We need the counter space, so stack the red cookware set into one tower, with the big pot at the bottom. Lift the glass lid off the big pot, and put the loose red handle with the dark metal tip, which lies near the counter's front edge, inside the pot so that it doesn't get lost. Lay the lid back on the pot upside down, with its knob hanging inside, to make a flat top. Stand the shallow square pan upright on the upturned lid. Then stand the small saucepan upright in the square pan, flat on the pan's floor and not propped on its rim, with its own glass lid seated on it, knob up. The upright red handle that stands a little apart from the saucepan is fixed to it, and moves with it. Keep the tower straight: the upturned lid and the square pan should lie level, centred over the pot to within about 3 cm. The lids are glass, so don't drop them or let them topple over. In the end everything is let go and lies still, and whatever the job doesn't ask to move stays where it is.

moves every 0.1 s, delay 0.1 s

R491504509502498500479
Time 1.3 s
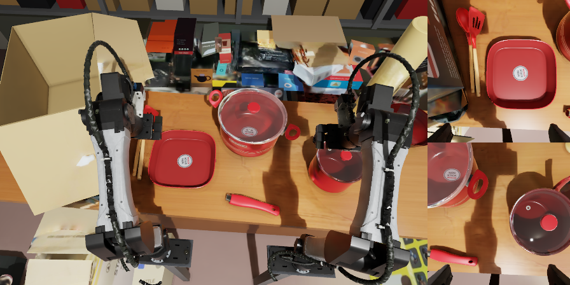C557 R582657349501589545600502495093 L448653358504587548600499495093

R482508519504496500479
R464515538508493500488
R453518553512492500500
R446519566515491500500
R445519574517492501500
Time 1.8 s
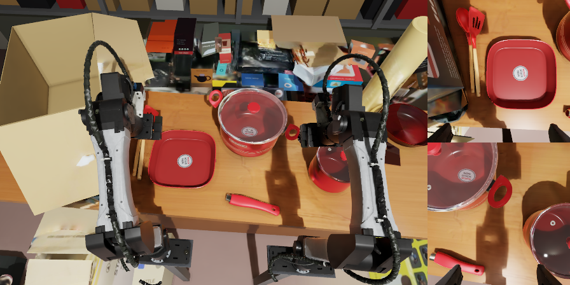C557 R569664358495588547600502508073 L448653358504587548600499495093

R446518578519493501500
R445517579520493502500
R450512572520493502500
R455507566519494502500
R467501551517496502500
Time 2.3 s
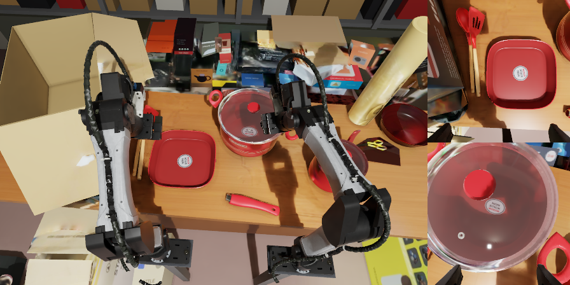C557 R546677382485581557597501524073 L448653358504587548600499495093

R476497539514498502500
R487492526511500502500
R494492517508501502500
R497493511505501501500
R497495508504501501500
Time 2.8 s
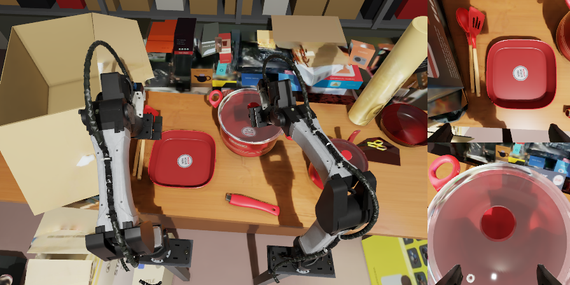C557 R538678392482574564596499528073 L448653358504587548600499495093

R498496507503501501500
R498496507503501501500
R498497505
R498498504
R499497502
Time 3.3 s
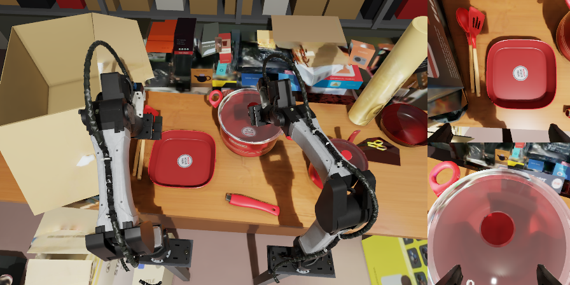C557 R538677393482573566596499527073 L448653358504587548600499495093

R499498501
hold
hold
R498503509
R496507518
R493516527
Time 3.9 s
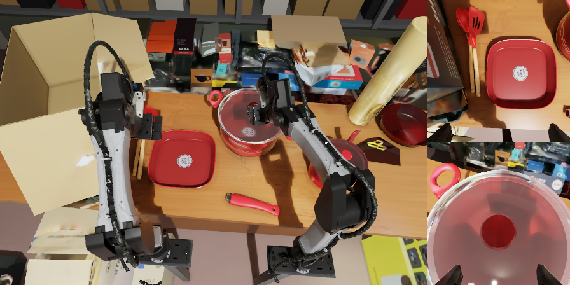C557 R537678395482573566596499527073 L448653358504587548600499495093

R493521530
R494518525
R495511520
R497500513503500501500
R498493509504500501500
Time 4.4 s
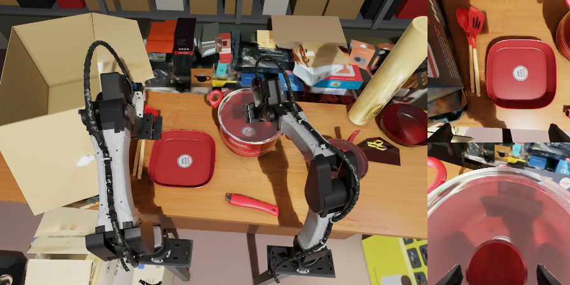C557 R535688403482574565596499527073 L448653358504587548600499495093

R499494505
R499496503
R500496502
R500497501
R500497501
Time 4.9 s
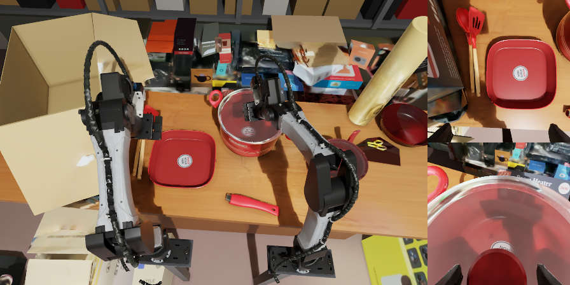C557 R535687405482572567596499527073 L448653358504587548600499495093

R500498501
R500498501
hold
hold
hold
hold
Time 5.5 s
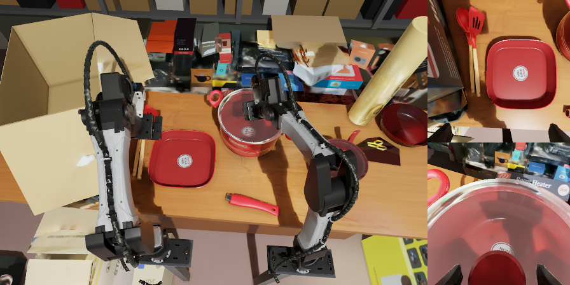C557 R535686405482572567596499527073 L448653358504587548600499495093

R500501500500500500460 L500500500500500500469
R500501500500500500460 L500500500500500500469
R500501500500500500460 L500500500500500500482
R501501500500500499460
R501501500500500499460
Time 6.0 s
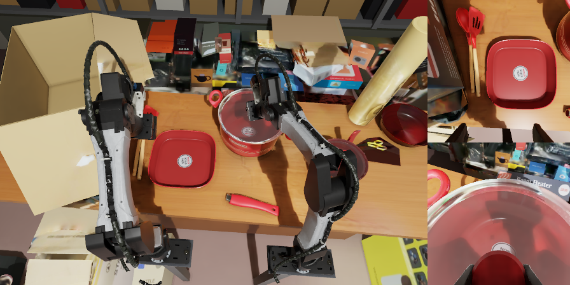C557 R534686405482572567596500527047 L448653358504587548600499495063

R501501500500500499460
R501488499
R501475498
R502448496
R502424494
R496403486508497499490 L502496497501503502500
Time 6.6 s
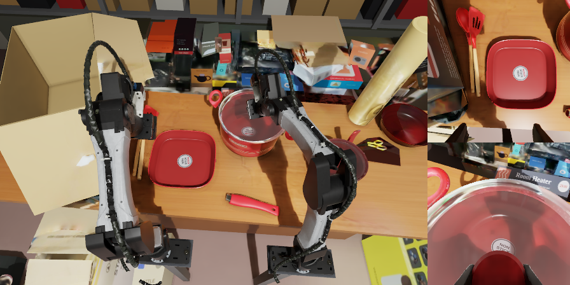C557 R535683404483576563596499526047 L448653358504587548600499495063

R490388480516495498490 L504492493503506504500
R476408458527488492490 L508484486506513508500
R465426438535482486490 L512475479510519511500
R458440424544478483490 L516466473513524514500
R455438432551477483490 L518462470515527516500
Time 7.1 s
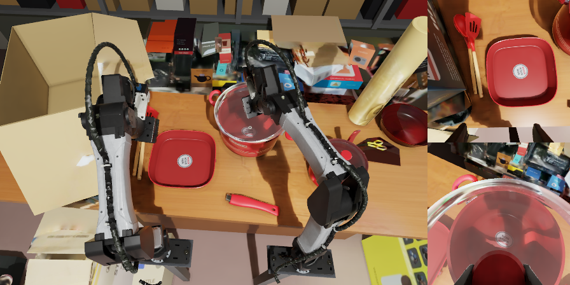C557 R527667389484573567591484539047 L450650354504586551598505483063

R457433452559478486490 L518460470515529518500
R461429464563481489490 L517462470515530518500
R465428473564482491490 L517465471514529518500
R467426476564482493490 L517468472513529518500
R469425483563481495490 L518475478510527517500
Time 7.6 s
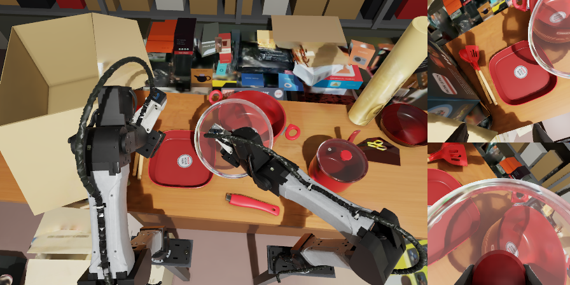C557 R508672362468548582558441557047 L458636343509576564584529453063

R471424486564481497490 L516480483508524516500
R473425491564479498490 L515489490505521514500
R471427492565475498490 L512493495503517512500
R467434495566471497490 L510496499502514510500
R466442495567468494490 L509497500503512509500
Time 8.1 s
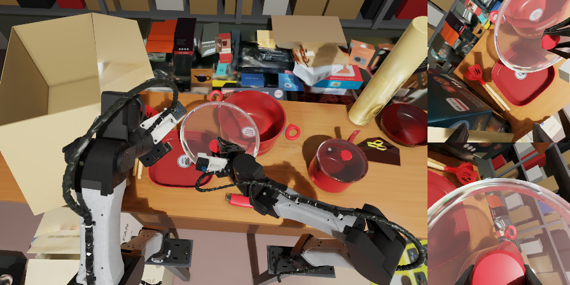C557 R498675358449520584528412538047 L465630338517573566561545435063

R467445495568467493490 L508499503502510507500
R468443493571465493490 L507500503501509506500
R469438489572464494490 L506499504501507505500
R469434484572463495490 L507499504501507505500
R472426481567467499490 L506498503502506504500
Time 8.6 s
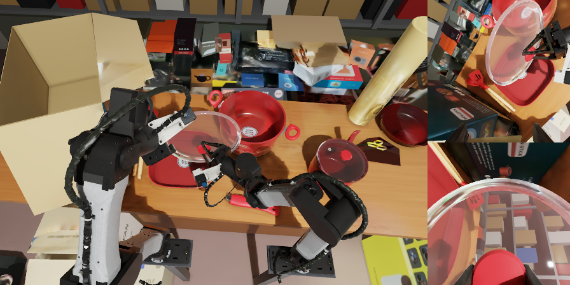C557 R487687363422507562496400507047 L468631339519575564548549428063

R476418480563471504490 L505497502502505504500
R484416480556478508490 L504497503502505503500
R491425483548483509490 L504497502502505503500
R498435486537490510490 L502496501502503502500
R501441489530494510490 L502495500502502501500
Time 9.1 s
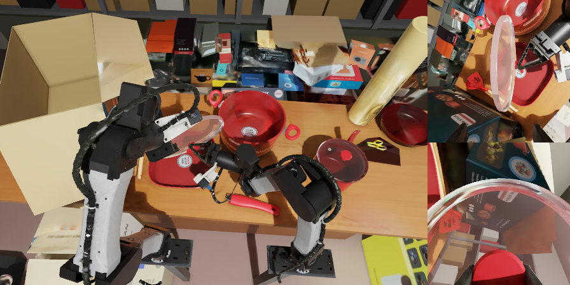C557 R478683361406495534493406468047 L470633341519577561542549424063

R503444492525497511490 L501495500
R504444494524498512490 L501494500
R504444496523499512490 L501495500
R505444496523500512490 L501495499
R505446497521500512490 L500496499
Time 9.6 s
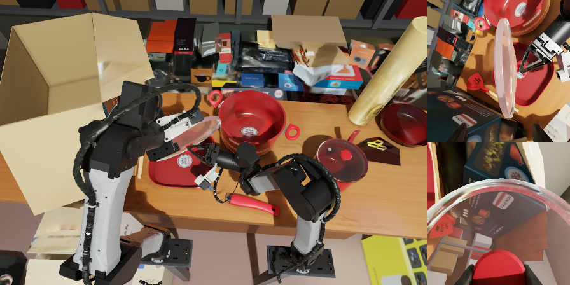C557 R477681359404493529495408461047 L471633341519577561540550423063

R505453495518500511490 L500497500
R505461494514500510490 L500498500
R505468493511500508490
R504475494509500506490
R503483496506501504490
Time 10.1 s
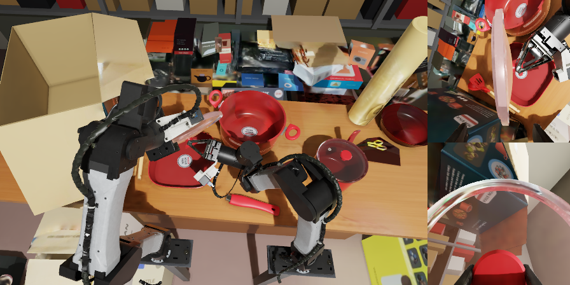C557 R478672359405482527502414449047 L471632341519577561540551424063

R502492499503501502490
hold
R499505502
R499506502
R499506503
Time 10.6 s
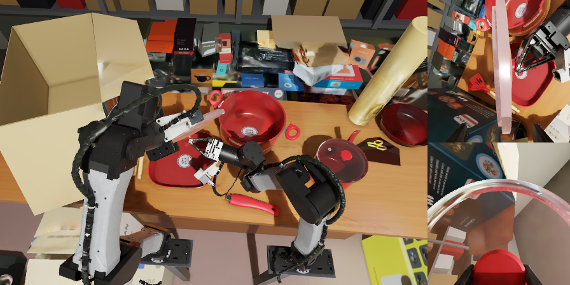C557 R479667358406477525505417444047 L471632341520577561540551424063

R499506503
R500506503
R499506502
R500506502
R499506502
R500506502
R499505501
R499504501
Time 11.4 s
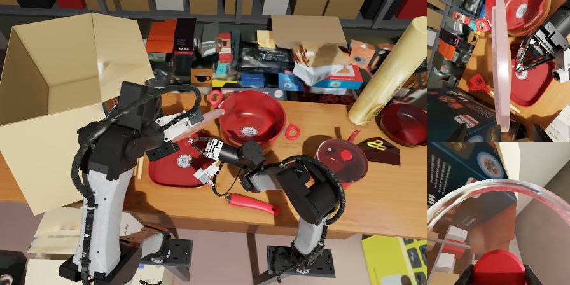C557 R479667359406478527504417445047 L471632341520576562540551424063

R500503500
R500503500
hold
R500502499
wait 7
L502509506499500499500
L503519512499499498500
L506530519498499497500
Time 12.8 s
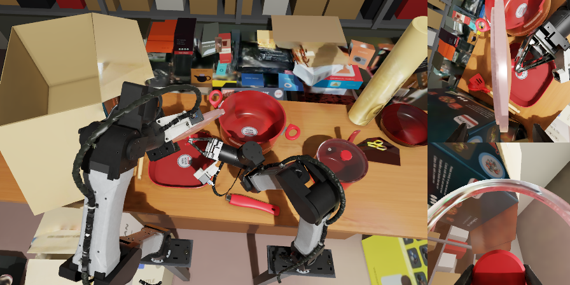C557 R479668359406478527504416446047 L471634341519577561540550423063

L509533525498499495500
L508524525500499495500
L507515522502498494500
L506503515503499495500
L504498509503499495500
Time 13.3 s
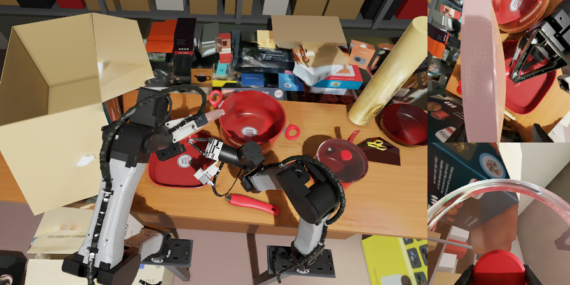C557 R479668359406479527504416446047 L473647348520580557541546421063

L502495504502499496500
L501497502501499497500
L501498500500499497500
L501499500500499497500
hold
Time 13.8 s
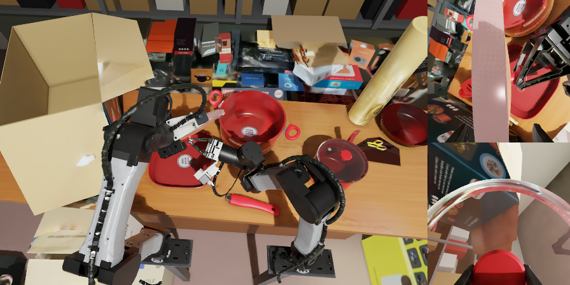C557 R479668359406479527504416446047 L473646350521578559541547422063

hold
hold
hold
hold
hold
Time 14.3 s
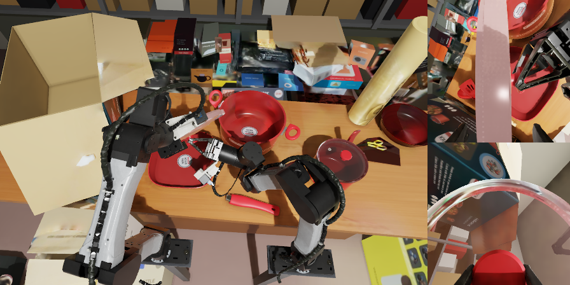C557 R479668359406479527504416446047 L474646350522578559543546422063

L499499501500500500460
L498499502500500500460
L499499501500500500460
L500499501500500501476
L500499501500500501477
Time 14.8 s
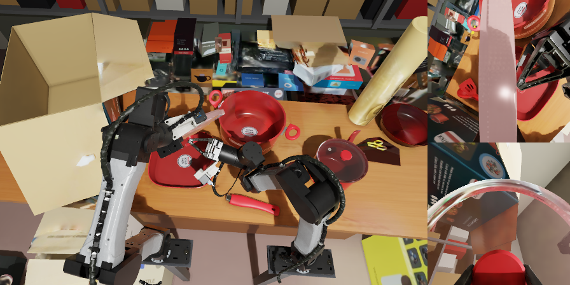C557 R479668359406478527504416446047 L473646350522578559544546423024

L500499501500500501478
L500499501500500501478
hold
hold
hold
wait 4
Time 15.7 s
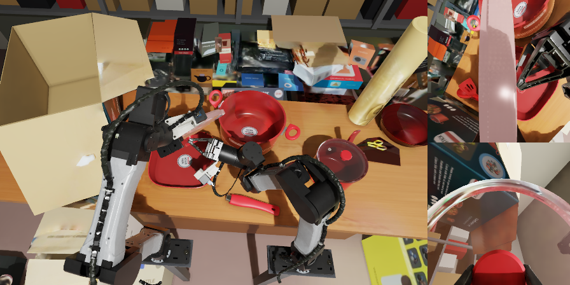C557 R479668359406478527504416446047 L473646350522578558544545422024

R500500500500500500530
R500500500500500500530
R500500500500500500527
R498509505495500498500 L501494502503501499490
R498509505495500498500 L502493501503501499490
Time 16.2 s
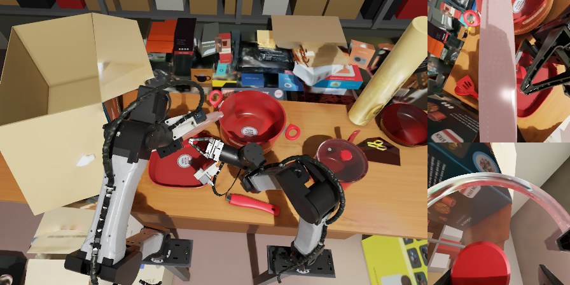C557 R479666358406475525506419442076 L473648350520580556544544422024

R498509505495500498500 L502494501503501499490
R498509504495501498500 L502494501503501499490
R510513501492502497500 L501494502503501499490
R522517498488504497500 L501494501503501499490
R544527490478508495500 L501494501503501499490
R560534481470511494500 L503492503504501498490
R556538477459514493500 L503492509509502499490
R546542478451517493500 L503493512512502501490
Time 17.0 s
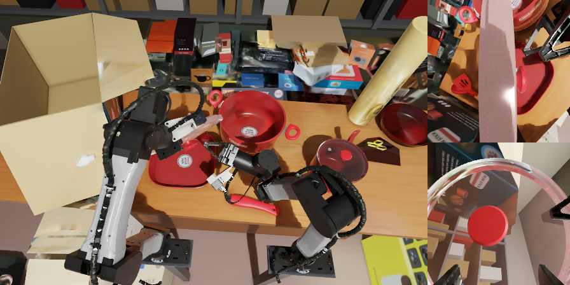C557 R493668354409480538499412453076 L472649348520582554544542421024

R537551481444519492500 L503497517519504504490
R534565482438521490500 L502501522524505506490
R534580482432521487500 L501504528529505509490
R536590480429522486500 L501500534534505510490
R539590477427523485500 L502494539538506511490
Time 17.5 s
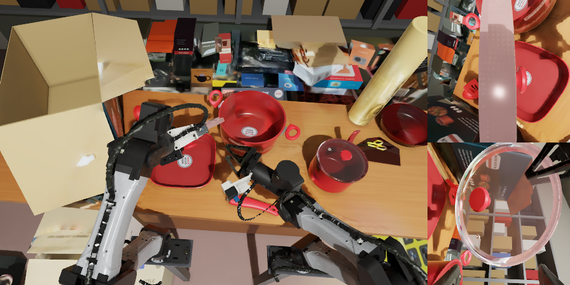C557 R509669347421504561494400498076 L473655350519574565535557425024

R542581471429523486500 L502488542542506511490
R544575465431523487500 L502482543544506510490
R545573459432523488500 L502477543546506510490
R547571455432524489500 L502472542547506509490
R547566452433524489500 L502467540548506509490
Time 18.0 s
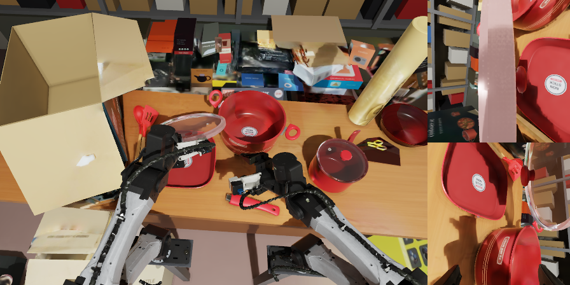C557 R522684342442554561493422562076 L473667358518555582515581443024

R544559450436523491500 L501461537547505507490
R540554447439521492500 L500455533547505506490
R532545446446517495500 L501449527544505503490
R525535447452514497500 L503447523540505502490
R516524453462510500500 L503447518535504500490
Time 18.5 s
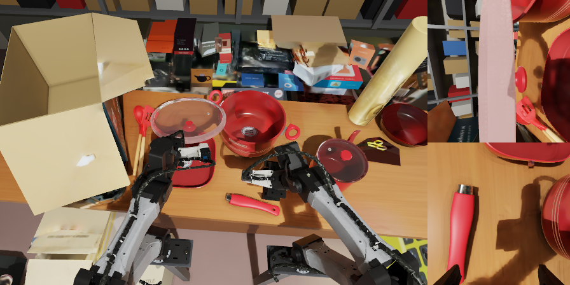C557 R538699334465588532512470595076 L473674368520531593499595468024

R510518458468507501500 L503450513531503499490
R504512464476504502500 L501453508526502498490
R500509469481502502500 L500457505522501497490
R498507472484501503500 L499460504519500497490
R498506474486501503500 L499463503517499496490
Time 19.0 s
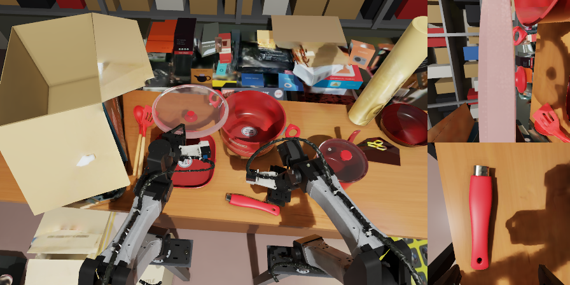C557 R542703329469593517519488597076 L474670371524518595496598483024

R498506475486501503500 L498466503516499496490
R498506475486500503500 L498468503515499496490
R498506478488500502500 L498470502514499497490
R499505482490500501500 L499472502512499497490
R500503487493500500500 L500475501511500497490
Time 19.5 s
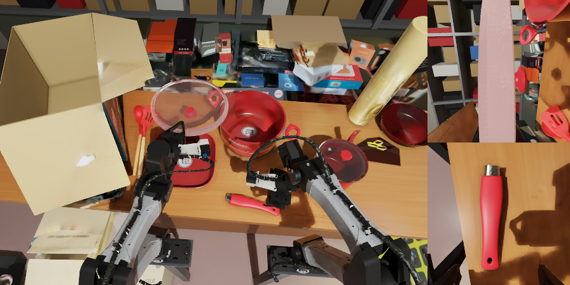C557 R542703326467594510520496598076 L473667372523512596497599489024

R501502491496500500500 L500480501509500498490
R501502495 L500484501507500498490
R500501498 L500486500506500499490
L500488500505500499490
L500488500505500499490
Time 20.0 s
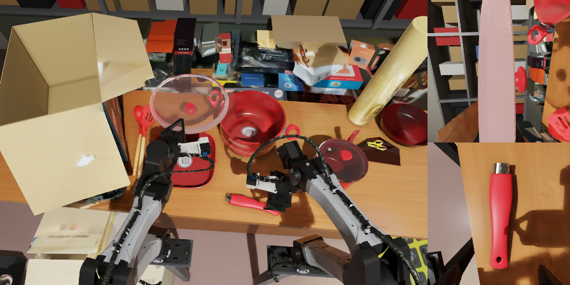C557 R542704323466594506520501598076 L473664372524508597498600493024

L500488500505500499490
L500488500505500499490
L500488500505500499490
L500488500505500499490
R501502499 L500488500505500499490
R501501500 L500488500505500499490
L500488500505500499490
L500488500505500499490
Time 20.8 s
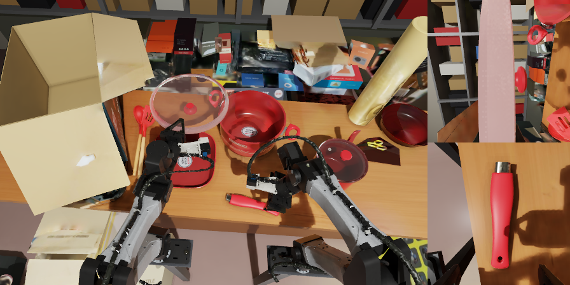C557 R542704323466594506520501598076 L473664372524508597498600493024

L500488500505500499490
R497510502500500499492 L500488500505500499490
R493520504500501499492 L500488500505500499490
R487535505500501499495 L500489500505500499490
R483544509 L500488500505500499490
R481547513502503500500 L500488500505500499490
R480544518504504501500 L500489500505500499490
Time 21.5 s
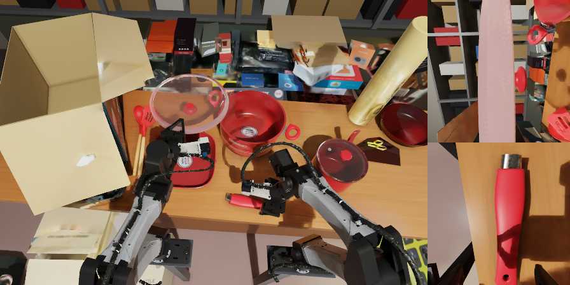C557 R539715321468595502520505598069 L473664372524508597498600493024

R482533519506504501500 L500489500505500499490
R485523519506503502500 L500489500505500499490
R490511517506503502500 L500489500505500499490
R494505513504502501500 L500489500505500499490
R496502508503501500500 L500489500505500499490
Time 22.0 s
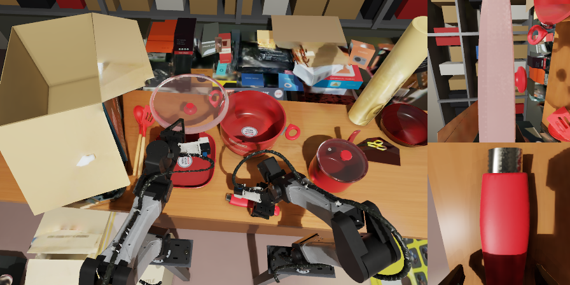C557 R534727324467594505523503597069 L473664372524508597498600493024

R498503504 L500489500505500499490
R498503503 L500489500505500499490
R499503502 L500489500505500499490
R499503501 L500489500505500498490
L500489500505500498490
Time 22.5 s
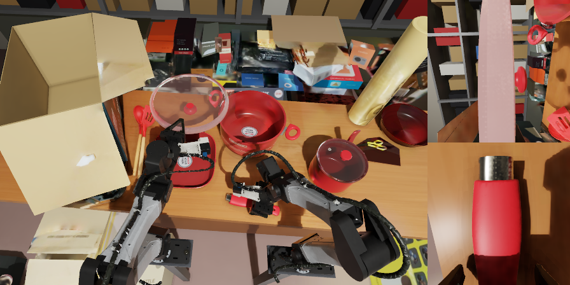C557 R533727325467594507524501597069 L473664372524508597497600493024

L500489500505500498490
L500489500505500498490
L500489500505500499490
L500489500505500499490
L500489500505500498490
R500500499500500500460 L500489500505500498490
R500500500500500500460 L500489500505500499490
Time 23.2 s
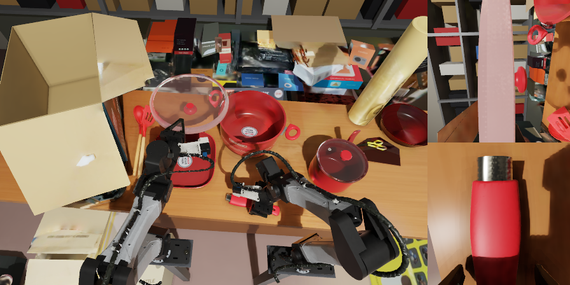C557 R533727325468594507524501597060 L473664372524508597497600493024

R500500500500500500460 L500488500505500499490
R501500500500500500466 L500488501505500498490
R501500500500500500467 L500488501505500498490
R500500500500500500467 L500488501505500499490
R500488500 L500488500505500499490
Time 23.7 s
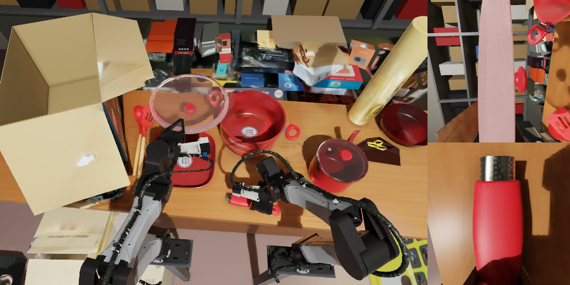C557 R533727325468594507524501597034 L473664372523508597497600493024

R501476500 L500488500505500499490
R501449504500502500490 L500488500505500499490
R499425511502504502490 L500488500505500499490
R499406520503509502490 L500488500505500499490
R503402519500514502490 L500488500505500499490
R508410527497519501490 L500488500505500499490
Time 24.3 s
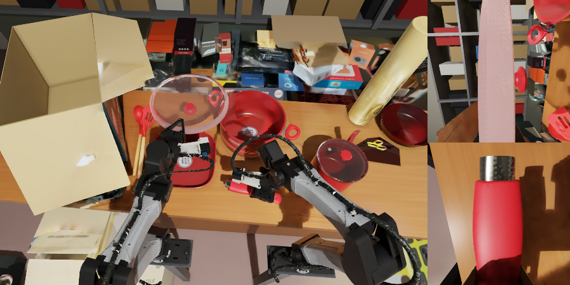C557 R531705332466593513527497596034 L473664372523508597497600493024

R511420536495523501490 L500488500505500499490
R512445555494526500490 L500488500505500499490
R512464569494528501490 L500488500505500499490
R512484581496529501490 L500488501505500499490
R511493588498528502490 L500489501505500499490
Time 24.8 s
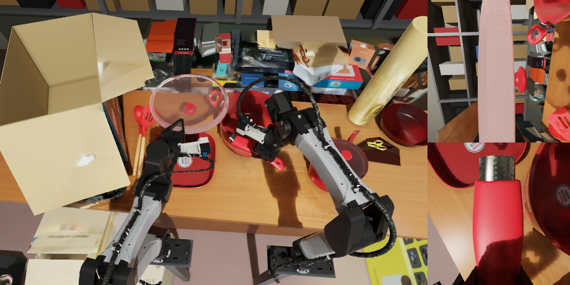C557 R532679356469593522554498584034 L473664372523508597497600493024

R510497589501527503490 L500489501505500499490
R509496588503526503490 L500489501505500499490
R509493576504523503490 L500489501505500499490
R508492565504520502490 L500489501505500499490
R507492542503515502490 L500489500505500499490
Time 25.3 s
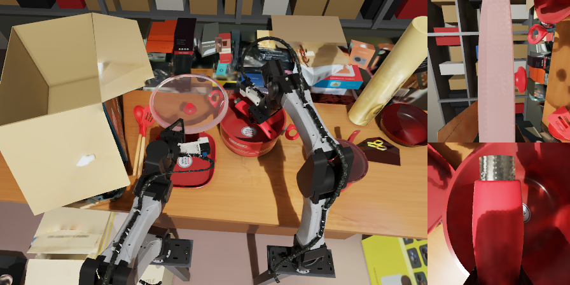C557 R534681391475592530577500564034 L473664372523508597497600493024

R507493527501512501490 L501489500505500499490
R507493512500508501490 L501489500505500499490
R506492507501505500490 L501489500505500499490
R506494503501503500490 L501489500505500499490
R505493503 L500489500505500499490
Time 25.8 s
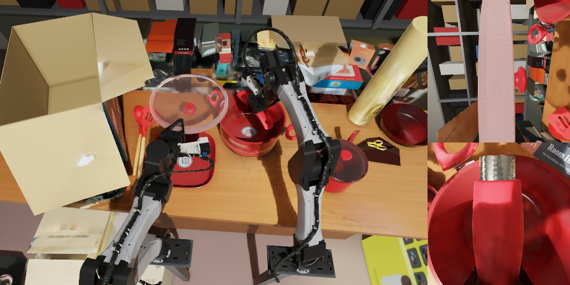C557 R534681399478592532583501555034 L473664372523508597497600493024

R505493504 L500489500505500499490
R504492505503502501490 L500489500505500499490
R504493505503501501490 L501489500505500499490
R502495504 L501488500505500499490
R500495503 L500488501505500499490
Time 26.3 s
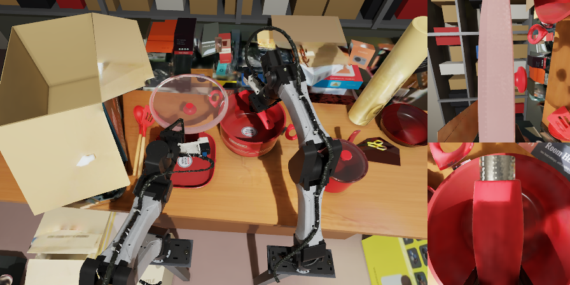C557 R535680400478592532584501554034 L473664372523508597497600493024

R499496502 L499489501505500499490
R499497502 L500489501505500499490
R499497502 L501489500505500499490
R499498501 L500489500505500499490
R499498501 L500488501505500499490
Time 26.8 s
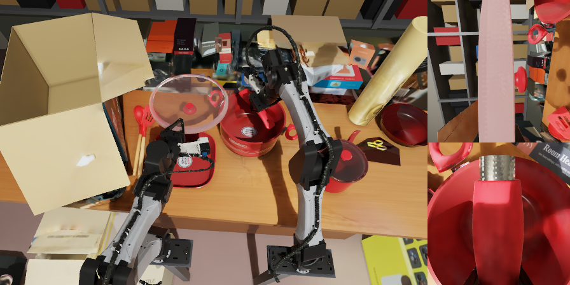C557 R536680400478592533584500554034 L473664372523508597497600493024

R499498500 L500489501505500499490
L501489500505500499490
L500488500505500499490
L500488501505500499490
L500488501505500499490
L500488500505500499490
L500489500505500499490
L500489501505500499490
L500488500505500499490
L500489500505500499490
R499510502498500499490 L500489501505500499490
R498521506496500497490 L500488500505500499490
R497541511494500496490 L500489500505500499490
R498562515491500495490 L500489500505500499490
R498581514492501495490 L500489501505500499490
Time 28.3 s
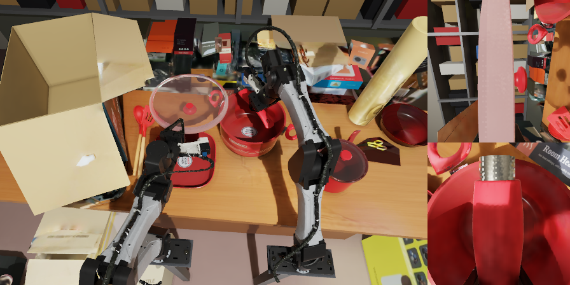C557 R535683402478592533584501554034 L473664372523508597497600493024

R499592510493501495490 L500489500505500499490
R499585506496500496490 L500488500505500499490
R498568509 L500489500505500499490
R497552512505500499490 L500489500505500499490
R498547509505500499490 L500489500505500498490
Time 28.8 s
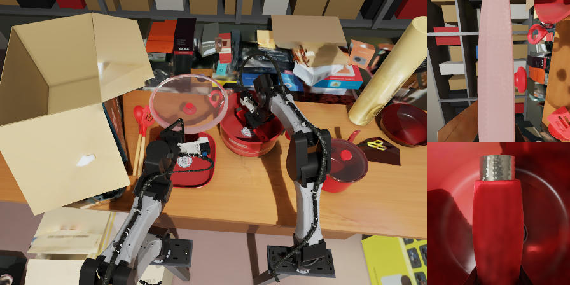C557 R536712401482595524585503553034 L473664372523508597497600493024

R499538507504500499490 L500489500505500499490
R499532506503500499490 L500488500505500499490
R499521506 L500488500505500499490
R499516504 L500489501505500499490
R500515501 L500488500505500499490
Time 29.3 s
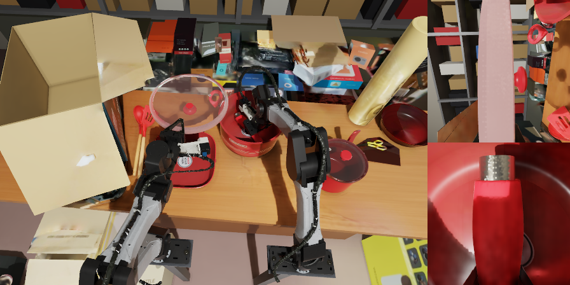C557 R535721403481594528585501553034 L473664372523508597497600493024

R501516498498500497490 L500489500505500499490
R501516496497500497490 L500489500505500499490
R501516496497500497490 L500488500505500499490
R500514496497500498490 L500489500505500499490
R500510497 L500488500505500498490
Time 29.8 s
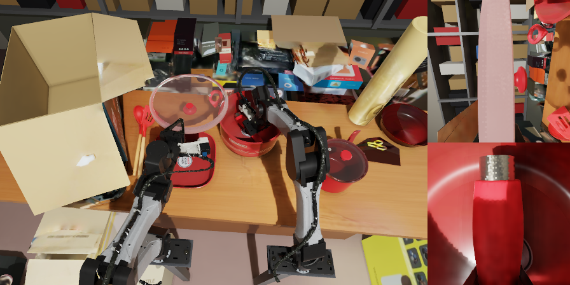C557 R536723404482594529585500553034 L473664372523508597497600493024

R500503498 L500489501505500498490
L500489500505500499490
R500498501 L500489500505500499490
R500498500 L500489500505500499490
R500498500 L500489500505500499490
R500498500 L500489500505500499490
R499498500 L500489500505500499490
L500489500505500499490
L500489500505500499490
L500489501505500499490
L500489500505500498490
R500498500500500500523 L500489500505500499490
R500498500500500500523 L501489500505500499490
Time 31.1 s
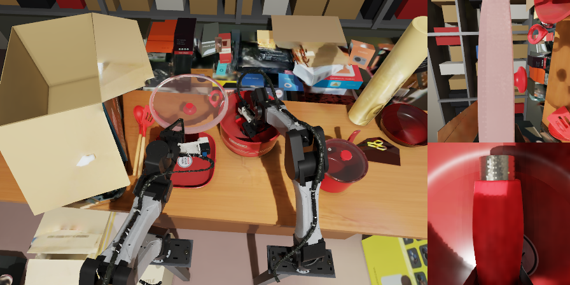C557 R536725403483595527585500553035 L473664372523508597497600493024

R500498501500500500521 L500489500505500499490
L500489501505500499490
L500489501505500499490
L501489500505500499490
R500486501 L500489500505500499490
R500473501 L500488501505500499490
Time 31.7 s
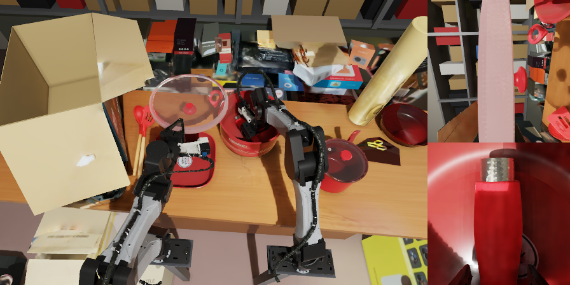C557 R536725403483595527585500553056 L473664372523508597497600493024

R500448500 L500489501505500499490
R501427498 L500488500505500498490
R502410492503500502500 L500489500505500499490
R504401485505500504500 L500489501505500499490
R512403469507501506500 L500488501505500499490
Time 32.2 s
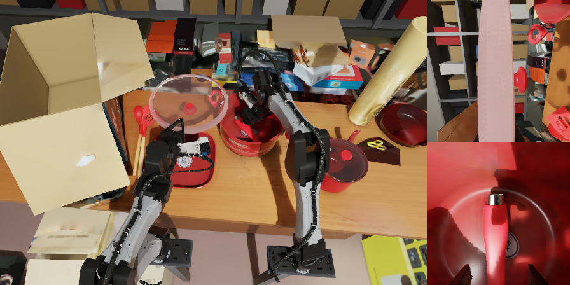C557 R535704407482593532585498553056 L473664372523508597497600493024

R519403461510502508500 L500488500505500499490
R531412447512504509500 L511488502504503499490
R541421440513506510500 L523487503502506499490
R545434438513507510500 L546484506500512501490
R541438444515507510500 L566479508498517501490
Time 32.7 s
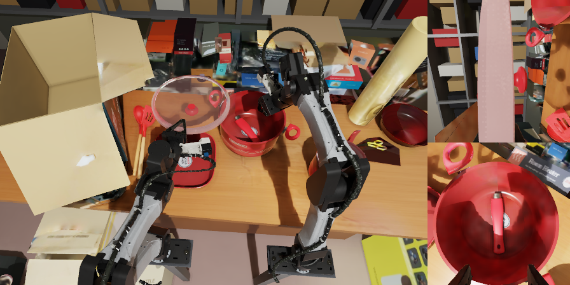C557 R544667390475584548587498549056 L476665372526510596497600491024

R533450454513505508500 L577473509497520502490
R526458462512503507500 L579473509497520502490
R517473473507501506500 L567478508497517502490
R511486479503500505500 L556485507496514502490
R504497488500499503500 L539490505496511502490
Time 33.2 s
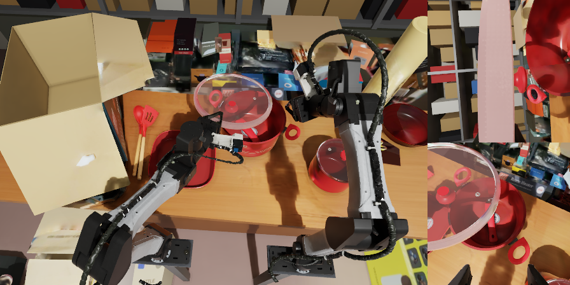C557 R558645374474571565592498540056 L506660376550517585490599486024

R501502493 L528492503497508501490
R500503496 L516492501499505500490
R501503496 L509490501
R501503497 L506488500
R501502497 L505487501
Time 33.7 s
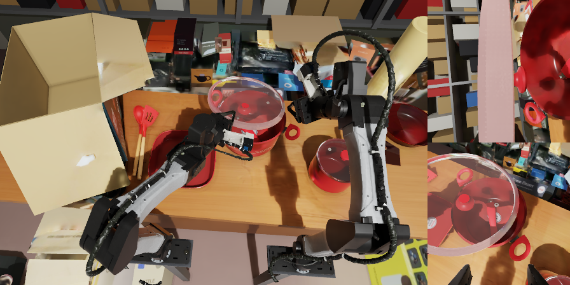C557 R558645372472571565592499540056 L514661377555523580487597481024

R501501498 L505486501502502498490
R500499498 L505485501502502498490
L505487501502501498490
L503491500
L502497499
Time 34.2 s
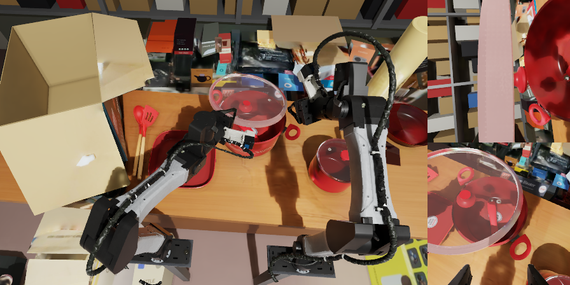C557 R558645372471571565591500541056 L515658377556521580488598483024

hold
hold
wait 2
L507507507
L514513514
L521520521
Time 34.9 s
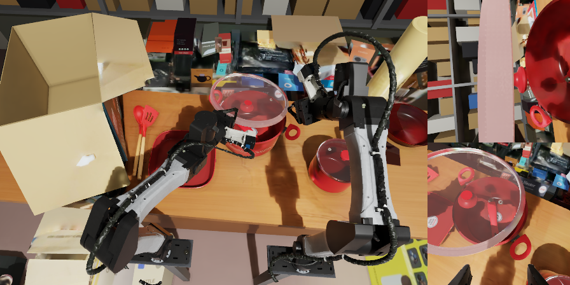C557 R558645371471571565591500541056 L517659377557522579487598482024

L523521524
L516517519505499497490
L509512514507498495490
L502509508509498494490
L499513504508498494490
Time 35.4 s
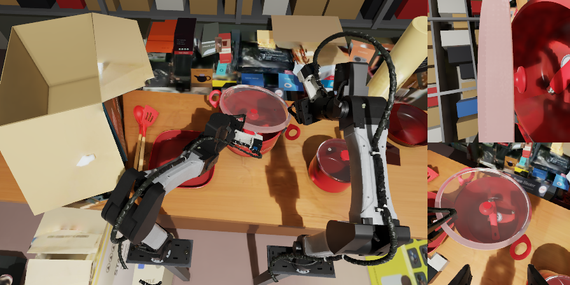C557 R558645371471571565591500541056 L524675383557528577483596477024

L497518501506498496490
L497520501504498497490
L496516500503498498490
L497511500504498497490
L497504500504499497490
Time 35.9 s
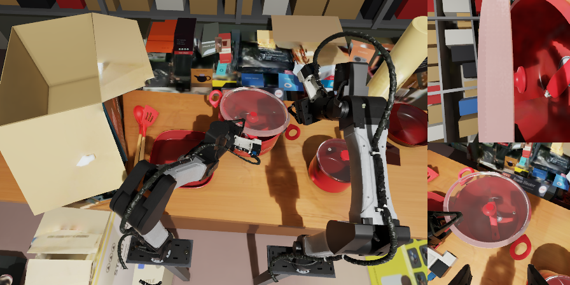C557 R558645371471571565591500541056 L524682384558524578485597481024

L496503499503499498490
L496501498
L495501498
L495502498
L495502498
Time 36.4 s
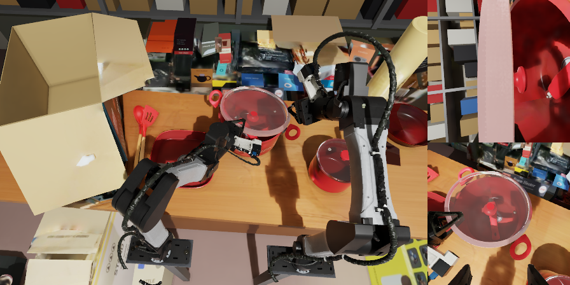C557 R558645371471571565591500541056 L525682385558522578486597482024

L496501499
L497499500
L498498500
L498498501
L499498501
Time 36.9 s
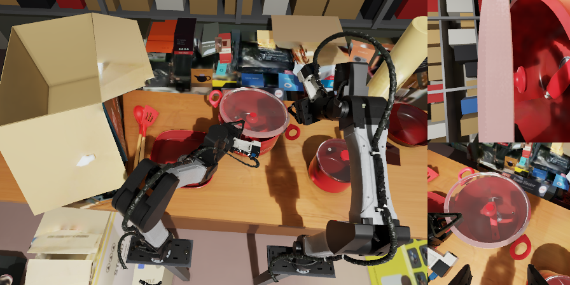C557 R558645371471571565591500541056 L524683384558522579487598483024

L499498501
L499498500
L499498500
L500497500
L500497500
L500497501
L500497501
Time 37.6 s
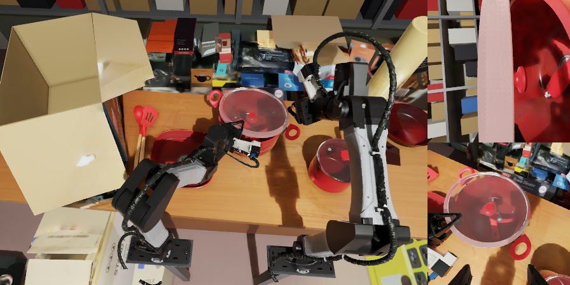C557 R558645371471571565591500541056 L524683384557521579487598483024

L501497500
L501498500
L501497500500500499538
L500497500500500499538
L500499500500500500530
L499508499497500502500
L500511499496500503500
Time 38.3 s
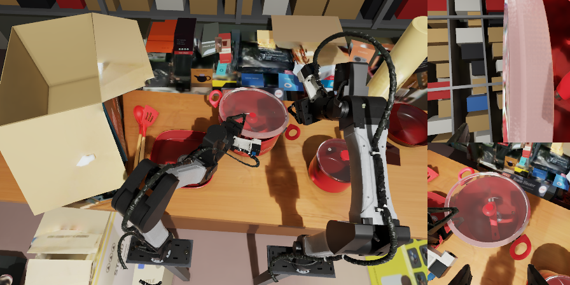C557 R558645371471571565591500541056 L524680384558516580490599487060

L500512499496500503500
L499512499496500503500
L499512500493500505500
L500512500490500507500
L501510500488500508500
L501507500488500508500
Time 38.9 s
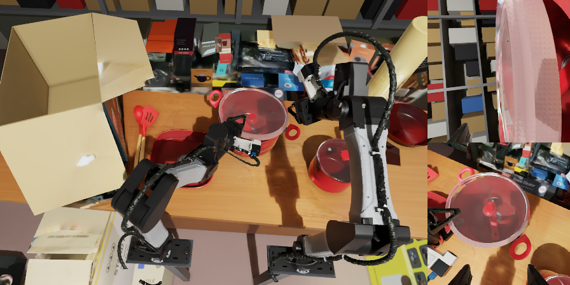C557 R558645371471571565591500541056 L524682384557523579486597482060

L501508500487500509500
L500512500486500510500
L499515499484500511500
L498518497483500512500
L497520495482500513500
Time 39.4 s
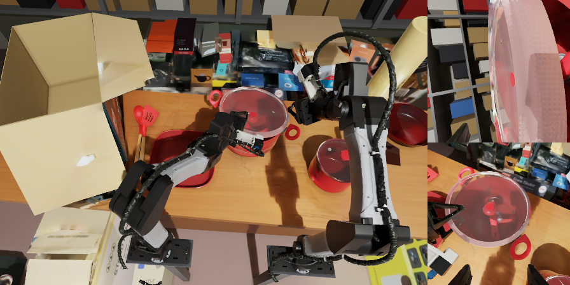C557 R558645372471571565591500541056 L525680386555536576479593471060

L495524493481500513500
L491528486484500512500
L487533480486500510500
L484534476488500508500
L482528475490500507500
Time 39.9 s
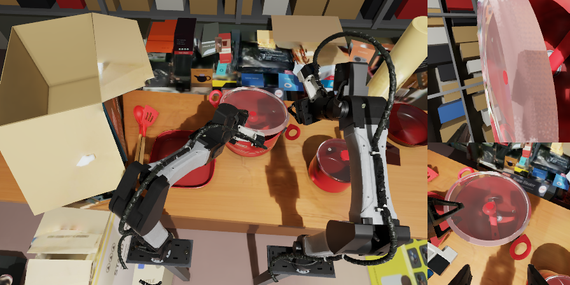C557 R558645372471571565591500541056 L524679385551547572472588462060

L481522472492501505500
L479518470493501505500
L476509465493501505500
L475501462493501505500
L478504466492501506500
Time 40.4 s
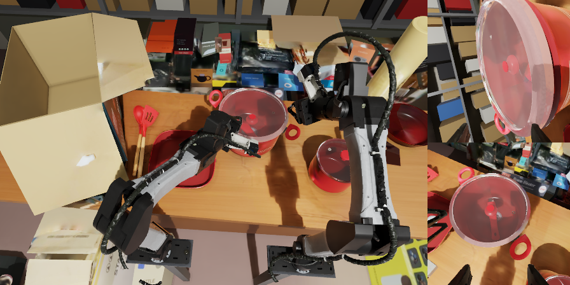C557 R558645372471571565591500541056 L518674377551545573474589463060

L480525469487501509500
L486548479483501512500
L491557484482501513500
L493556487483501512500
L494553488484501511500
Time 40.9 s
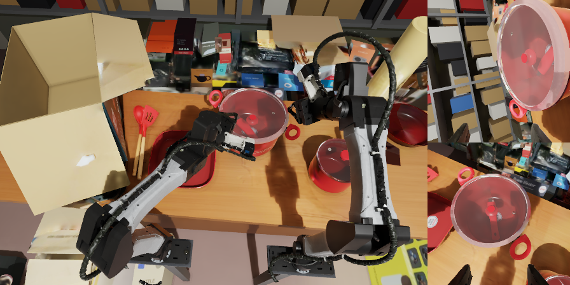C557 R558645372471571565591500541056 L514664371553540575477592467060

L494552489485501511500
L494551489485501511500
L495546490486501510500
L496535493489501508500
L498523495493501505500
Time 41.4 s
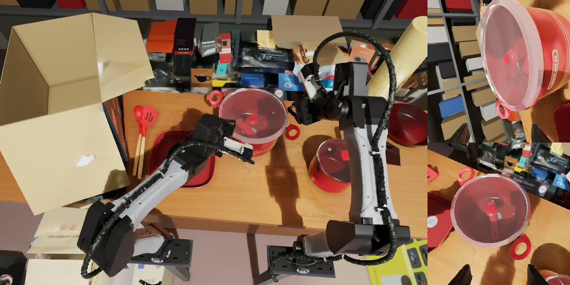C557 R558645372471571565591500541056 L513672369550550571471587460060

L499512496496501503500
L500504498
hold
L501498500
L501497501
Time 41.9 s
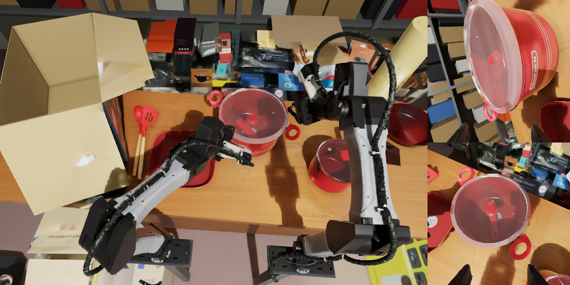C557 R559645372471571565591500541056 L512677368548556568468583455060

L501497501
L501497501
L501497501
L501497501
L501497501
L501497501
L501497501
L492500495498498500468
L483502489495496500468
L462508476489492500482
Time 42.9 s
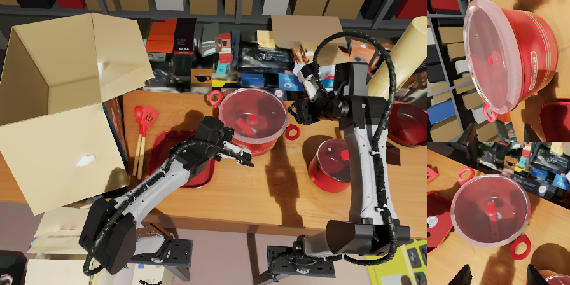C557 R559645372471571565591500541056 L512678367548556567467583454038

L445512464484489499500
L429524454478485499500
L425536447473484500500
L428552444470485501500
L432561443469486501500
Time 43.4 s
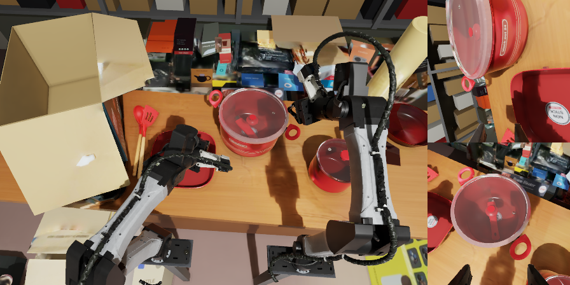C557 R559645372471571565591500541056 L490679356539565566478576439029

L443568446470488500500
L453569450473491499500
L468563458479495499500
L478555465483498498500
L489539475489501498500
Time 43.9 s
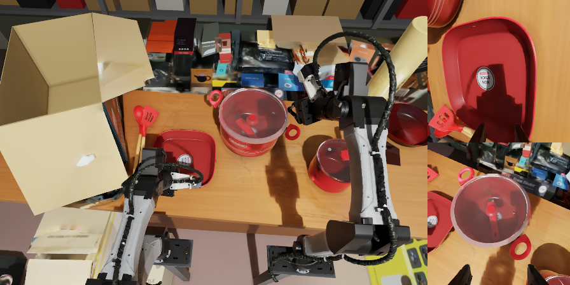C557 R559645372471571565591500541056 L467702341527583549493553415029

L493528482493501498500
L499516488496502498500
L501510491497502499500
L502506494
L502505494
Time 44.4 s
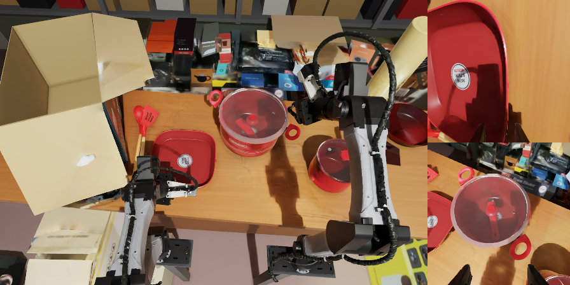C557 R559645372471571565591500541056 L464710337527586544493547412029

L502505494
L502505494
L502505493
L501504494
L501502496
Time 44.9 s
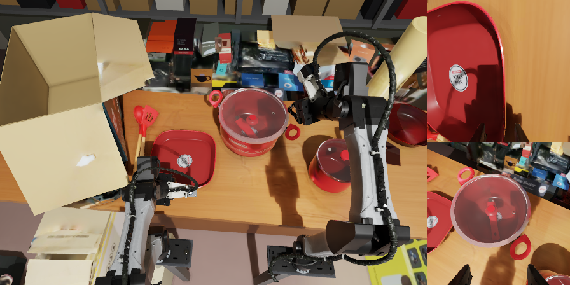C557 R559645372471571565591500541056 L464710336528586543493546412029

L500501497
L500501498
hold
hold
hold
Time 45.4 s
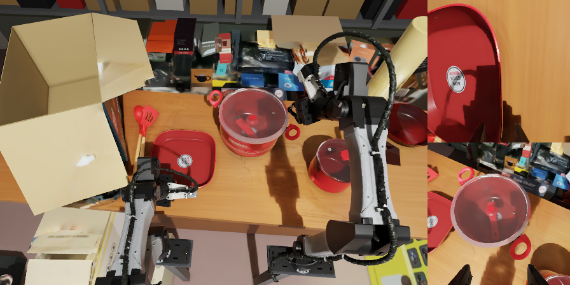C557 R559645372471571565591500541056 L464711335528586542493546411029

hold
L501507503
L502514507
L504521511501499500500
L505521516
L505521520503497500500
L504519523504497501500
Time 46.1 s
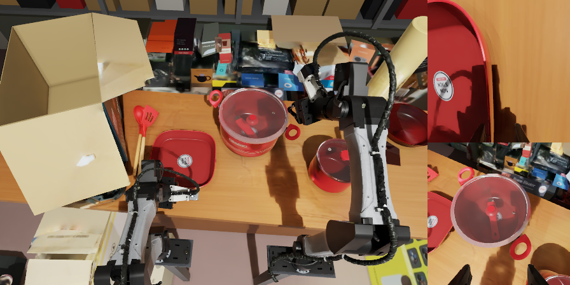C557 R559645372471571565591500541056 L466718335529587539492543410029

L502515523505496501500
L501511522506496501500
L500505517505496501500
L499500513505497502500
L499498510504498502500
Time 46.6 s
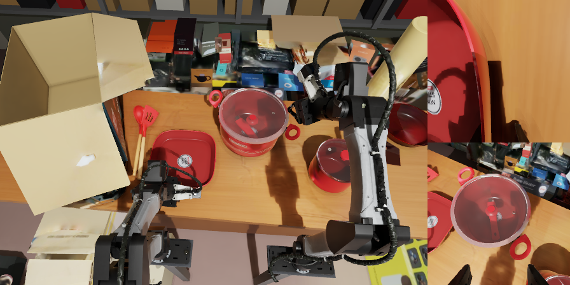C557 R559645372471571565591500541056 L467725339529587540494543410029

L498499507502498502500
L498500505
L498500505
L499500504
L499500503
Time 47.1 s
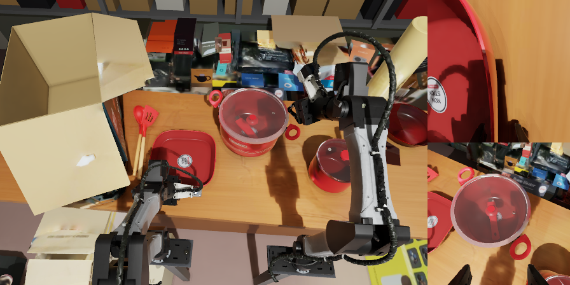C557 R559645372471571565591500541056 L467725341528586542495545411029

L500499502
hold
hold
hold
hold
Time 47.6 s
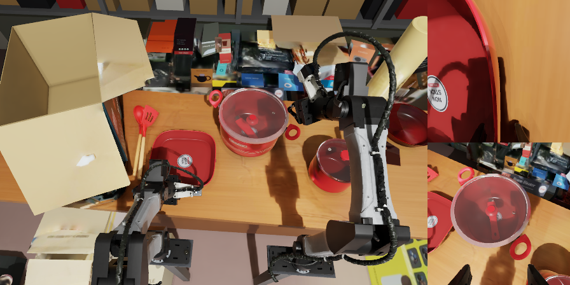C557 R559645372471571565591500541056 L467725341527586543495545411029

L500499500500500500471
L500499500500500500471
L500499501500500500489
hold
hold
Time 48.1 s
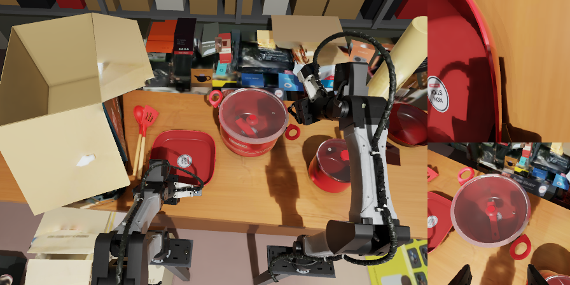C557 R559645372471571565591500541056 L467725342527586543495546411003

hold
L500488499
L500476498
L500453498
L500433500
L501414507506501499498
L502401514511502498498
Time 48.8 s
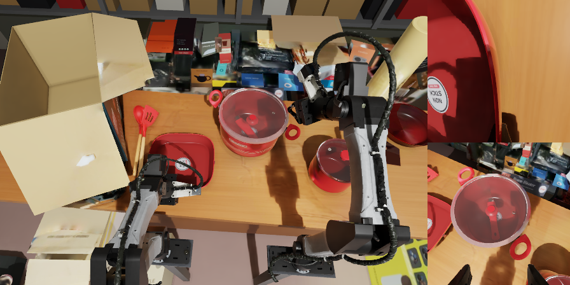C557 R559645372471571565591500541056 L466715336525591534496536407003

L504396516512502498498
L505397513511502498498
L514403518509506498498
L521409524507509498498
L540433542507517498498
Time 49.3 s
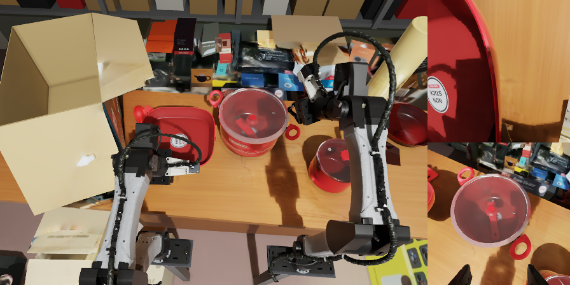C557 R559645372471571565591500541056 L468679341526589536495539408003

L553453556508522498498
L563475568509526497498
L567486574511528496498
L568486576514529494498
L570482578517530491498
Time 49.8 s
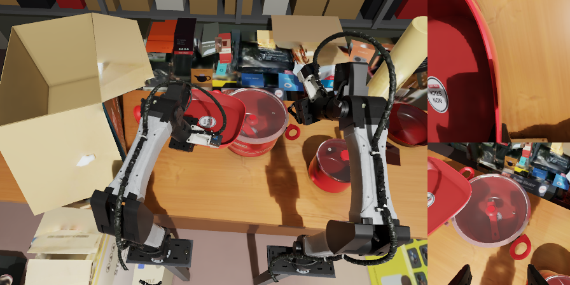C557 R559645372471571565591500541056 L486673359531593519470528409003

L566476571518529489498
L560474562518527488498
L545473543516522488498
L534473528513517489498
L523473515511513490498
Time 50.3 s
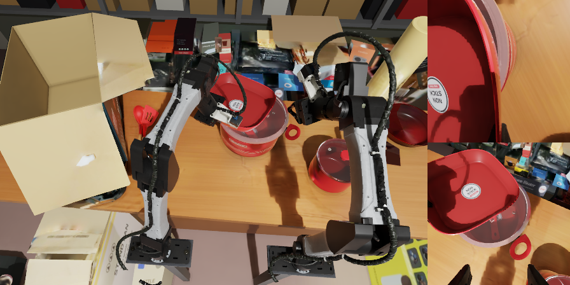C557 R559645372471571565591500541056 L504676382538592514448533421003

L518473510510510491498
L516473508511508490498
L516474508511507490498
L517474509511507490498
L517474509511506490498
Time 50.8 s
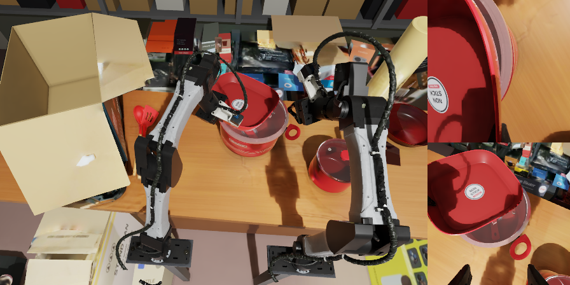C557 R559645372471571565591500541056 L505676383538592511445532423003

L516475509511506490498
L513478509509504491498
L509483507508503493498
L504486505506501496498
L502490503504500498498
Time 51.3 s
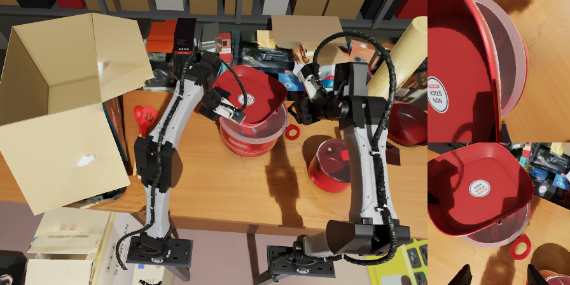C557 R559645372471571565591500541056 L509672385545588515443541429003

L499492500
L498493499
L498494499
L498496499
L499498500
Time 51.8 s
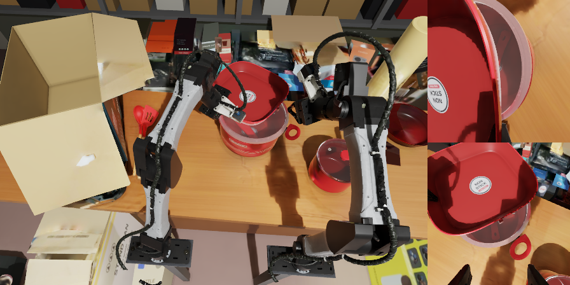C557 R559645372471571565591500541056 L510670385547587517444544430003

L499501500
L499503500
L499504499
L499504499
L499504499
L499504499
L499504499
L499504500
L510508493
L521512486
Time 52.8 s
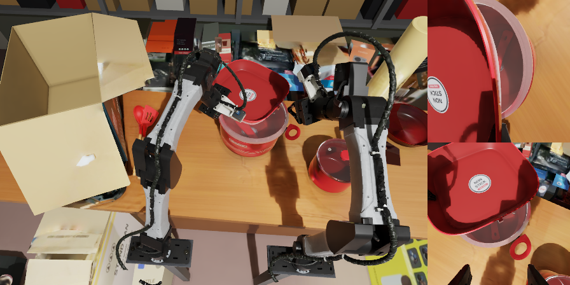C557 R559645372471571565591500541056 L510669385547586518444545430003

L527524483
L527529485
L516530496504498499498
L506528508506497498498
L501519515507496498498
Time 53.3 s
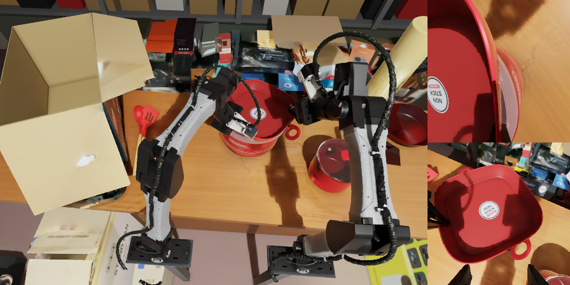C557 R559645372471571565591500541056 L519681375546588510441539430003

L499513516507496499498
L497509513505497500498
L495506509504497501498
L494503506503497501498
L494503505502497501498
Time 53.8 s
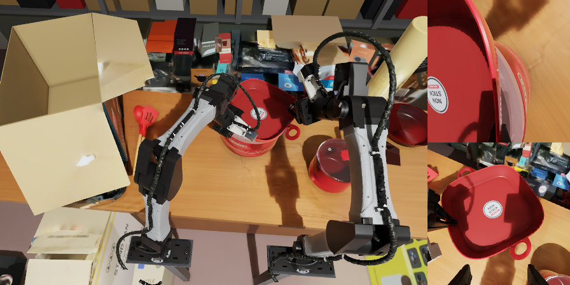C557 R559645372471571565591500541056 L521685378548586515443544431003

L494502505502498501498
L494502505502498501498
L494502505
L495501504
L497500503
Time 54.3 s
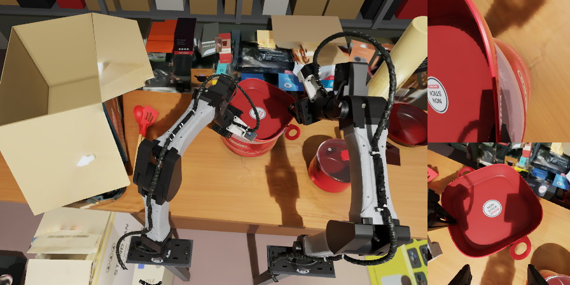C557 R559645372471571565591500541056 L520686379547586517443544431003

hold
hold
hold
hold
R512501497500503500477 L501499500500500500530
R523502494499507500477 L501499500500500500530
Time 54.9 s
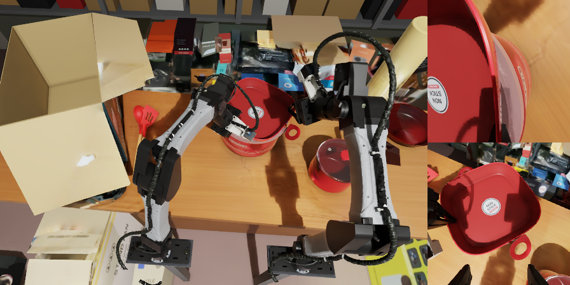C557 R559645372472571565591500541051 L519686380547586518444545431007

R547504486498515501486 L494491495498500501521
R563504479498521501500 L484492487493500504500
R577504470498526501500 L487480475489497499500
R581503466498527501500 L492468464486493494500
R580506462497528501500 L518469446479487484500
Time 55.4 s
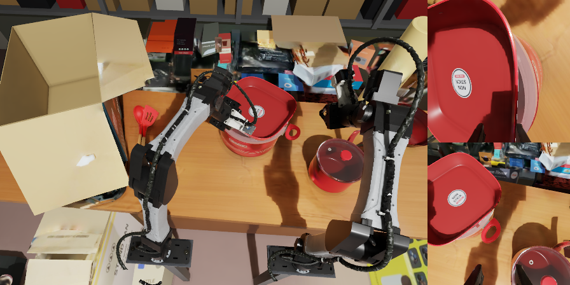C557 R584648367490573568599501513033 L519674380552582525448553433032

R578511459496527501500 L542481434472481477500
R572516453496527501500 L563502431465478472500
R568518448496527500500 L576515436461476470500
R562520443497526500500 L585523457462473469500
R560519441498526498500 L592526472464471469500
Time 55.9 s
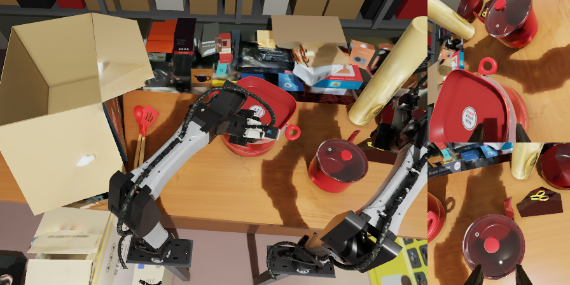C557 R618655349516578561595504470033 L538660356575563520480551416032

R554519440498524497500 L597532488468470471500
R549519441498522496500 L599539501471470473500
R539516449498518495500 L597552514474471477500
R531513456498515495500 L592561519476472480500
R522507469499510494500 L578557520480475484500
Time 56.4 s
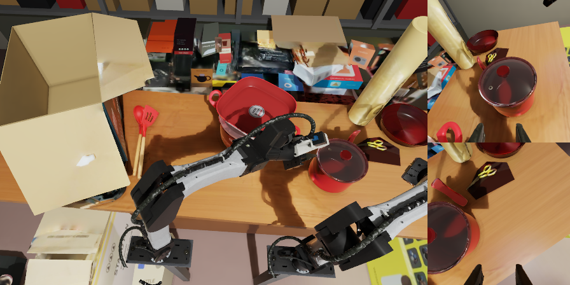C557 R639666325533582547578504438033 L576667346590537523515522404032

R516502478500506494500 L568545520484478485500
R509498488500503494500 L549531518488482488500
R505494495500500495500 L534528515491485492500
R501493499500499495500 L518531511493488499500
R500493499500499496500 L509536509494491504500
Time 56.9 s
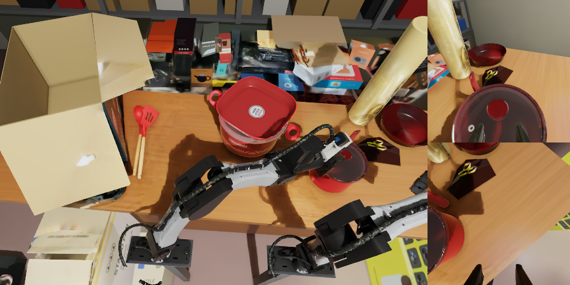C557 R644669318538581544573503432033 L599673350592521534534503406032

R500493499500499496500 L505541507495493507500
R500494499500499496500 L503545506495494509500
R500494499500499496500 L503547505495495510500
R500497499 L503548504495495510500
L503545503496496510500
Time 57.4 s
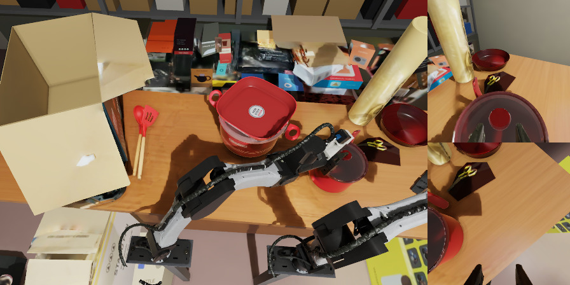C557 R644667318541580544574500432033 L600673351591519537538501408032

R501502499 L501536501497498508500
R501502499 L499521500498499505500
L499507500
hold
hold
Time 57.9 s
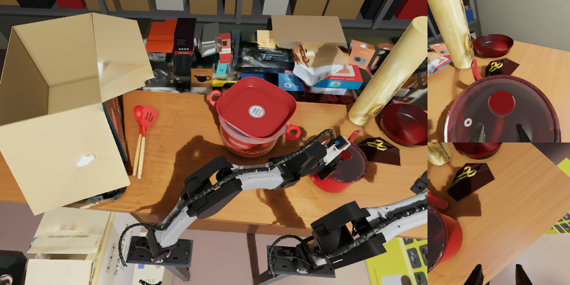C557 R645667318541580544574499432033 L601683352588527539541501409032

hold
L504503501500501500529
L508505502500501501529
L515508505500501500516
L520508506
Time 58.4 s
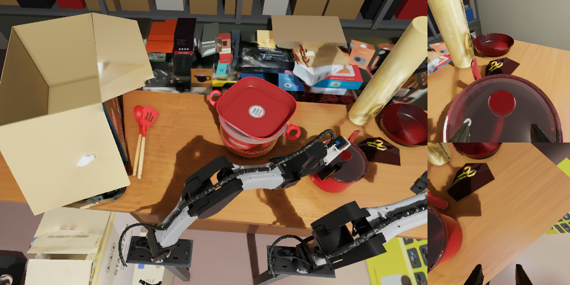C557 R645667318541580544574499432033 L602684352588527539541501409060

L521509506
L521508505
L520507505
L520506505
L516505504
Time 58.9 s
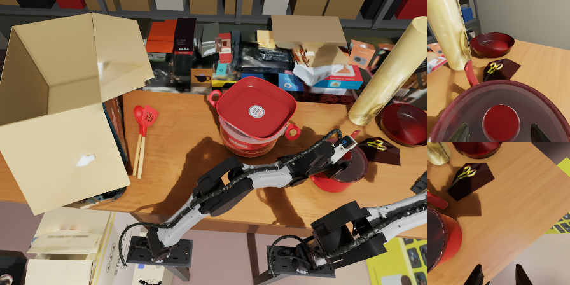C557 R645667318541580544574499432033 L609688355588527539541501409060

L512505502
L507503500
L505500499
L504499499
L503498500
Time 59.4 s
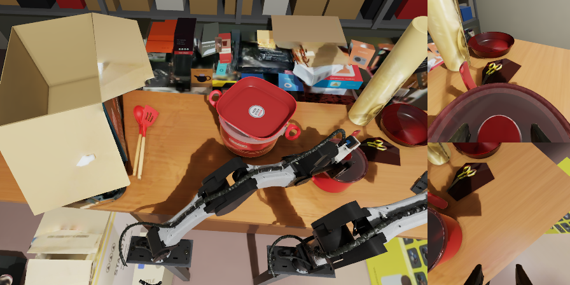C557 R645667318541580544574499432033 L612689356588528539540501409060

L503499500
L503500500
L503500500
hold
hold
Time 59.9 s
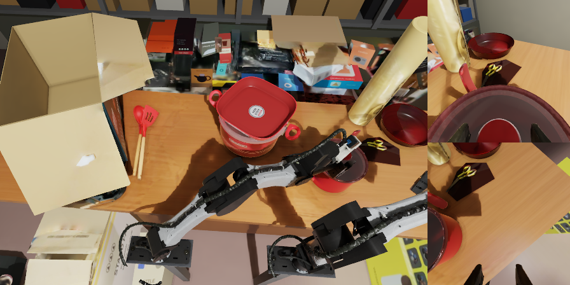C557 R645667318541580544574499432033 L613689357588527539540501408060

hold
hold
L500499499500501500460
L500499499500500500460
L500500500500500500460
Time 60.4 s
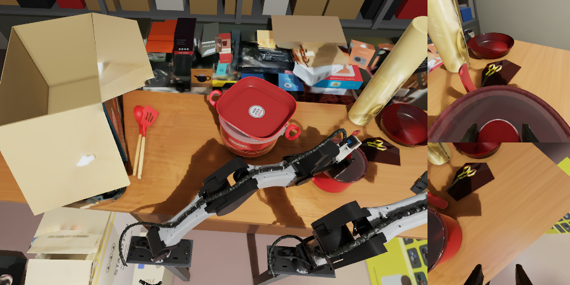C557 R645667318541580544574499432033 L613689357588527539540501409040

L500500500500500500464
L500500500500500500464
L500500500500500500464
L500487500
L500474500
L499455500
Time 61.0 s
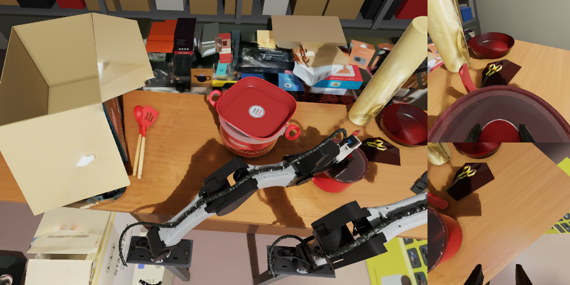C557 R645667318541580544574499432033 L613689357588528539540501409038

L498437500
L483419498501498497490
L467403497503495493490
L440394495504490491490
L420385495506486488490
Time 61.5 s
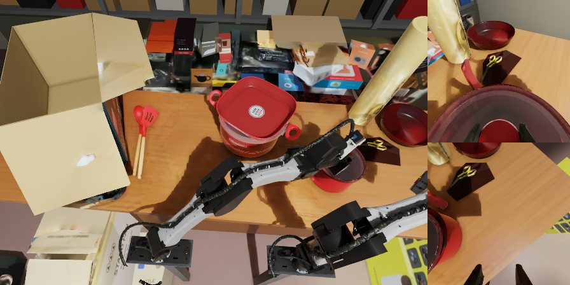C557 R645667318541580544574499432033 L609684355583540538541501409038

L407387498507483486490
L405395502508482485490
R492507506500502501500 L403411508507480487490
R484514512500504501500 L399427515506478489490
R469527521499508501500 L395440519505477491490
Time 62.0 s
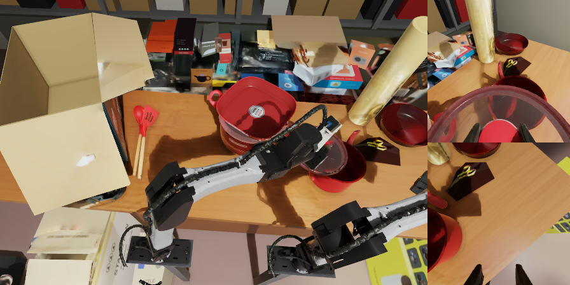C557 R644669318540580544573500432033 L577656350578536552555502416038

R458532528499511500500 L393447520505477492490
R456532530500515498500 L393452520505478492490
R460532530501519497500 L393455519506478492490
R469530526501521497500 L394461519506478492490
R475527522502521497500 L395465518506479493490
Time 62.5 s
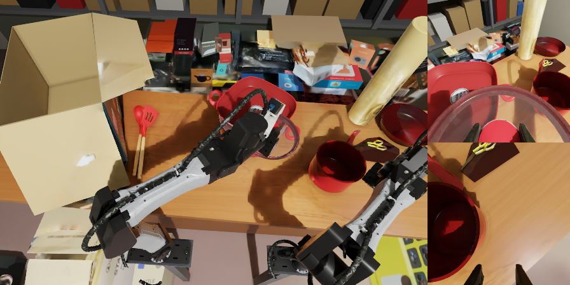C557 R622685331537585538571500430033 L537645357561534571575502434038

R487517514503520496500 L398469517506480494490
R493510509503517495500 L402471514506482495490
R501503504503514495500 L418474509506486496490
R504500501503510496500 L432476505506490497490
R506500499502507497500 L455479501506496497490
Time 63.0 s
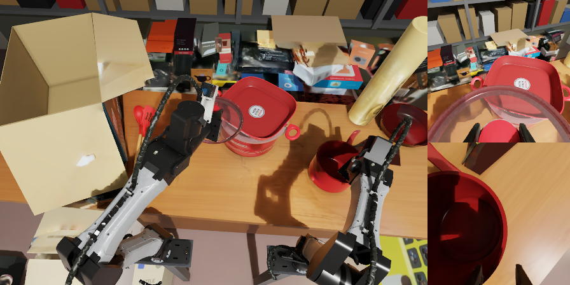C557 R615692337543584532561499420033 L497639366538533587592500460038

R504501498501505497500 L470480498507499497490
R503502498500503498500 L486478495508502497490
R503502498500503498500 L495476493510503497490
L498474493511502497490
L497473494511501497490
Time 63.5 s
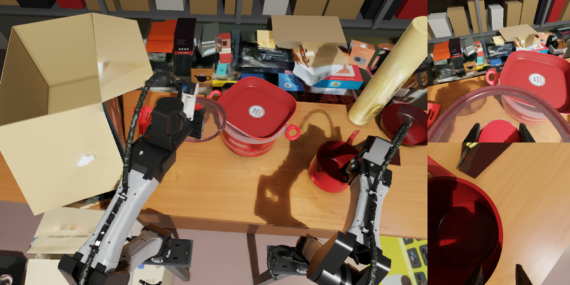C557 R616692337546584530557499418033 L488640367534537587593499464038

L496474495511501497490
L496474495511501497490
L496475496511500497490
L498480500509500498490
L499488503506500499490
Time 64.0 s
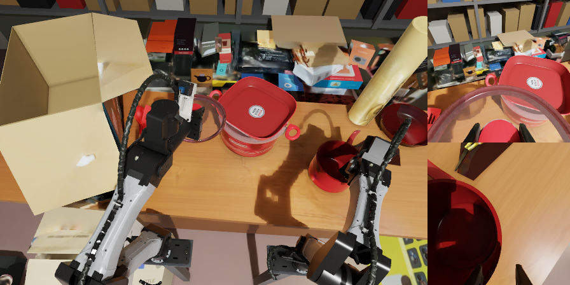C557 R616692337547583530556499417033 L487636365536531588593500462038

L500495505
L500499504
L501501502
L502502502
L501503502
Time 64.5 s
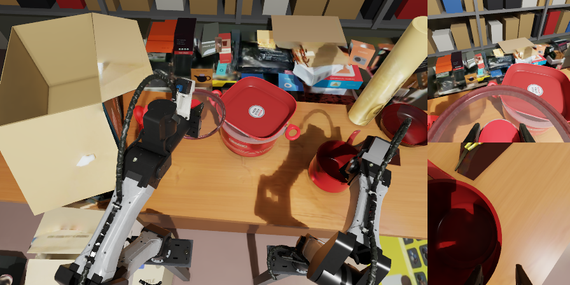C557 R616692337547583530556499417033 L486633366536526590593501462038

L501503501
hold
hold
hold
R503508504
R508516507
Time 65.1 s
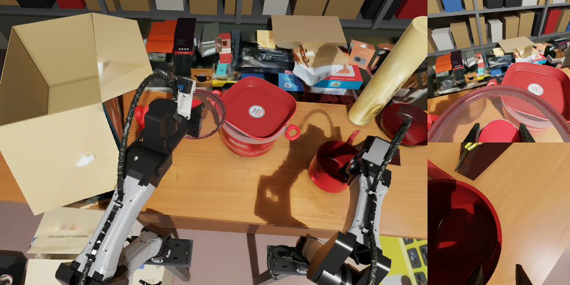C557 R616692337547583530556499417033 L487634366536527589593501462038

R513525511
R517530514
R520532517
R522530518502500499500
R520523517
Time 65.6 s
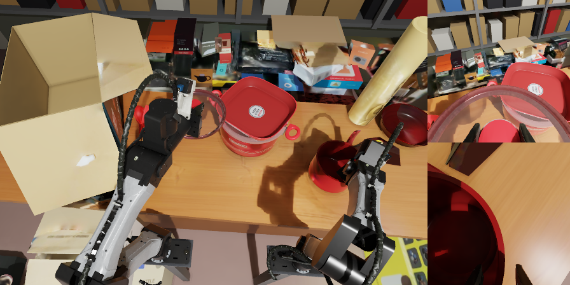C557 R619703339546584528555497417033 L487634366536527589593501462038

R517517515503500498500
R512508512503500498500
R508504508
R506503504
R504504502
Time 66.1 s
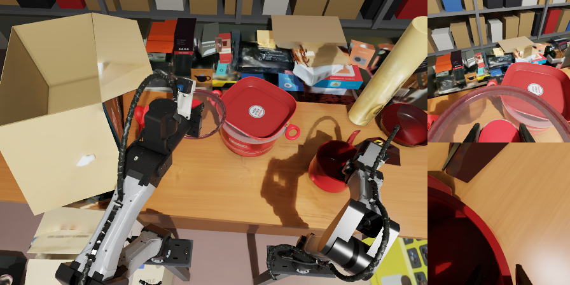C557 R623708343548583530555499417033 L487634366536527589593501462038

R503505500
R503505500
R502505499
R501503500
hold
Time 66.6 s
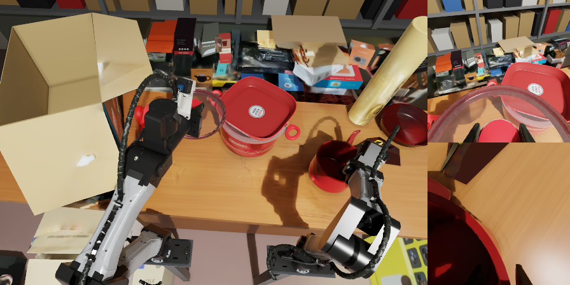C557 R624708344548583530555499416033 L487634366536527589593501462038

hold
hold
hold
R500500500500500500467
R500500500500500500467
R500500500500500500486
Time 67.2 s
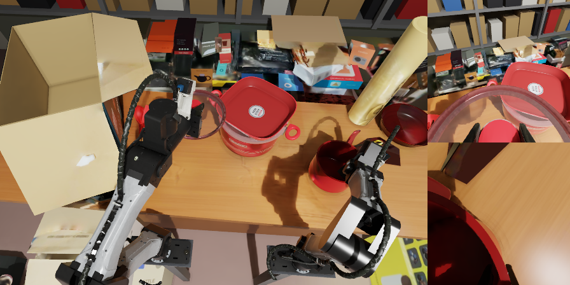C557 R624709344547583530555499417011 L487634366536527589593501462038

R499500500500500501493
R499500500500500501493
R499500500500500501493
R499488500
R500475500
R500452500
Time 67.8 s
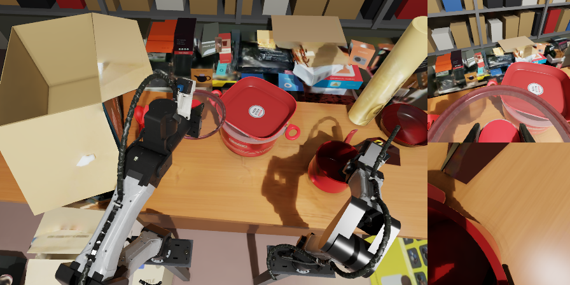C557 R624709343547583529556498417008 L487634366536527589593501462038

R502428503
R503406505506500496493
R504392507509499494493
R502385506511498492493
R498385501511497492493
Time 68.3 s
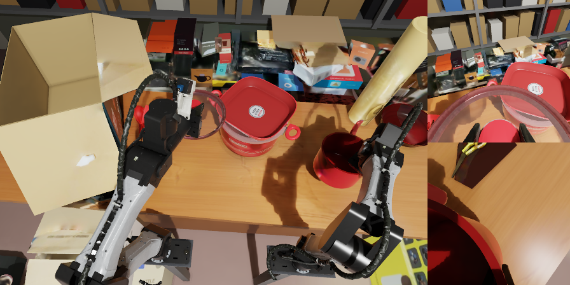C557 R624687343544586525557495418008 L487634366536527589593501462038

R492388500510495493493
R486393500508494494493
R471409513506488496493
R456424525505483497493
R439452537504477499493
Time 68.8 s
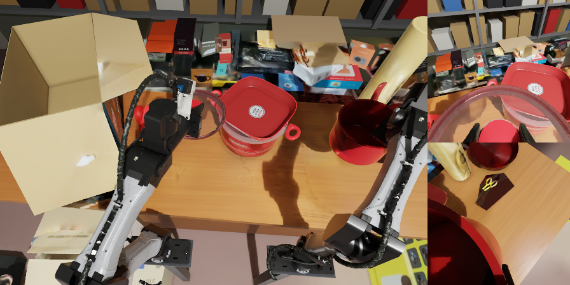C557 R621648347548580535563496423008 L487634366536527589593501462038

R432471541503476500493
R432487543504477500493
R434491546505478500493
R437490551509479500493
R438486554511480501493
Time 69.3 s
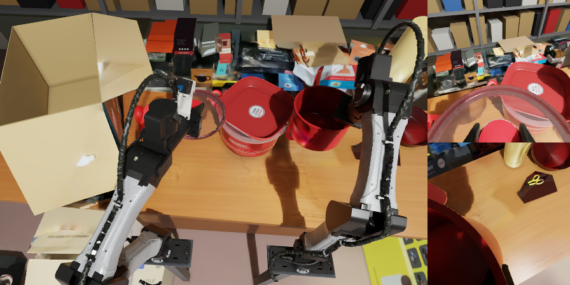C557 R592647363530585543588492453008 L487634366536527589593501462038

R438483556513480502493
R437480559515480503493
R442479555515481503493
R447478550515482504493
R459475539515486504493
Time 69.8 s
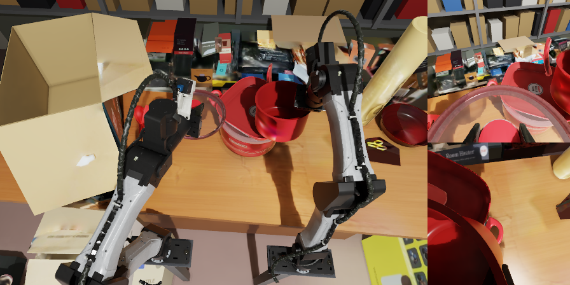C557 R568653380517587546598492480008 L487634366536527589593501462038

R469473530515490504493
R481470520514494504493
R488468514514497504493
R492469510514498504493
R493472506512499504493
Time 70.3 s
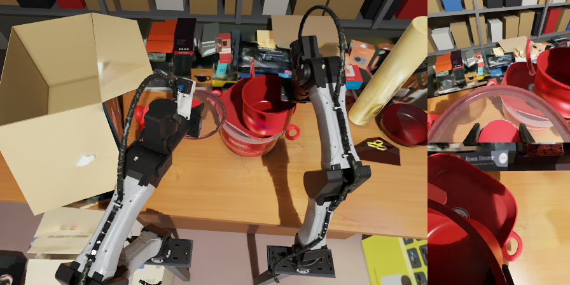C557 R560653388511586549599493490008 L487634366536527589593501462038

R493473506512499504493
R493473506512499504493
R493474506512499504493
R494475505511499504493
R496478503509500503493
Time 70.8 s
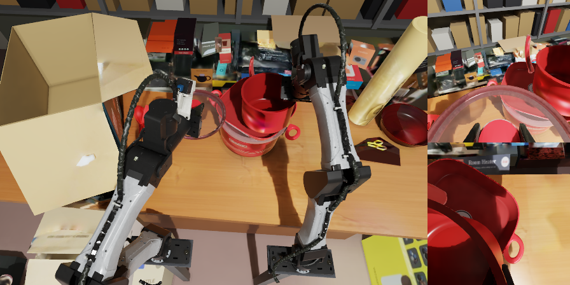C557 R559652389509585552599495490008 L487634366536527589593501462038

R498481499507500502493
R499487498505501501493
R500495498
hold
R501508502
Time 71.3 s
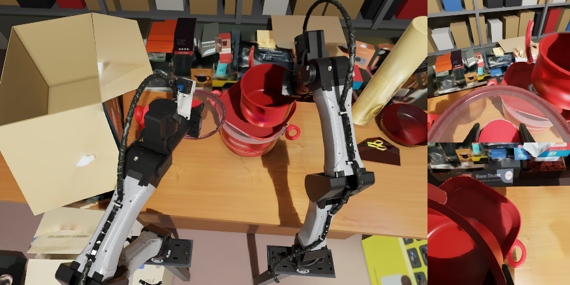C557 R558644389507580560600498491008 L487634366536527589593501462038

R501510503497501500493
R501510502497500500493
R501508502
R501507502
R501504502
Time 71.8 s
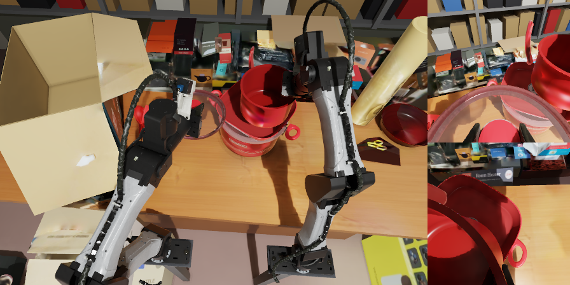C557 R558646389507581559600498491008 L487634366536527589593501462038

R501503502
R500503502
R500503502
R500502502
R500502502
R500502501
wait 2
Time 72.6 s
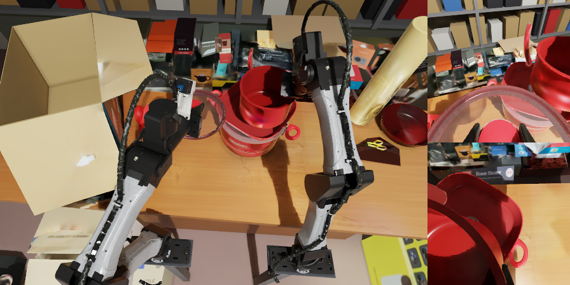C557 R558647390506581558600499491008 L487634366536527589593501462038

R501498499
R500507509499500499493
R499515518
R499527529497500500493
R499536536497500500493
R499539530
R500536521
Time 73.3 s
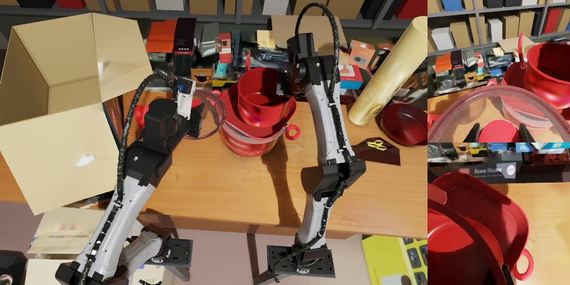C557 R557656398507584554600498491008 L487634366536527589593501462038

R499530511
R500517504504499500493
R501499501507499500493
R503500496504500499493
R504501497
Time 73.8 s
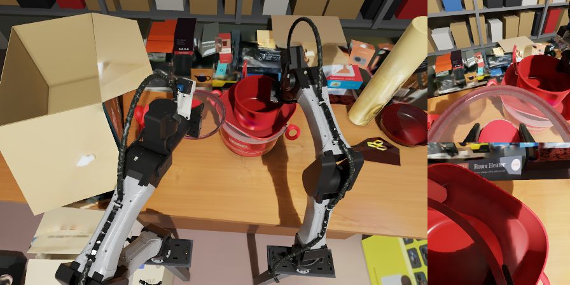C557 R556669402505584554600500491008 L487634366536527589593501462038

R504502497
R504502497
R504502496
R505502495
R505502495499500497494
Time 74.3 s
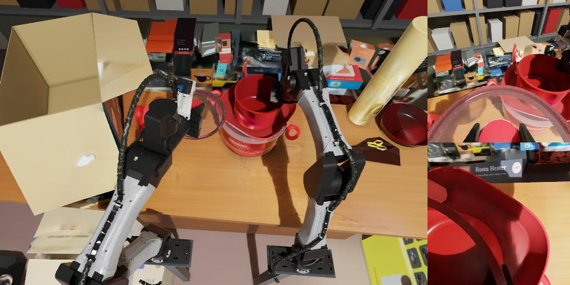C557 R556668403504583555600501492008 L487634366536527589593501462038

R504503495
R504503496
R503503496
R503503496
R503503496
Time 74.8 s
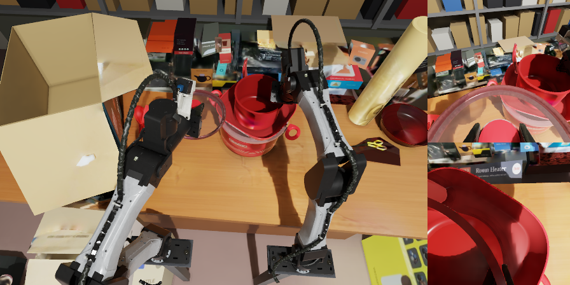C557 R556668402504583556600501492008 L487634366536527589593501462038

R503503496
R503503496
R503503497498500498525
R503503497498500498525
R502503497498501499520
R500504496
R498505497
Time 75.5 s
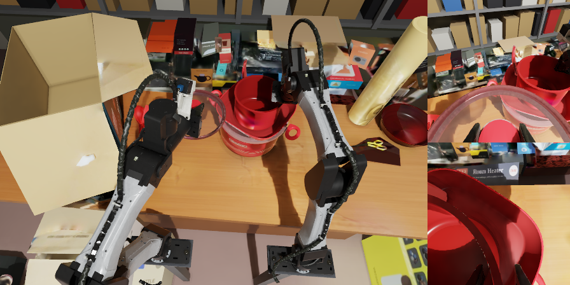C557 R557668403506582557600498492031 L487634366536527589593501462038

R498505497
R498505497
R497494490
R496482483
R497463470501496502500
R498443461506492502500
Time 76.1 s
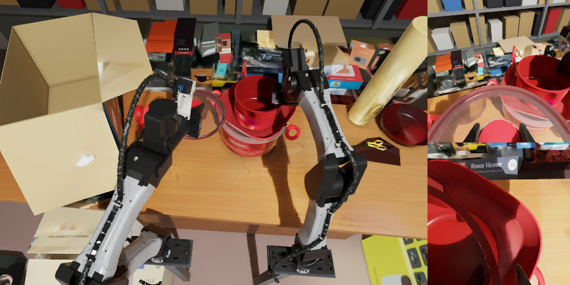C557 R558668400507584554600497491032 L487634366536527589593501462038

R503439455512481504500 L512500507500502500490
R508443455517470504500 L524500513500504500490
R512458459518463504500 L544500527500507499490
R508466468520458504500 L559497537501510499490
R497472480519457504500 L567491543503511498490
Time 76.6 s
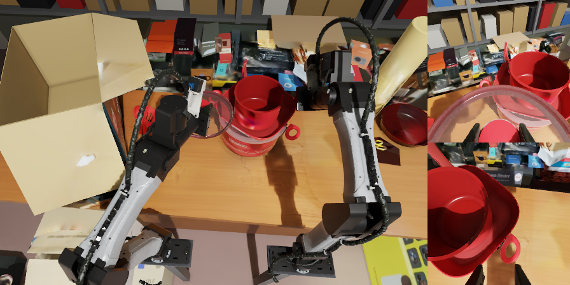C557 R565646380491575566599502512032 L495637370541532586590501456038

R492475484518458503500 L569485544505511496490
R487480489515465503500 L564482540506511496490
R486484490512471503500 L559481536506511495490
R485489493508479503500 L546482526506509496490
R486492495506486502500 L535484518505507496490
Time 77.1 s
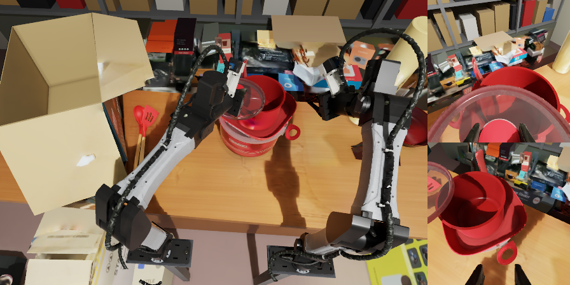C557 R568639373464562569589501546032 L520639387552532579583500445038

R488493498504491502500 L521486509504505497490
R491494499503493502500 L512487504504503498490
R492496500502495502500 L507488502504502498490
R493497501502496502500 L506490502504502498490
R495498501501497501500 L506490502503502498490
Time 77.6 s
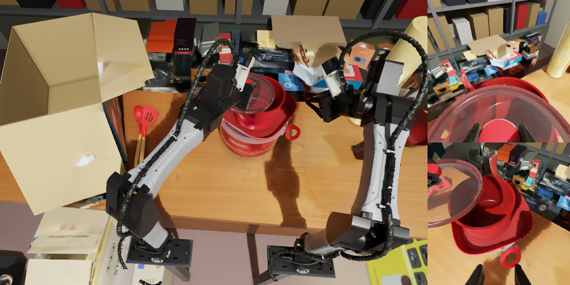C557 R566638372458559569585500552032 L525638390556531577581499441038

R497498501 L506491502503502499490
R499499501 L505492502503502499490
L504495502
L503499501
L502501501
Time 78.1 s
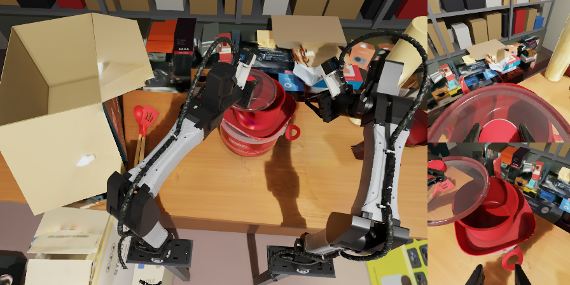C557 R565637372456558568584500554032 L526635390558527577580500440038

hold
R501501502
R500502501
R501502502
R501503501
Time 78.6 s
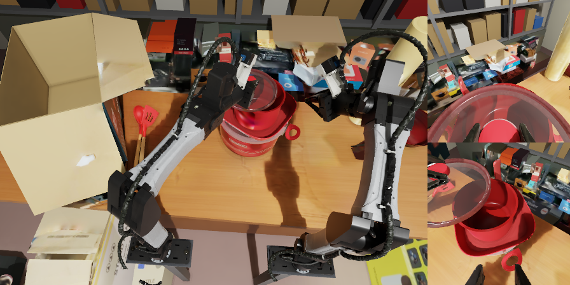C557 R565636372456558569584499554032 L527635390558527577580500440038

R501503501
hold
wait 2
L509504507
L518507515
L529512524
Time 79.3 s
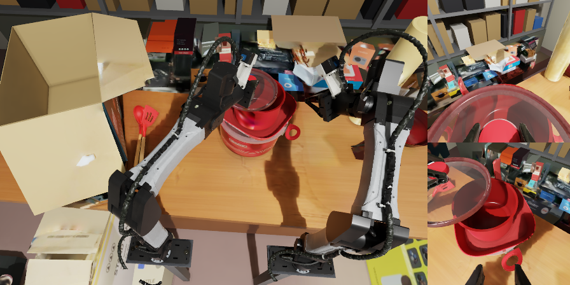C557 R565637372456558568584500554032 L528635391558527577579500439038

L534517530
L528523526
L519524520500497500490
L507523511500496499490
L500520507501496498490
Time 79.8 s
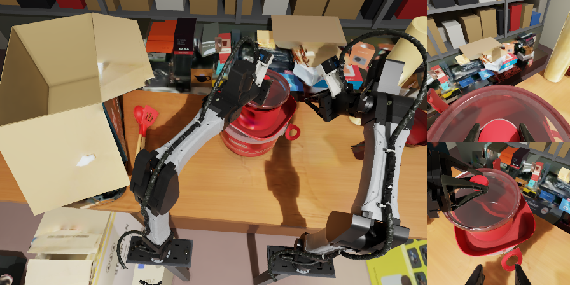C557 R565637372456558568584500554032 L541644400560529575578501437038

L497520504501497498490
L496521503
L496514502
L496506502
L495506501
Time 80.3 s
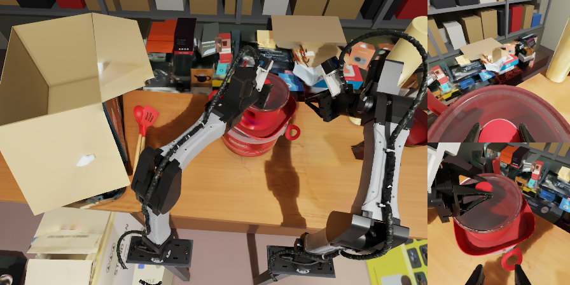C557 R566637372456559568584500554032 L541649401560527576578501438038

L495507501
L495509500498497500490
L495509500498497501490
L495507500498498501490
L496505500
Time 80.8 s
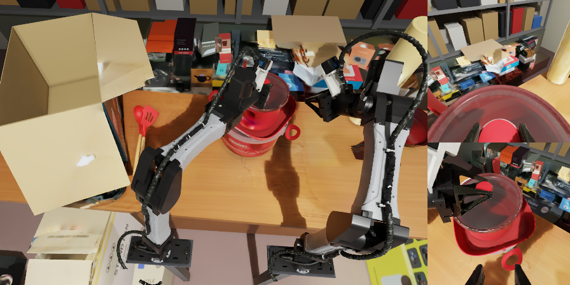C557 R566637372456559568584500554032 L541649401559526576579501439038

L496505499
L497504499
L497504498
L497504498
L498504498
L498504498
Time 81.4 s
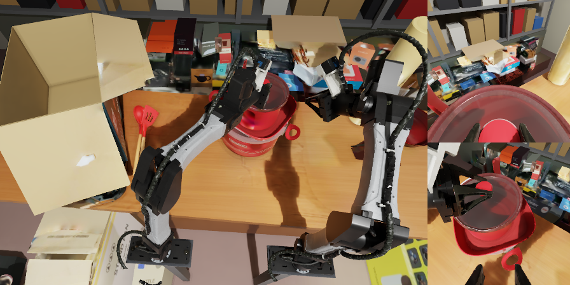C557 R566637372456559568584500554032 L541649402559526577580500439038

L499504498
L499504498
hold
hold
hold
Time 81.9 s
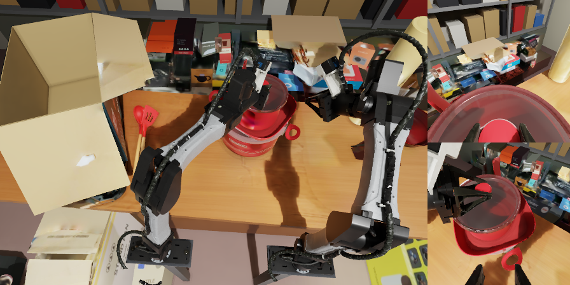C557 R566637372456559568584500554032 L540650401558528577580500439038

L500500500500500500526
L501500500500500500526
L501500500500500500523
L501502501
L501505502
L501505502
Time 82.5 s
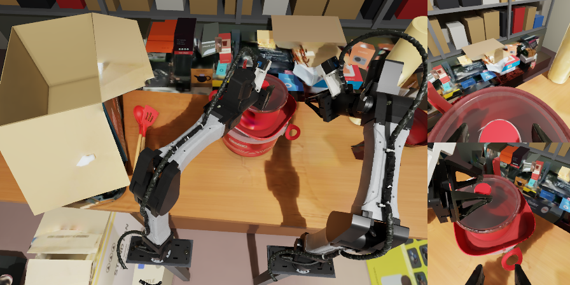C557 R566637372456559568584500554032 L540649401558527577580500439062

L501505502
L494501493
L488497483
L475489467
L465477455
L463471453
L465473455
L475488467
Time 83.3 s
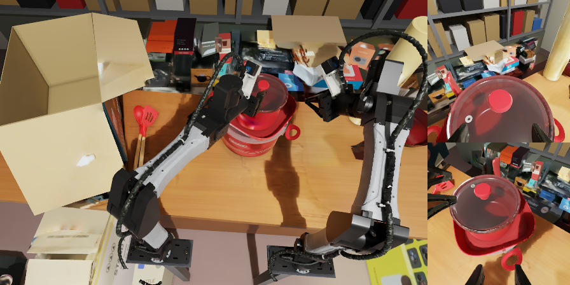C557 R566637372456559568584500554032 L530639387559523577580500439062

L482505477495500503500
L491516490494500504500
L496520496494500504500
L499517499495500504500
L500514499496500503500
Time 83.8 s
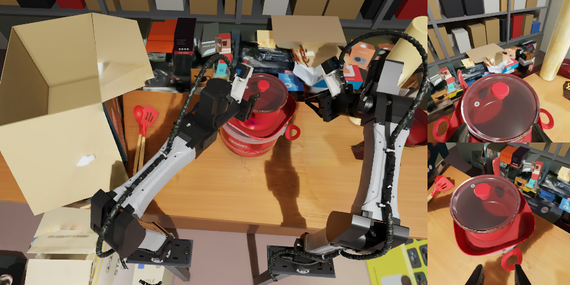C557 R566637372456559568584500554032 L524635379559523578580500439062

L500512499496500502500
L500511499497500502500
L500509500497500502500
L500507500
L500504500
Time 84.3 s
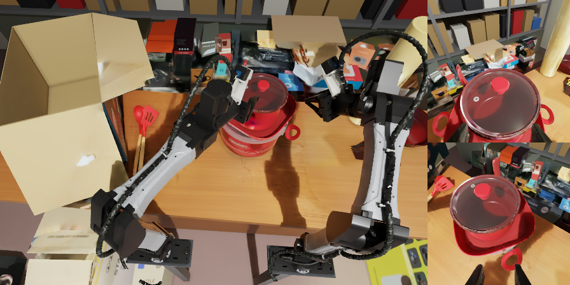C557 R566637372456559568584500554032 L524637379558526577580500439062

L501502501
hold
hold
hold
hold
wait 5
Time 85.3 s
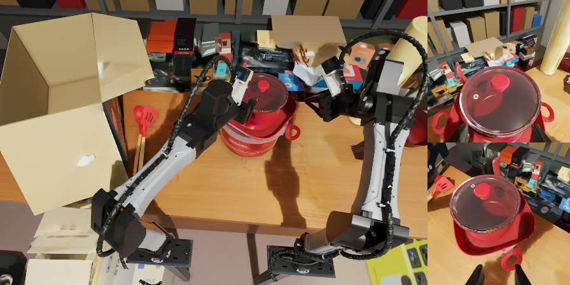C557 R566637372456559568584500554032 L524638379558528577580500439062

L500498500
L500498500
L500498500
L500498500
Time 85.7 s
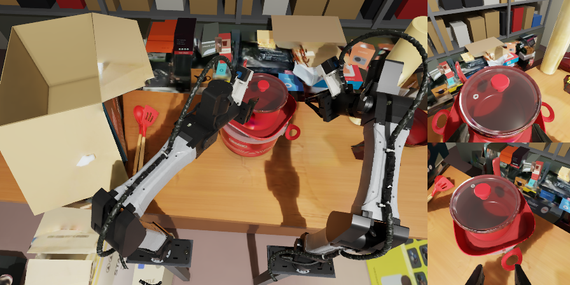C557 R566637372456559568584500554032 L524638379558528577580500439062

done
